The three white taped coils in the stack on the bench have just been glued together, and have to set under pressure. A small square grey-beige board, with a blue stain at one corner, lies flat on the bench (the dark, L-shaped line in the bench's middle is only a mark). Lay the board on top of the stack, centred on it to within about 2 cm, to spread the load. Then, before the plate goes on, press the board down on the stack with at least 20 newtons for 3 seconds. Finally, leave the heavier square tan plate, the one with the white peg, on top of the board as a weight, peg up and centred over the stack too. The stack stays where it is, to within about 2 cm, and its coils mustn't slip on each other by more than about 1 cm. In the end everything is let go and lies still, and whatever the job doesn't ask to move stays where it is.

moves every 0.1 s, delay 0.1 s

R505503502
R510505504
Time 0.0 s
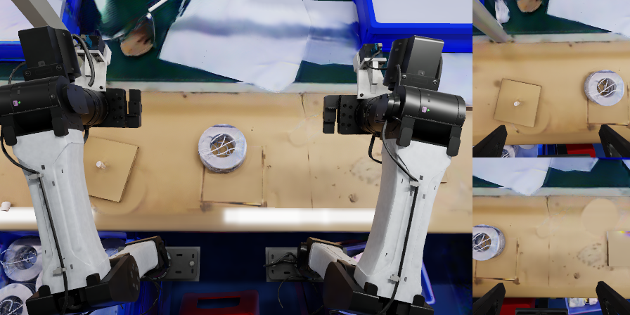C570 R558642322500589546600500500095 L444641324501589546600501497094

R524514510498500500500
R535522515496499500500
R547531521494498500500
R553535524494496500500
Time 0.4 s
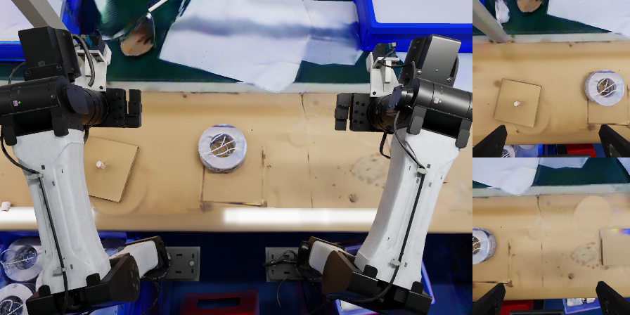C570 R571649326502592540600500496095 L444641324501589546600501497094

R556537525494495500500
R556535526494494499500
R556532526494494499500
R556530527495495498500
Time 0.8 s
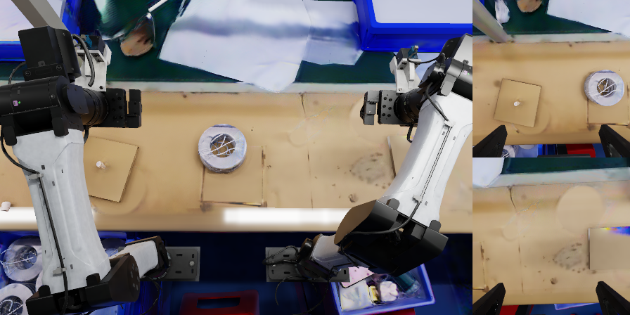C570 R588661333501595531600501496095 L444641324501589546600501497094

R556533524494495498500
R556536522493496498500
R556539520492497498500
R556541518491497498500
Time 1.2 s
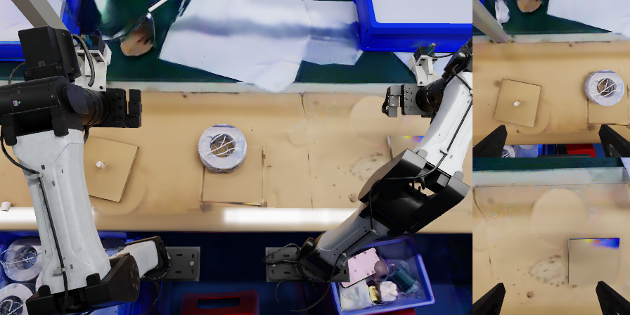C570 R609675343501597524600499498095 L444641324501589546600501497094

R553545515491498499500
R550548512490498500500
R542551507491498501500
R536552505492498501500
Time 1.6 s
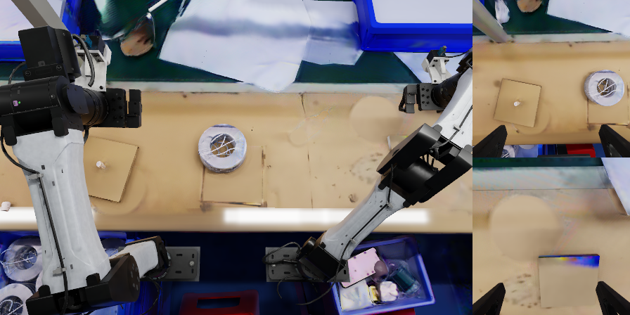C570 R625688351504598519600497498095 L444641324501589546600501497094

R523547499493498502500
R515540499495498502500
R507529497497498501500
R505520498
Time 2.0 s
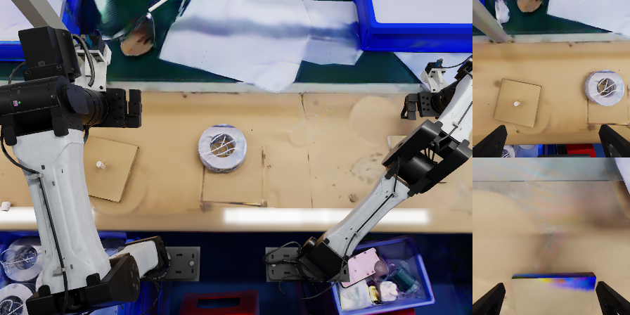C570 R631702352502599514600498499095 L444641324501589546600501497094

R503513497
R502507496
R501504496
R500504495
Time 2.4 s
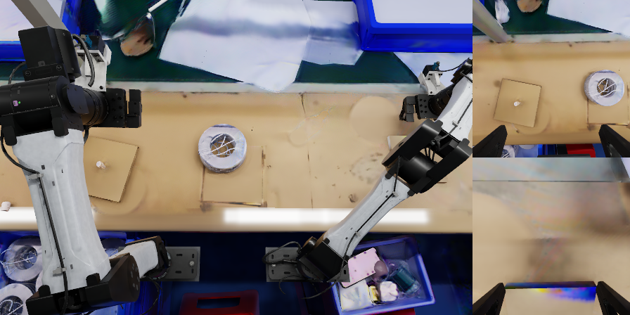C570 R632704352503599515600497500095 L444641324501589546600501497094

R499504494
R499504493498500502500
R499504494498500502500
R498504495
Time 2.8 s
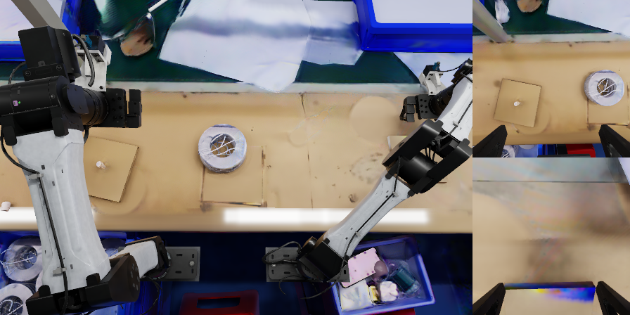C570 R632704352503599515600497500095 L444641324501589546600501497094

R497503496
R497503498
R498502499
hold
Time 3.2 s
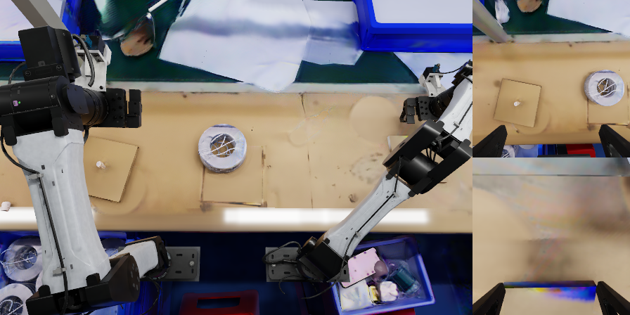C570 R632705351502599514600498500095 L444641324501589546600501497094

hold
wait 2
R499505499
R499511498
R498518496
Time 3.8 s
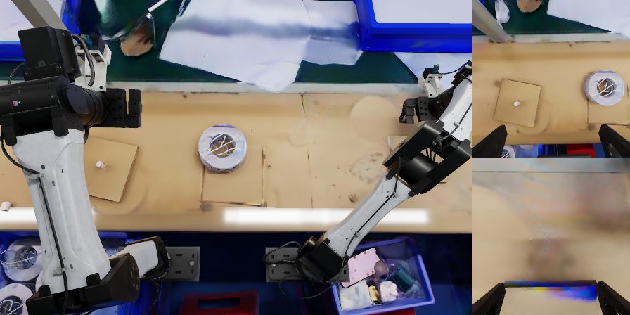C570 R631708350500599511600500500095 L444641324501589546600501497094

R501514499
R505508503504499496500
R508501505505499495500
R509499505505499495500
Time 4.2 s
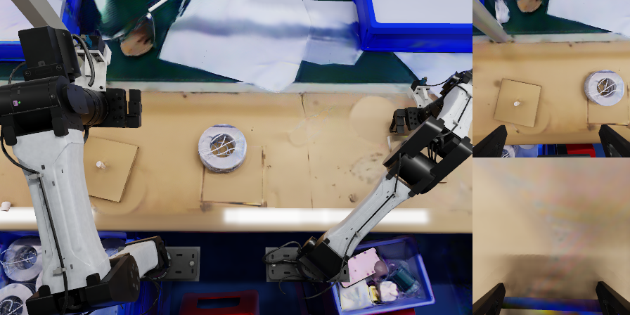C570 R629715348498600509600502501095 L444641324501589546600501497094

R508503502504500496500
R507504499504500496500
R507506496503500497500
R507505490503500497500
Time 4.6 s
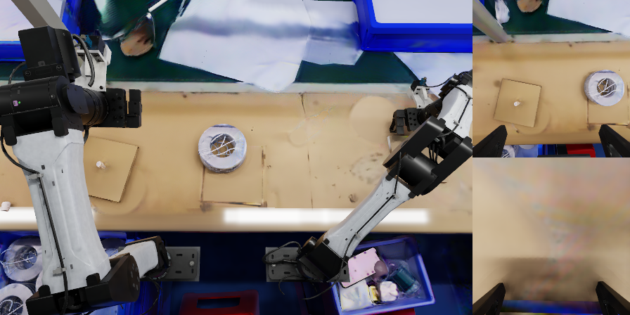C570 R629716348500599511600500502095 L444641324501589546600501497094

R507505485
R506504480
R506504477
R505503473498502499500
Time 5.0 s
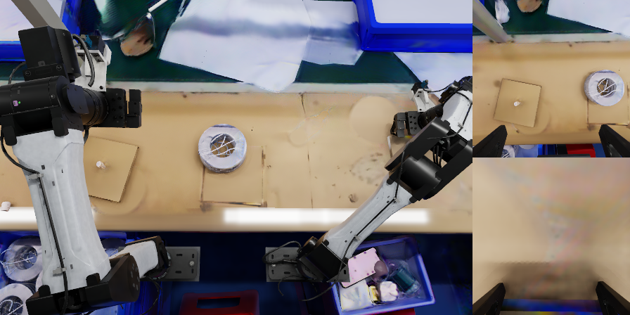C570 R630716346501598518600499502095 L444641324501589546600501497094

R504503471496501499500
R503503467494501499500
R503503465493501499500
R502503464492501499500
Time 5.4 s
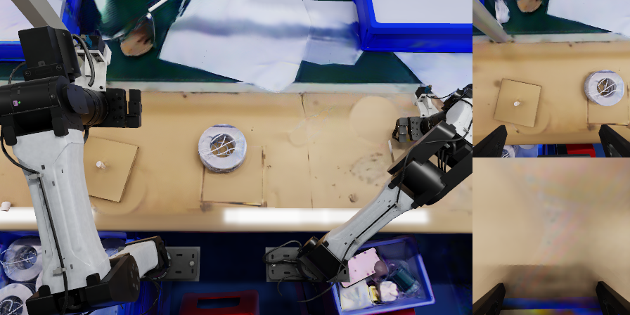C570 R631716342501598519600498502095 L444641324501589546600501497094

R501503462491501500500
R500503461490501500500
R499503461489502500500
R498503460489502500500
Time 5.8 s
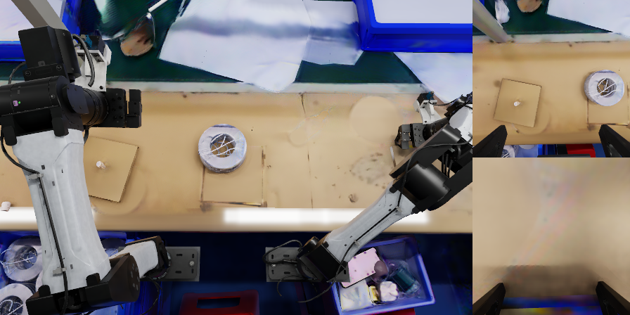C570 R632715336502598517600498502095 L444641324501589546600501497094

R498503460489502501500
R497503460488501501500
R497503460488501501500
R495503459488501501500
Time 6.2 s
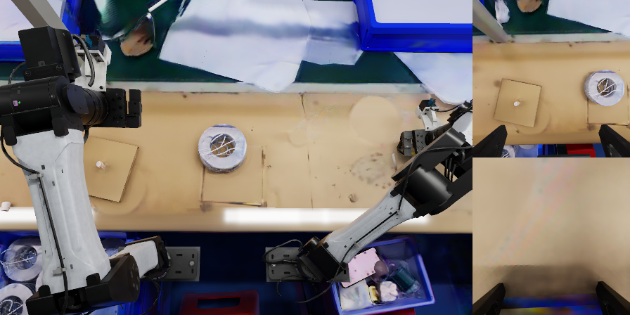C570 R633715332503599515600497502095 L444641324501589546600501497094

R495503457487502501500
R495503458487502502500
R495503459487501502500
R494503459487501502500
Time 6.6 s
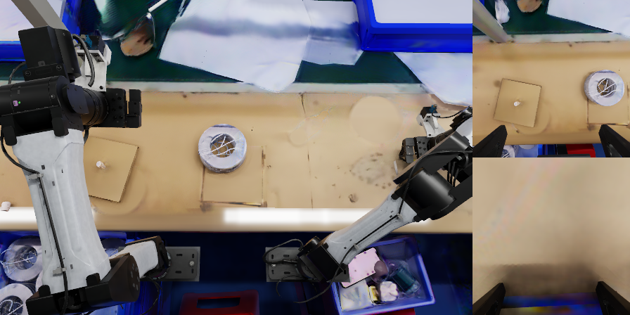C570 R633715326503599510600497502095 L444641324501589546600501497094

R493503457487501502500
R493503457487501502500
R493503458487501502500
R492503459487501502500
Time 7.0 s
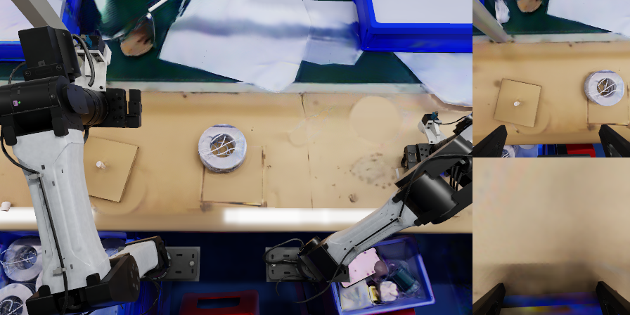C570 R634715320504600506600496501095 L444641324501589546600501497094

R492503459487501502500
R492503458488501502500
R492503458488500502500
R492503458488500502500
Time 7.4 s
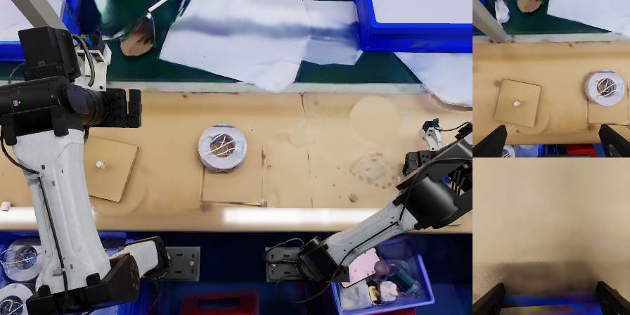C570 R634715314504600502600496501095 L444641324501589546600501497094

R492503460489500502500
R492502464490500502500
R493502467490500502500
R493502473491500502500
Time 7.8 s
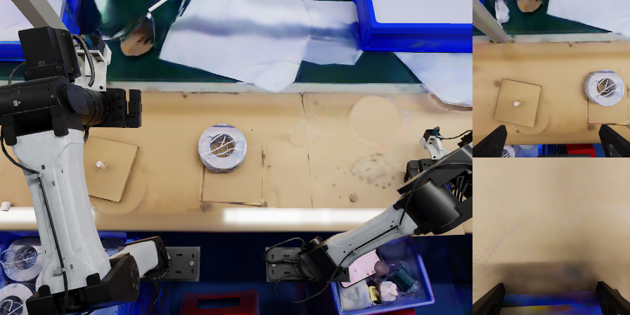C570 R634715308504600499600496501095 L444641324501589546600501497094

R493502476492500502500
R492496481492501502500
R492490484492501502500
R492478487492501502500
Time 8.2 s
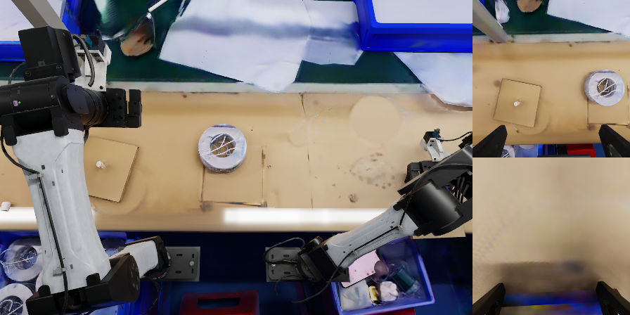C570 R633715307504600496600496502095 L444641324501589546600501497094

R494467493494501502500
R495460497496501501500
R495458500
R494469498
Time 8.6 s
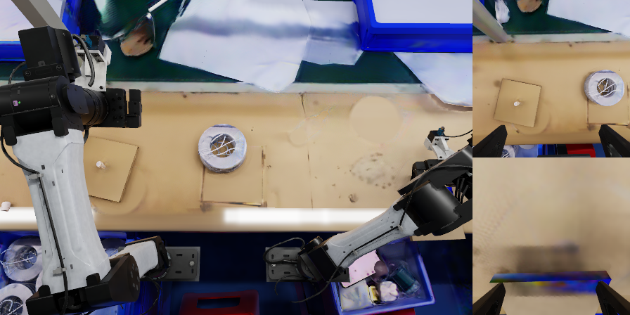C570 R634708305502600492600498502095 L444641324501589546600501497094

R493477498
R494483498
R496485500
R498485501501501497500
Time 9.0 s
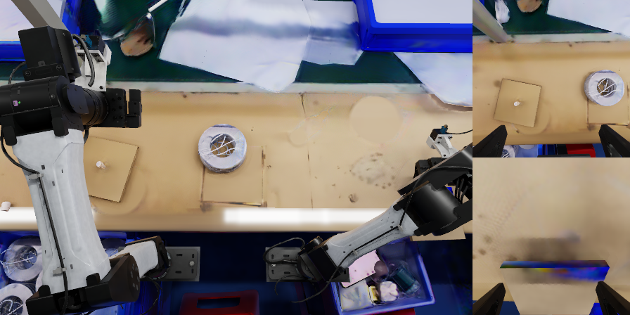C570 R633706304500599490600501502095 L444641324501589546600501497094

R499485502501501497500
R499486502501501497500
R499490502
R500496501
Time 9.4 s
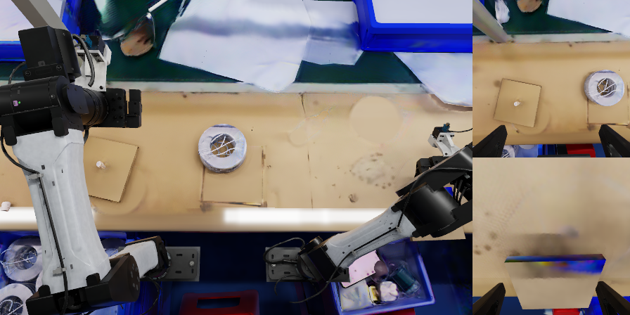C570 R632702305502600490600498501095 L444641324501589546600501497094

hold
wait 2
R499501496502502502500
R498501493503504504500
R494500482507511510493
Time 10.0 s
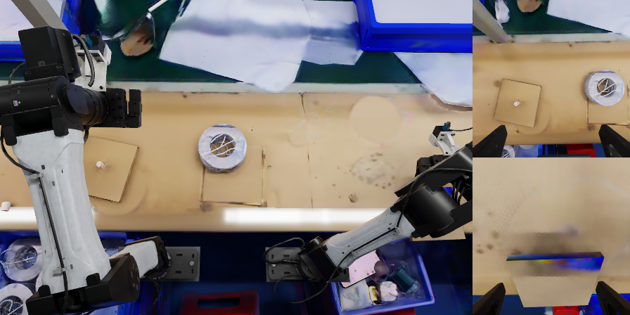C570 R632702305502600491600498501095 L444641324501589546600501497094

R489500473510517516493
R484496465515524521493
R477493464518527524500
R470490469521529526495
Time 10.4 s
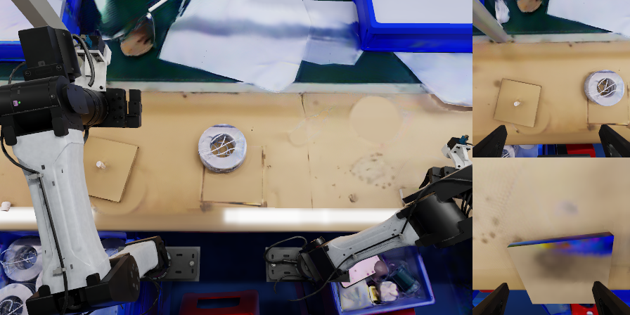C570 R632701294486599503597514479086 L444641324501589546600501497094

R467489474523530526500
R467488481525530525494
R469488485527531524500
R473488489528532522495
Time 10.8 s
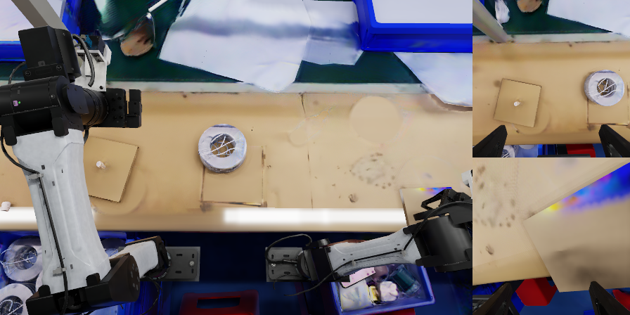C570 R625698282470591529580541456079 L444641324501589546600501497094

R477489491528533521500
R481491493529534519494
R485492494529534517500
R489494494529535515494
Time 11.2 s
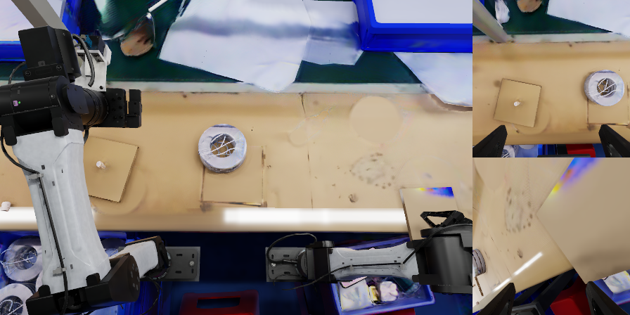C570 R618697276469574560551566445072 L444641324501589546600501497094

R494495494529536512500
R499497492529537510495
R504499489528537507500
R508504485528538505495
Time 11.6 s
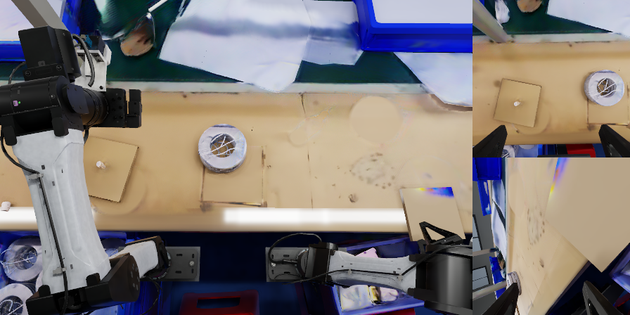C570 R614698270491550586517586451065 L444641324501589546600501497094

R510511483528538505500
R510521482526536504500
R510530482524533504500
R509527486519526501500
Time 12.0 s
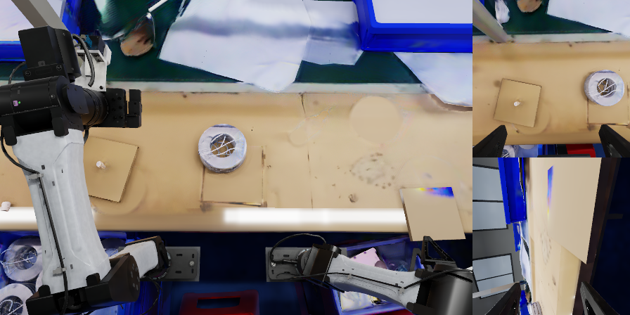C570 R615704265519531593496595469063 L444641324501589546600501497094

R509522489514520499500
R508520496509513498500
R507523502507508499500
R506521510506505500500
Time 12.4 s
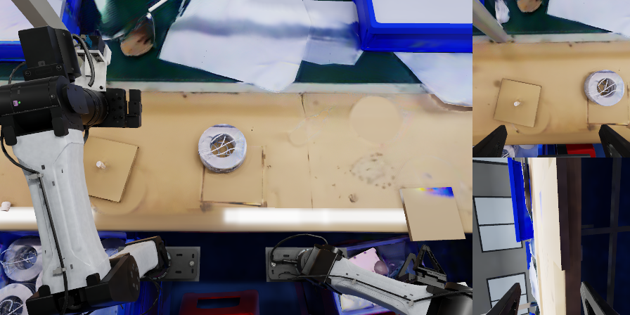C570 R617709263529525592495597475063 L444641324501589546600501497094

R506517515505504500500
R506511520505503500500
R509507521504504500500
R511502517504504499500
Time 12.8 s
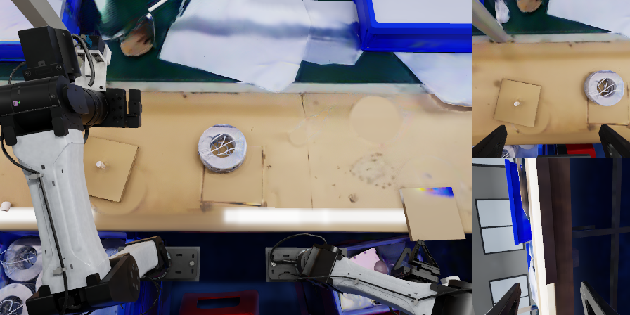C570 R618715270529525592491597477063 L444641324501589546600501497094

R513499514503504497500
R513499508504504497500
R509499506504504498500
R507498503504503497500
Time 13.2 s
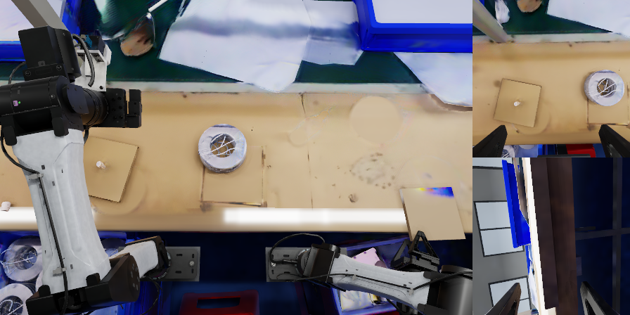C570 R620716273531525592491597477063 L444641324501589546600501497094

R504496502504502497500
R502495501504501497500
R500495502504501497500
R499495502504500497500
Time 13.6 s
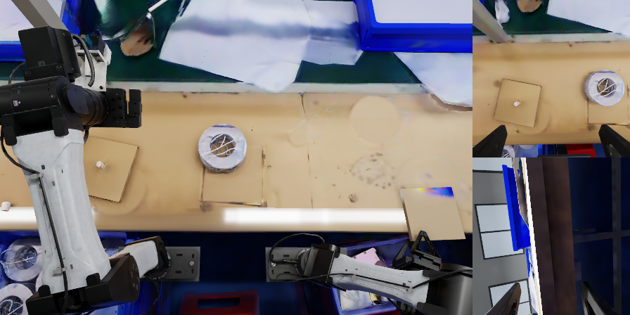C570 R622716272532525591491597477063 L444641324501589546600501497094

R499495502504500497500
R498496502503500498500
R498498502
R498500502
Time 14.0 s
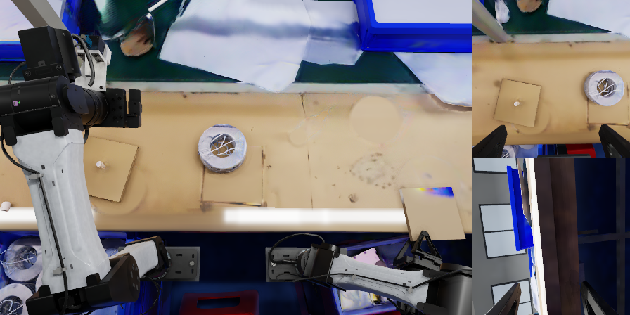C570 R621714273533522592492598480063 L444641324501589546600501497094

hold
hold
hold
hold
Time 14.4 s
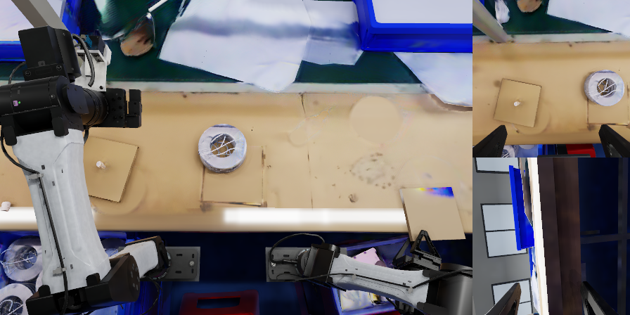C570 R621714273533521592494598480063 L444641324501589546600501497094

hold
R499501500500500501460
R499501500500500501460
R499501500500500501460
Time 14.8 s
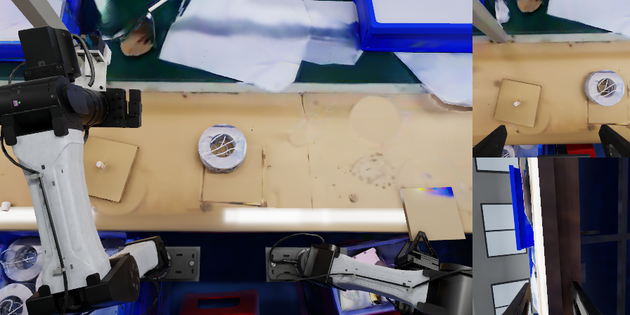C570 R621714273533521592494598480023 L444641324501589546600501497094

R499501500500500501477
R499502499500500501485
R499505499498500502486
R499505499498500502486
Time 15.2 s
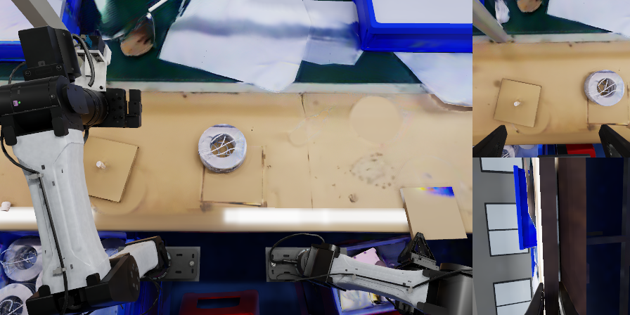C570 R622713273533518592496598482015 L444641324501589546600501497094

R499506499498500503490
R499501499498500503490
R499496499498500503490
R498481501
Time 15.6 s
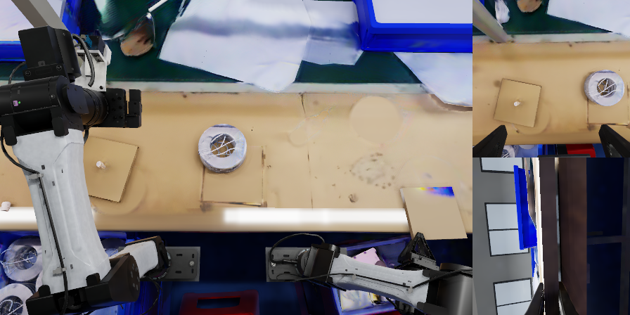C570 R622713273533518593495598482015 L444641324501589546600501497094

R498467503498499501490
R496450511499496501490
R493439518500494503488
R488431536503487502489
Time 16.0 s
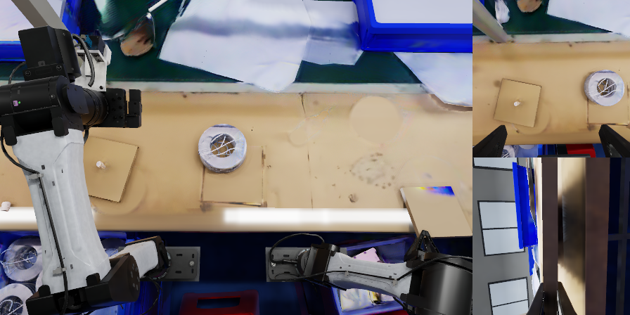C570 R620703275529526592494597475013 L444641324501589546600501497094

R485424550506482500489
R476435564507476500490
R467446570508473502490
R457460571508471503490
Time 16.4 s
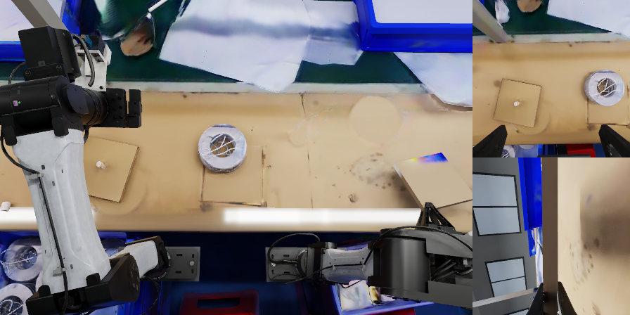C570 R613686294504528596500596472013 L444641324501589546600501497094

R453467568508471502490
R447470563508471500490
R444470559508472498490
R440469552509472498490
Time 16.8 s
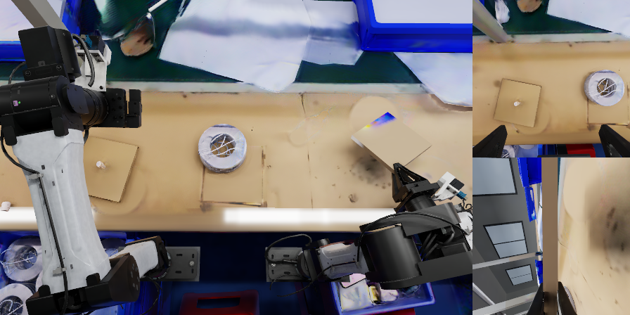C570 R590682317464529589505596471013 L444641324501589546600501497094

R436470548510471498490
R431472540511471499490
R428472535511471499490
R425470527512471499490
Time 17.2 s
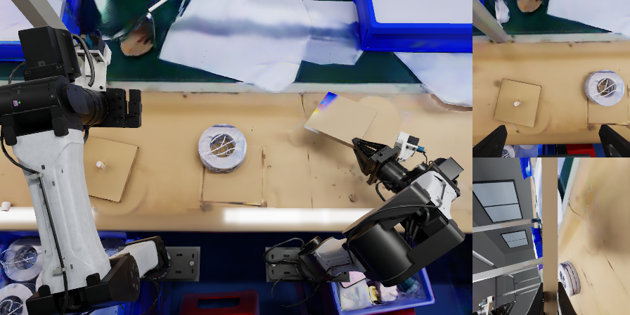C570 R568681327438529573512595473013 L444641324501589546600501497094

R423470520512471500490
R420473511511471502490
R419474504511471503490
R419476494511471504490
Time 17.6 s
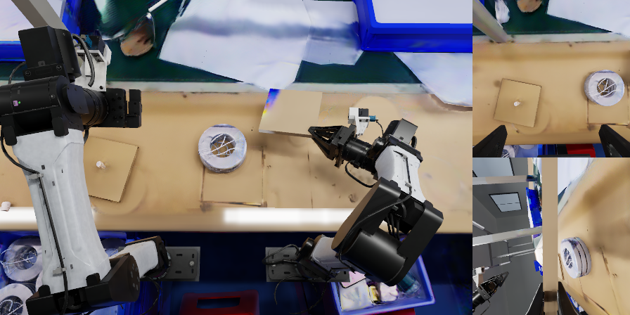C570 R540678330417529548521596480013 L444641324501589546600501497094

R419478487510471505490
R430488483510474506490
R441497483510478506490
R463506489510485506490
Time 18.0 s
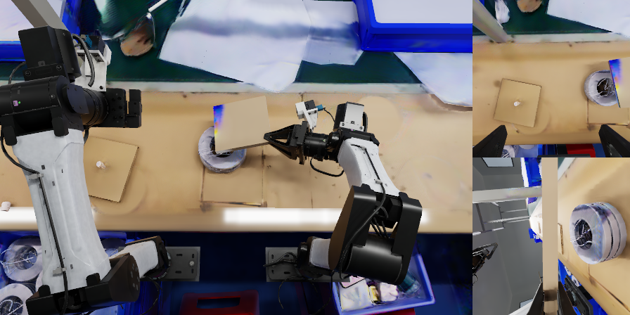C570 R514680322406528518526596487013 L444641324501589546600501497094

R477511496510490507490
R489508503510494507490
R494503505510496507490
R496492506511497507490
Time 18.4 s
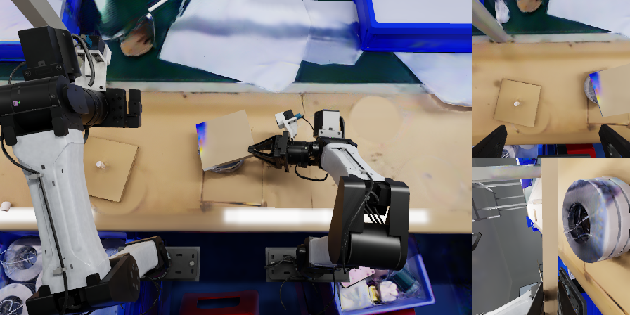C570 R511687320405528514526595486013 L444641324501589546600501497094

R496487506512497507490
R496485505510497507490
R496485504509497507490
R496485503508497507490
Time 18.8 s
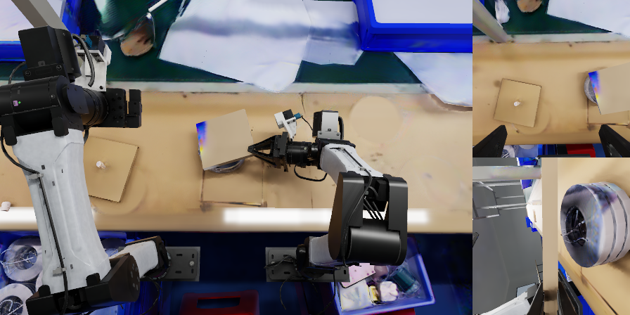C570 R511688321405528515527596490013 L444641324501589546600501497094

R496485502508497507490
R496486501507497507490
R497487500505497507490
R497488499504497506490
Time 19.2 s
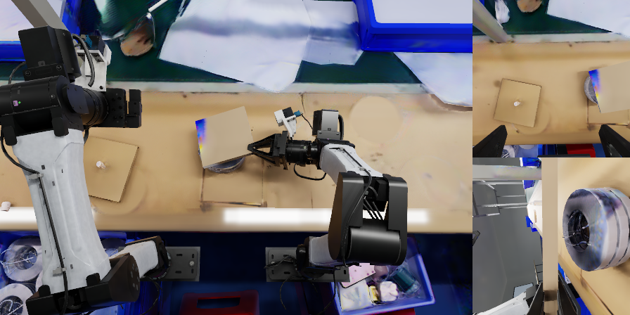C570 R511686322404525515524597495013 L444641324501589546600501497094

R498491498502498505490
R499494499502499503490
R500496500
hold
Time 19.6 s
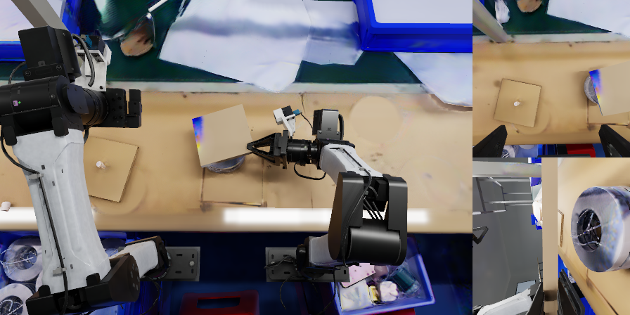C570 R510685321403521514521598497013 L444641324501589546600501497094

hold
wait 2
R501504499
R501509498
R502517497
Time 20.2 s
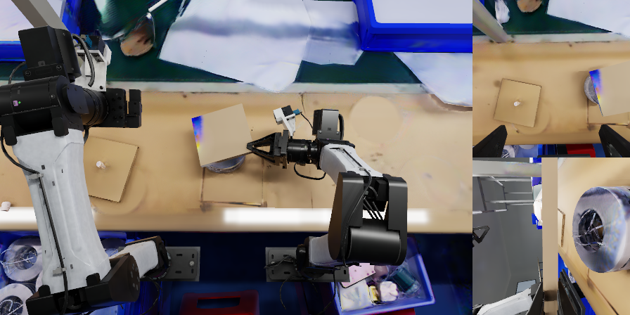C570 R510685321403521514520598497013 L444641324501589546600501497094

R502524497
R503527498
R502526499
R502521501
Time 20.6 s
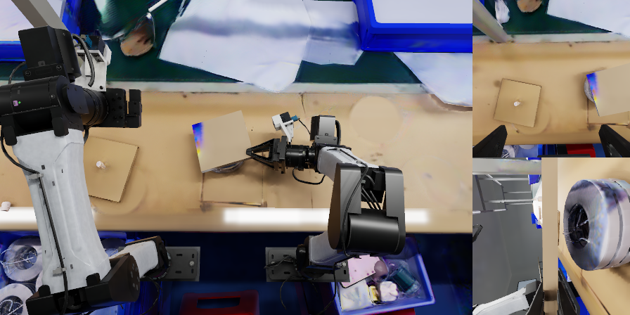C570 R510692319403521513521598495013 L444641324501589546600501497094

R502518502
R502514502
R502511502
R502508501501500500514
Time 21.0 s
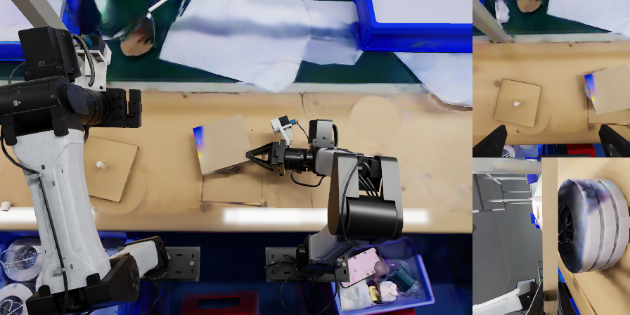C570 R510696320403521513521598497013 L444641324501589546600501497094

R502506501500500500509
R502505500499501500507
R503507501498502498500
R503508501497502497500
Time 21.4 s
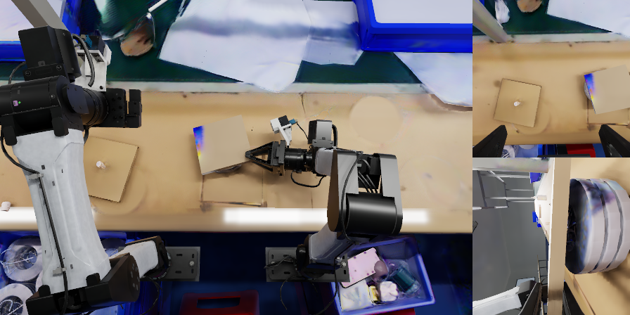C570 R510695320403518513518598500022 L444641324501589546600501497094

R503508500496502497500
R503508500496502497500
R502508500496502497540
R501506500497501498540
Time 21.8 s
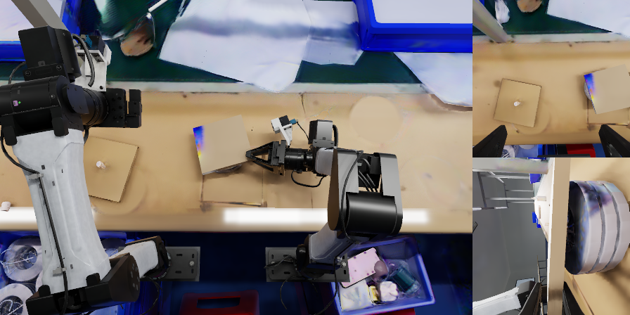C570 R510696320403519513519598499040 L444641324501589546600501497094

R501505500498501498540
R500503499498500499523
R500502499499500499513
hold
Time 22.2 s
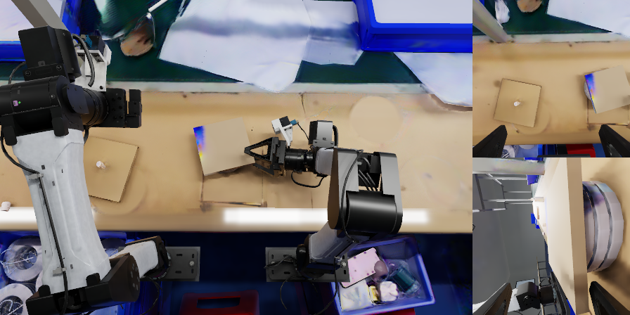C570 R510697320403521514520598497083 L444641324501589546600501497094

hold
hold
hold
hold
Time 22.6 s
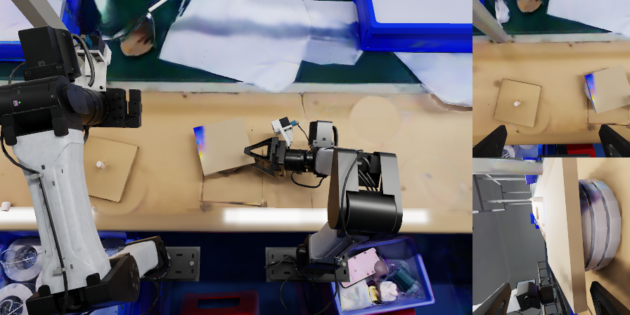C570 R510697320403521514521598496083 L444641324501589546600501497094

hold
hold
hold
R504499500
R508499499
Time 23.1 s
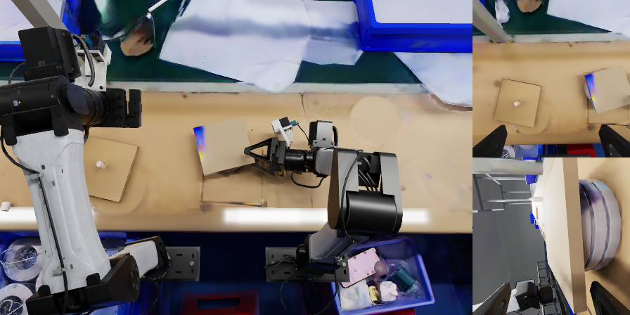C570 R511697319403521513521598497083 L444641324501589546600501497094

R520498498
R529498494
R532489494501497493500 L506503501499501500484
R529480490502493485500 L512506501498502500484
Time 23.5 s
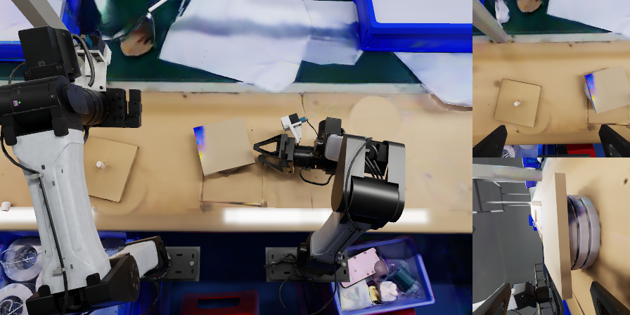C570 R521697324405525516526597500083 L445642324501589546600501496083

R529467491504491473500 L528517503494504502475
R533461495504490465500 L540526504490506503484
R541459496504493460483 L552536506484509505476
R546463496502496458483 L555542508479510507484
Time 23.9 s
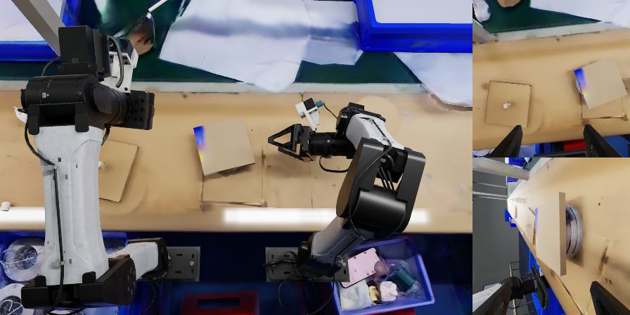C570 R532684328418554516556581515071 L461649326506594535598501482052

R551469490498501457491 L556548507476512509475
R555471488497504457500 L554549504474513510483
R559469484498508457500 L550548502476513509476
R562468482499511457500 L548549501477513509484
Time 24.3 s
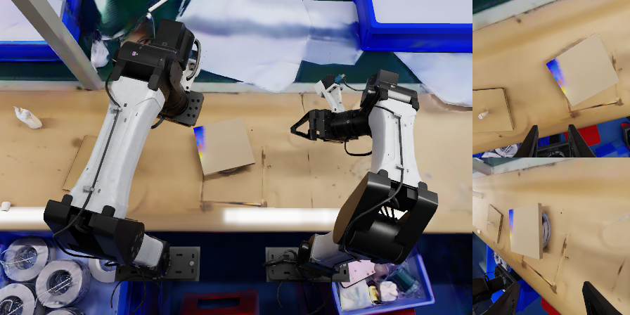C570 R548674328448583522586549517067 L481667331502600507593501463020

R560469478499513459500 L540552498482510507476
R557470477500515461500 L534553498485508506483
R549474477500515467500 L522547498492504503500
R542477477501514472500 L515543499496501502500
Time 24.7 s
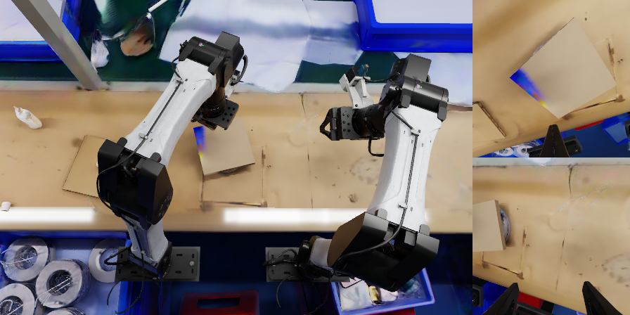C570 R563665323484595528599514509067 L491684331496600493588500453000

R532482483501512480500 L507533499
R524485487502510485500 L505523501
R515489492502507491500 L503513501
R510490496502506494500 L502508499
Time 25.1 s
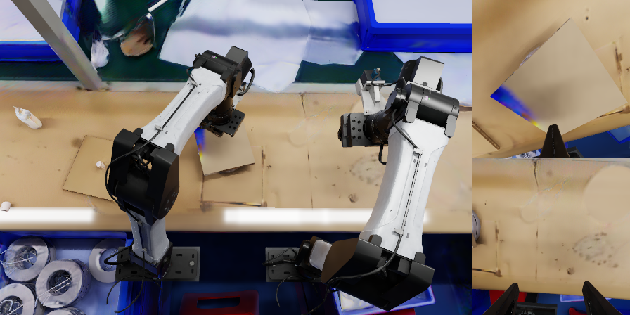C570 R569663320498596528600501504067 L493690332496600494589500454000

R506492498502505497500 L501506497
R505492498503504498500 L500505495497499501500
R504492499503504498500 L499505494496499502500
R503492499503504498500 L499505493496499502500
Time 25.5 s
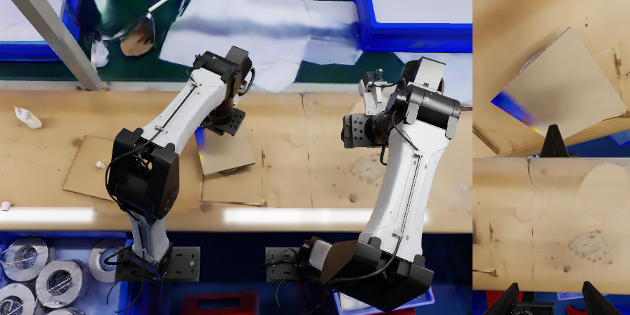C570 R570663319500596528600500502067 L493691333497600494589500454000

R502492500503503498500 L499504493496499502500
R501493500503502499500 L498502494497500501500
R501496501 L498501495
L498500496
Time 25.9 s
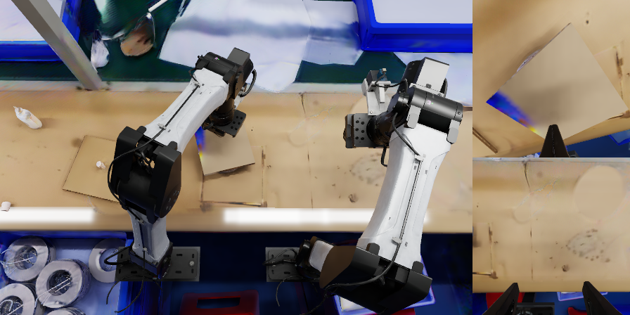C570 R570661319502595530600498500067 L493691331496600492589500454000

L498500498
hold
hold
hold
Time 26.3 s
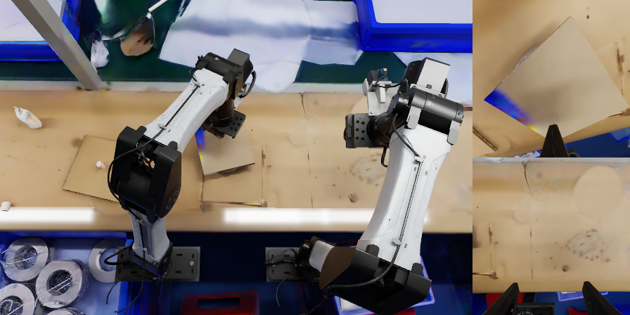C570 R571661319502595530600498499067 L493691331496600491589500454000

hold
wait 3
L501503500
L501506500
L501512500
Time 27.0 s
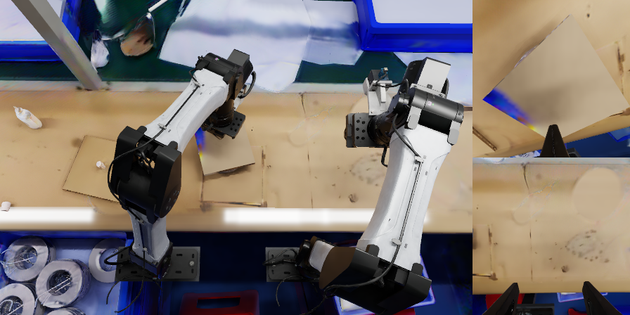C570 R571661319502595531600498499067 L493692330495599490589500454000

L502516503
L503518505
L505518507503500499500
L505515508503500499500
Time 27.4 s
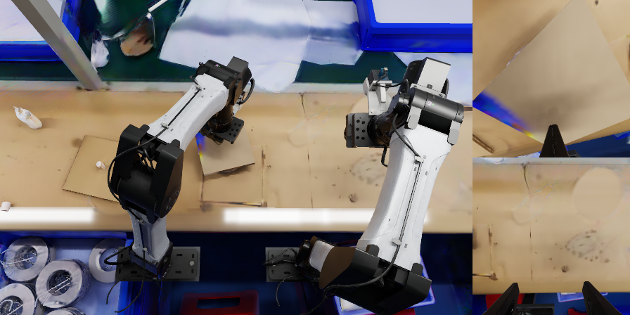C570 R571661319502595531600498499067 L492697329494599489589500454000

L505512508503500499500
L504512506
L503513504501500500500
L502515502500500501500
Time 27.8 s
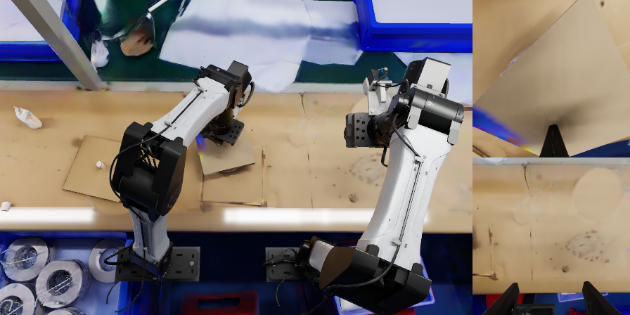C570 R571661319502595531600498499067 L492701329495599489589500454000

L502516502499500501500
L501521500498500502500
L500525499497500502500
L499529498496500503500
L498534496495500503500
L498538495494500504500
L497542493492500505500
L495545491491500505500
L494549489490500506500
L494553488490500506500
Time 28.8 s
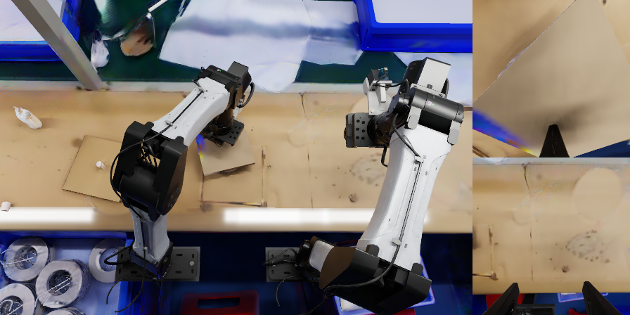C570 R571661319502595531600498499067 L492701329494599489589500454000

L493555486489500506500
L492558485489500507500
L491562483488500507500
L491562483488500507500
L491562483488500507500
L491562483488500507500
L491562483488500507500
L491561483488500507500
L491562483488500507500
L491562483488500507500
L491562483488500507500
L491562483488500507500
L491562483488500507500
L491562483488500507500
L491561483488500507500
L491561483488500507500
L491562483488500507500
L491562483488500507500
L491562483488500507500
L491562483488500507500
L491562483488500507500
L491562483488500507500
L491562483488500507500
L491561483488500507500
L491562483488500507500
L491562483488500507500
L491562483488500507500
L491562483488500507500
L491562483488500507500
L491562483488500507500
L491562483488500507500
L491562483488500507500
L491561483488500507500
L491562483488500507500
L491562483488500507500
L494551487490500506500
L496541492493500504500
L498529496496500503500
L501517500499500501500
L502510502500500500500
L503501504502500499500
L504487505503500499500
L504473506503500499500
L504454506503500499500
L503439504503500499500
L500453500
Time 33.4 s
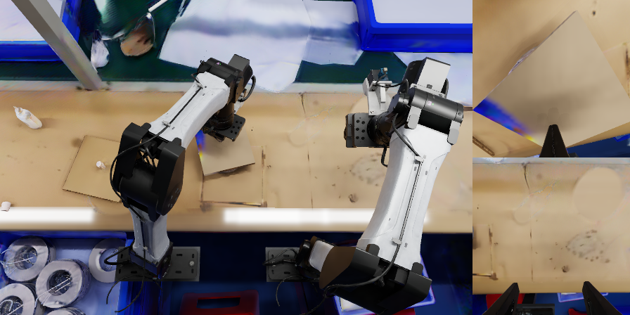C570 R571661319502595531600498499067 L494689332496600492589500454000

L498471494
L496486492
L498490495
L500490499
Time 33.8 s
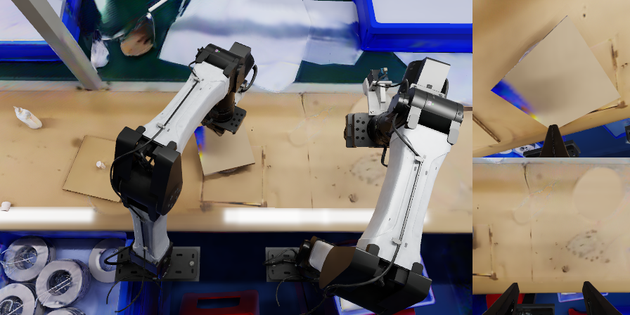C570 R571661319502595531600498499067 L493687330494599489589500454000

L501490501503500499500
L501490501503500499500
L502491502504500498500
L501492502503500499500
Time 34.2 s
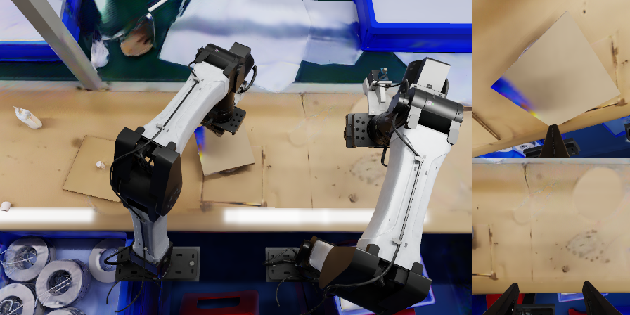C570 R571661319502595531600498499067 L493685330495599490589500454000

L501496502
L501500502
L500502501
L500503501
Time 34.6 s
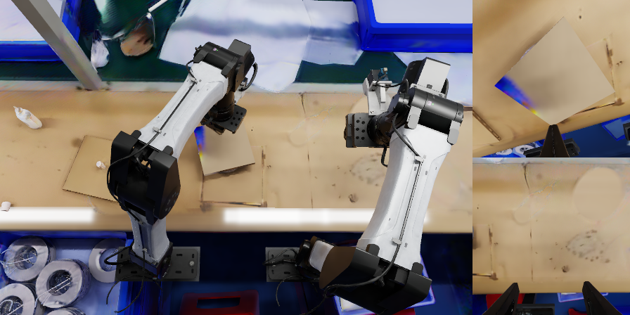C570 R571661319502595531600498499067 L493683330496600492589500454000

L500502500
L500502500
L500503500
L500502500
L500502500
L500502500
L500502500
L493502500500499500540
L486502499500498500540
L467503496500493500528
L449500495502488499500
L431495494504480499500
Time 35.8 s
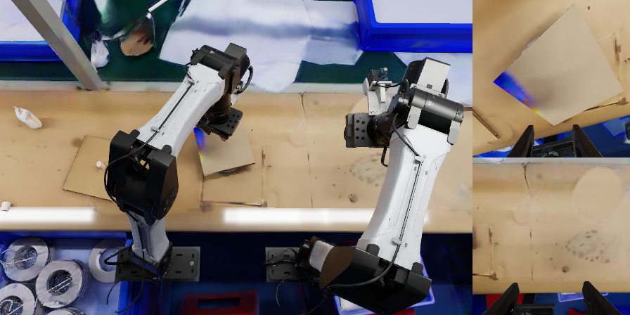C570 R571661319502595531600498499067 L486686328495599488592500460041

L423493495506476499500
L421495494507472499500
L420499494506470500500
L420500494506468500500
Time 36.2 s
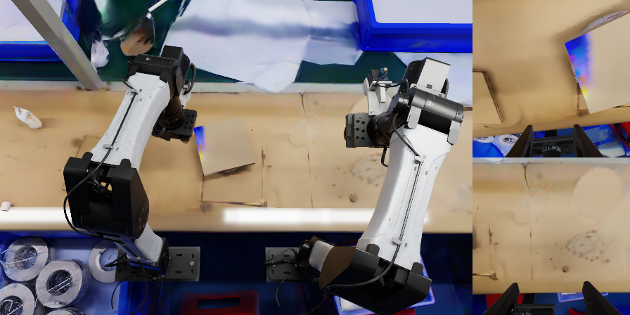C570 R571661319502595531600498499067 L460684325499600491600500491041

L420500494506467501500
L420502493506467501500
L420503492506468502500
L425509493505472502500
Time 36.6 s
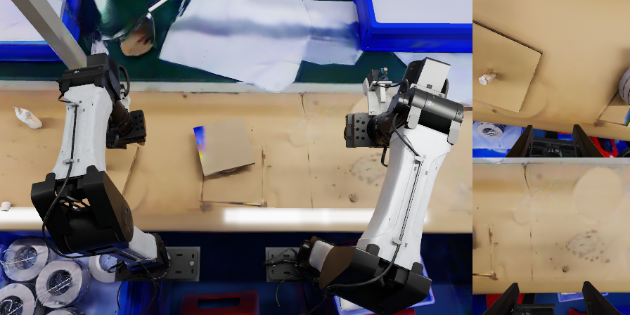C570 R571661319502595531600498499067 L434685322502600495596500530041

L430514493504476501500
L446523496503483501500
L459530499502488501500
L477527502502494501500
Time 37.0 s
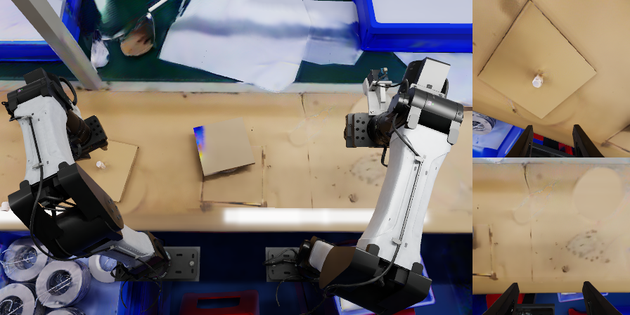C570 R571661319502595531600498499067 L415689319501600498585500553041

L486523503502497501500
L491515503
L493510502
L495507500
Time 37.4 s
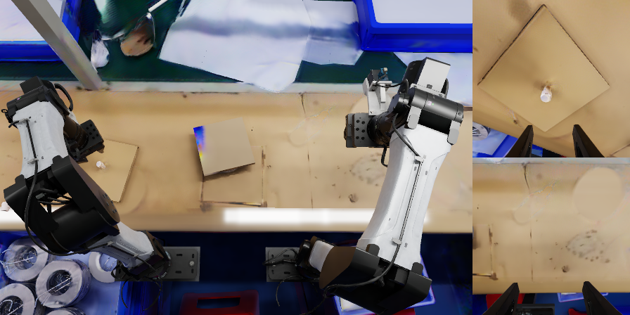C570 R571661319502595531600498499067 L412694320500600500584500554041

L496507499
L496507498
L496507497
L497506497
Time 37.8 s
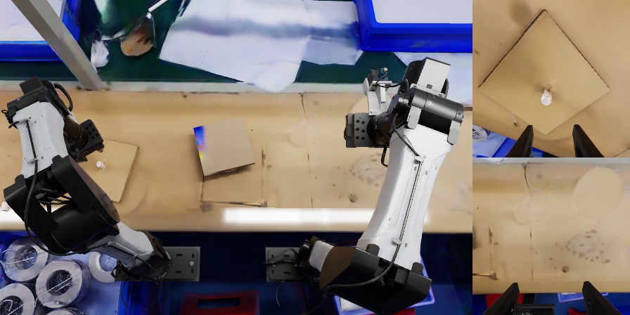C570 R571661319502595531600498499067 L412694320500600500584500555041

L498503498
L500501500
hold
hold
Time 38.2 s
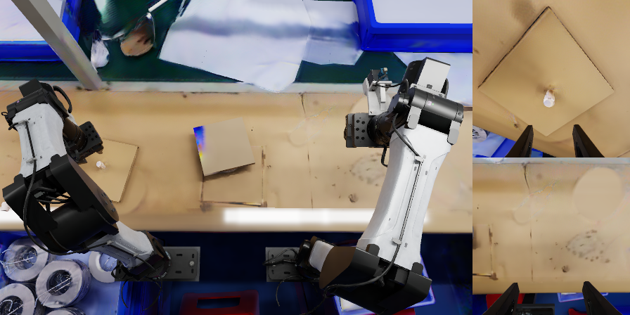C570 R571661319502595531600498499067 L411695319500600500584500555041

L499505498
L498510496
L498520495499499499500
L498527497
L498530501
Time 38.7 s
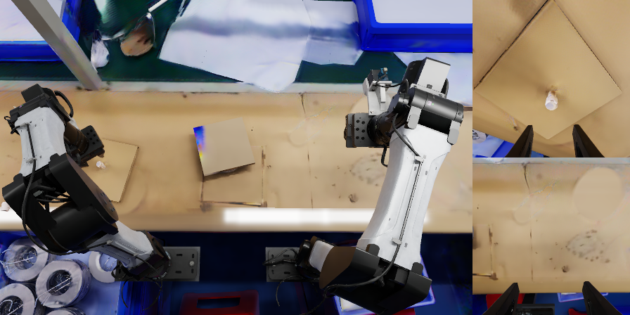C570 R571661319502595531600498499067 L411701317501600498583500555041

L497529503
L496522506503499502500
L496517506503499502500
L496511506503499502500
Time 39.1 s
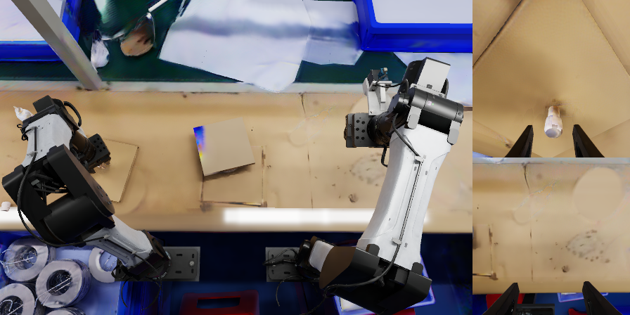C570 R571661319502595531600498499067 L412710317502600498583500555041

L496508505
L497504504
L498502502
hold
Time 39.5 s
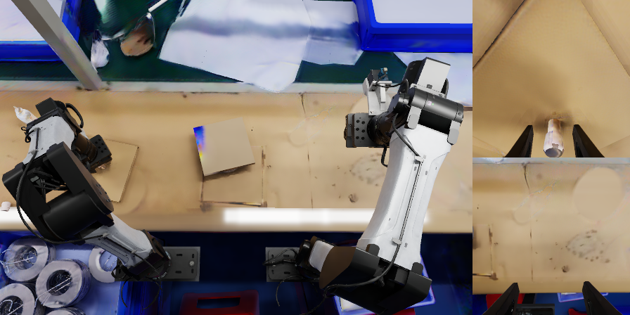C570 R571661319502595531600498499067 L411711318501600499583500555041

hold
hold
hold
L500500500500499500460
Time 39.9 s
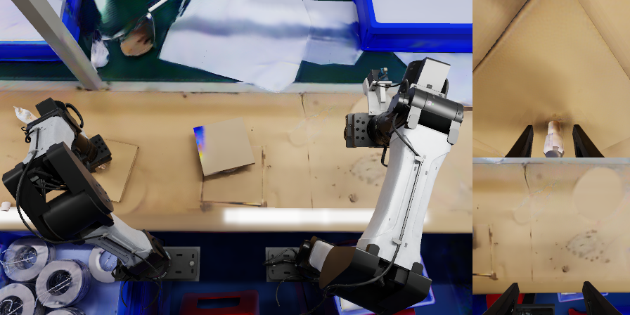C570 R571661319502595531600498499067 L411712318500600499583500556031

L500500500500500500460
L500500500500500500480
L500500500500500500484
L500500500500500500484
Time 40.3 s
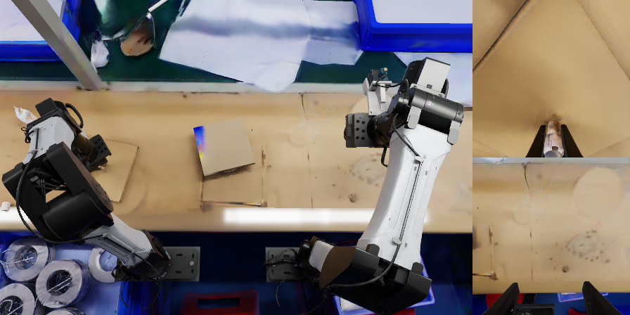C570 R571661319502595531600498499067 L411712318501600500583499556016

L501500500500500500484
L501495500
L501490500
L502475500
L504461500
L512439501
L518421506503500502490
L535417508504504502490
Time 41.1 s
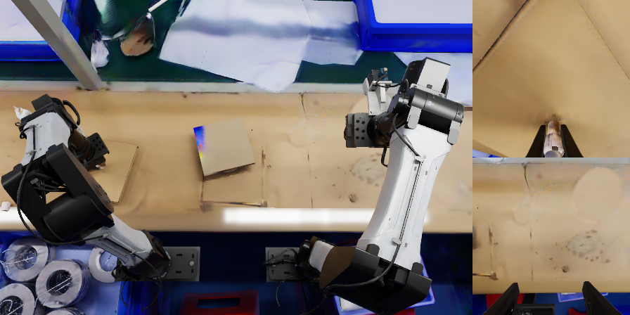C570 R571661319502595531600498499067 L412702318503600497583499556016

L551422507503509502490
L566444502500517500490
L573462498499523500490
L570475498499528500490
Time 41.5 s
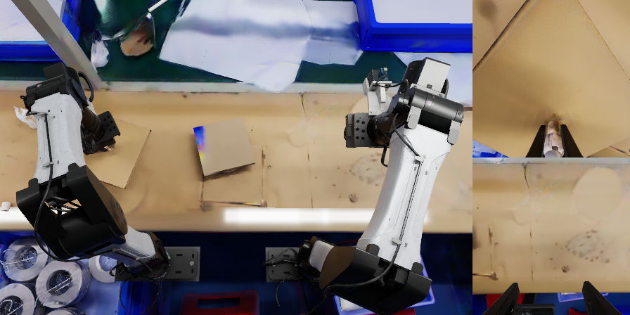C570 R571661319502595531600498499067 L433686323501600498593500537016

L565480501501530500490
L560483503503531501490
L558483504504533500490
L559483506504534500490
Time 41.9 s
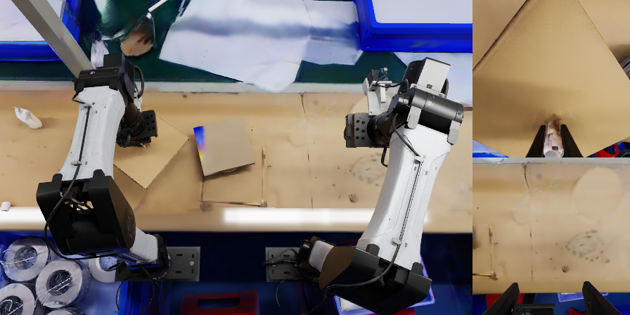C570 R571661319502595531600498499067 L454685324501600496600499504016

L559483507504535500490
L564484511504535500490
L568487513504534499490
L566492512503528499490
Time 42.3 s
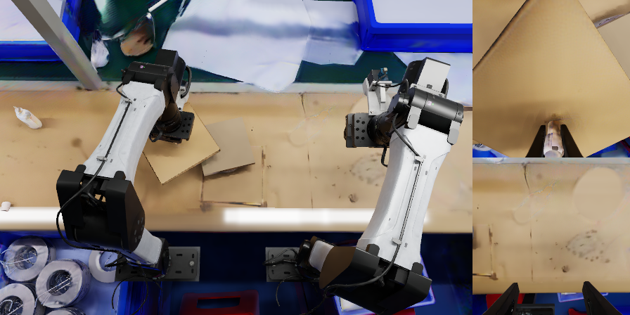C570 R571661319502595531600498499067 L472684326500600496596499472016

L562496511503522499490
L550501509503513499490
L541504509504506499490
L527502509505501498490
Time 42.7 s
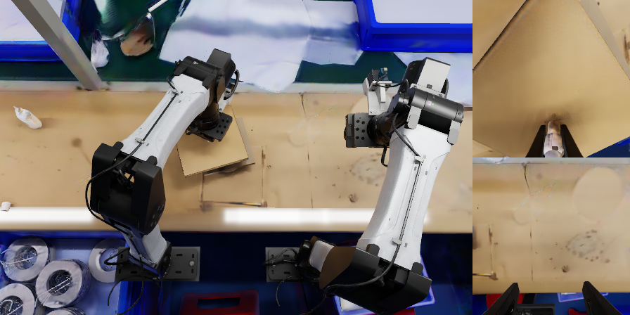C570 R571661319502595531600498499067 L489689328498600494588499453016

L519498509505499497490
L512492510506499497490
L509490507505500498490
L508490505504500498490
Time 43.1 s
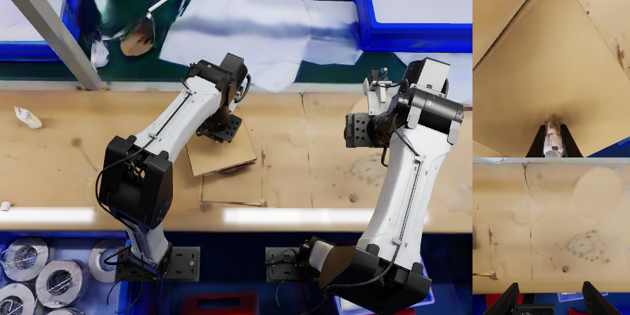C570 R571661319502595531600498499067 L491691329499600496589499454016

L507489504504500498490
L507489504504501498490
L507489504504501498490
L506489504504501498490
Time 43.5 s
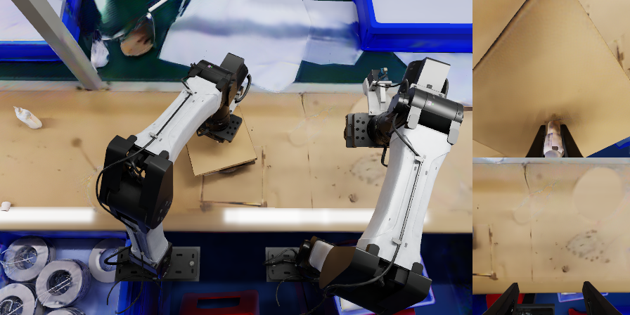C570 R571661319502595531600498499067 L492691329499600496589499454016

L505490504503500498490
L502492503
L501494502
L500496500
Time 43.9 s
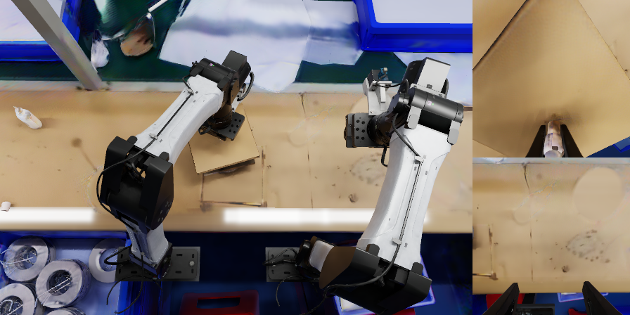C570 R571661319502595531600498499067 L493689330500600498589499454016

L499496499
L499496499
L499497499
L499497499
L499497499
L499498499
hold
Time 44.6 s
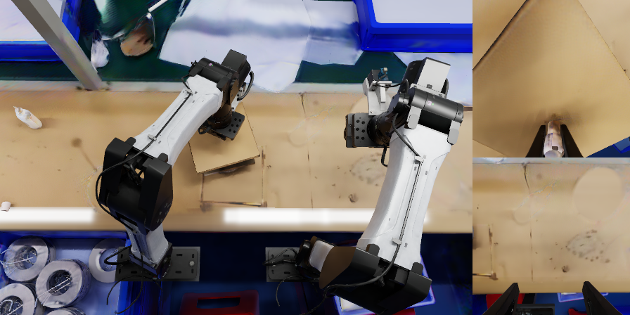C570 R571661319502595531600498499067 L493688330500600499589499454016

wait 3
L501504499
L502506498
L503512497
L504518495
L504523495
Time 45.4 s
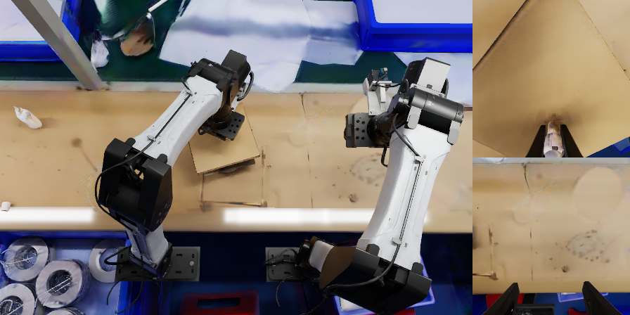C570 R571661319502595531600498499067 L494691329500600498589499454016

L503523496
L503520499
L503518501
L503514501
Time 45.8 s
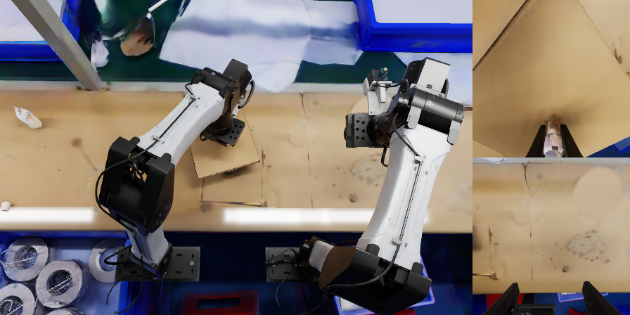C570 R571661319502595531600498499067 L494695329500600499589499455016

L503512500
L502511499500501500529
L501510498500501501529
L501510497499501501523
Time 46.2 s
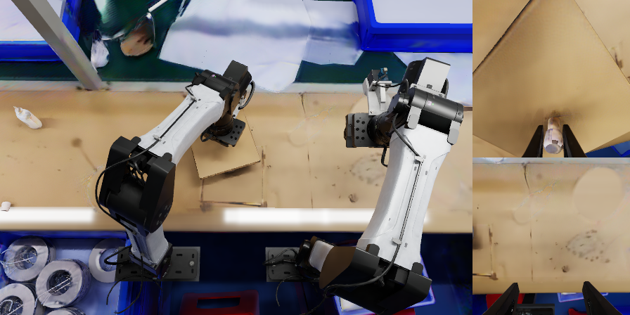C570 R571661319502595531600498499067 L495694330501600501589499454043

L500512496
L500515495497501502500
L499515495497500502500
L499513496497500502500
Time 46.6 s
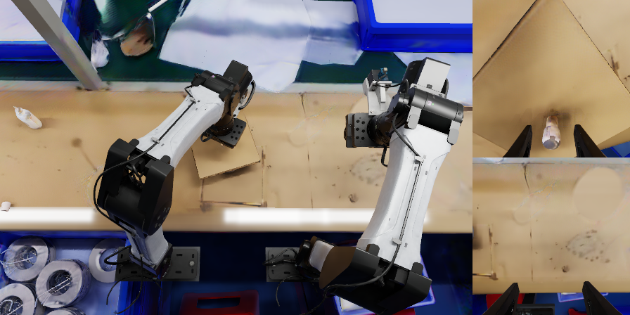C570 R571661319502595531600498499067 L495695329501600501589499454044

L499509498
L499507500
L499505499
L499503499
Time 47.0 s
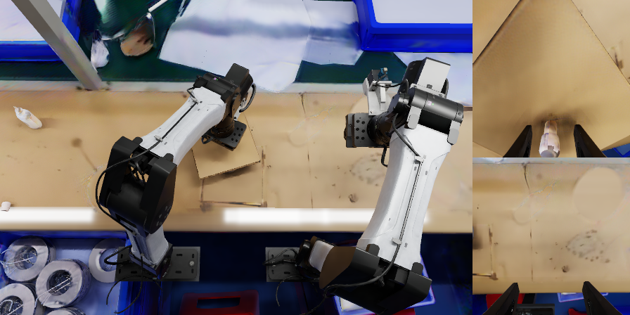C570 R571661319502595531600498499067 L495697329501600500589499454044

hold
L499494499
L498487499
L493468498500499500500
L489449497502499499500
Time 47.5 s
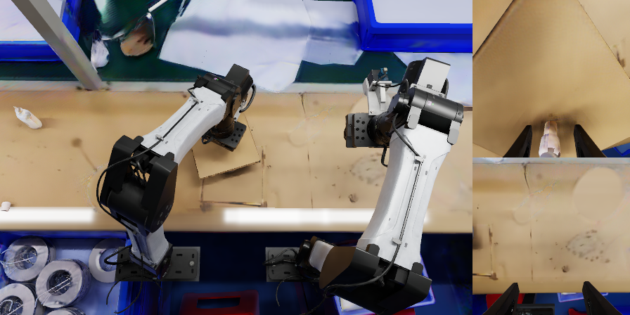C570 R571661319502595531600498499067 L495696328500600498589499454044

L475434493508493497500
L460425487514488494500
L446431482515485494500
L442445480514485495500
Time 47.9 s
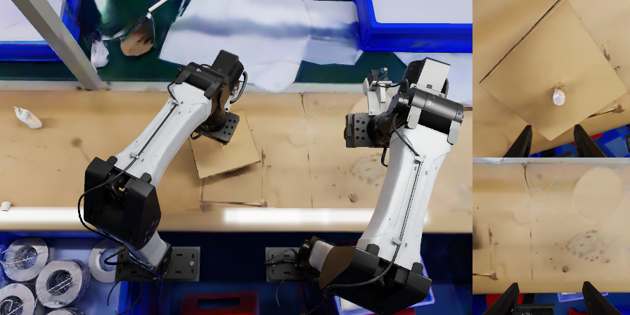C570 R571661319502595531600498499067 L487676327506599511593499462044

L455469483508490497500
L468484487504494499500
L483493493
L491495495
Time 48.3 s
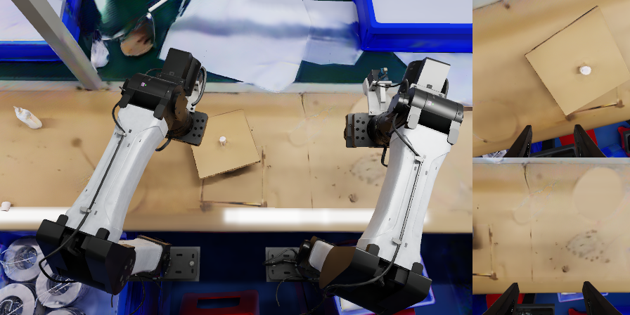C570 R571661319502595531600498499067 L475670322506598518596499473044

L495494497
L496492498
L496492498
L496492498
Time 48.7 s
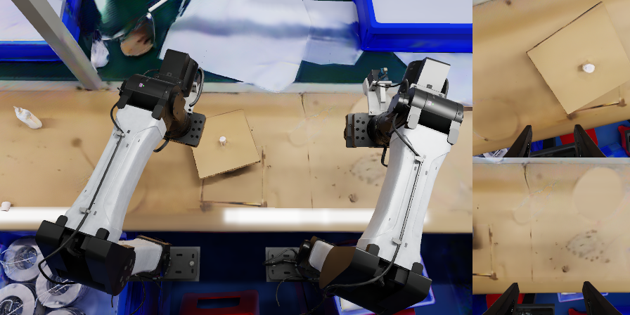C570 R571661319502595531600498499067 L474669322506598518596500472044

L497493498
L499495499
L500498500
hold
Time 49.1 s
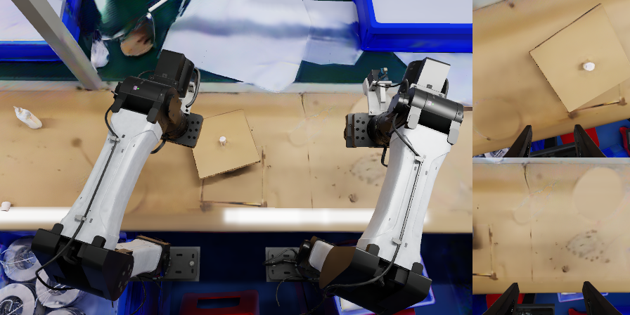C570 R571661319502595531600498499067 L474668322506598520596500472044

hold
hold
hold
hold
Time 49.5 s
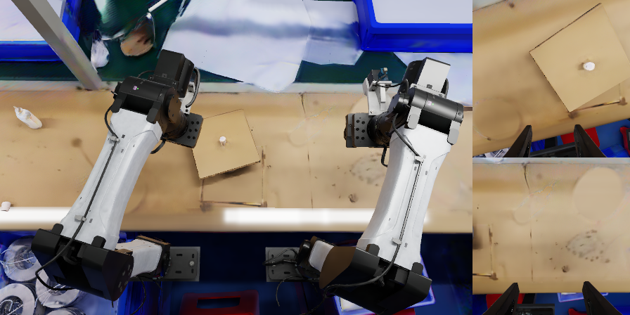C570 R571661319502595531600498499067 L474668322506598520596500471044

hold
hold
hold
hold
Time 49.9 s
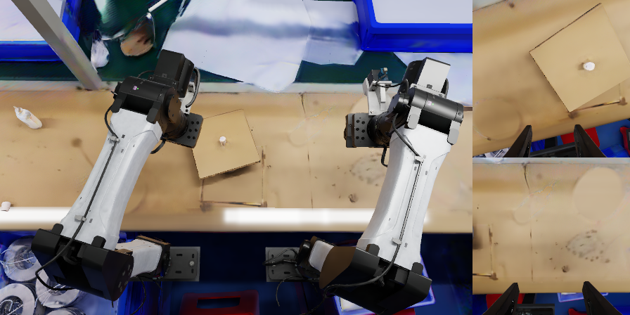C570 R571661319502595531600498499067 L474668322506598520596500471044

hold
hold
hold
hold
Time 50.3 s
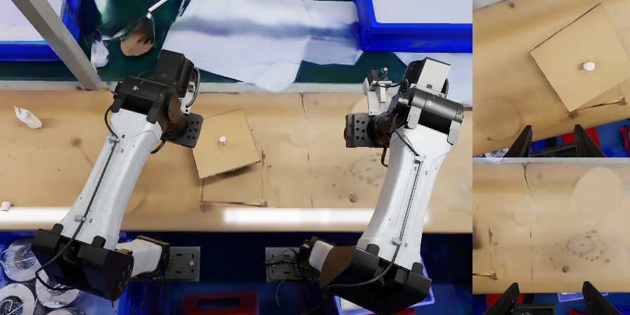C570 R571661319502595531600498499067 L474668322506598520596500471044

done
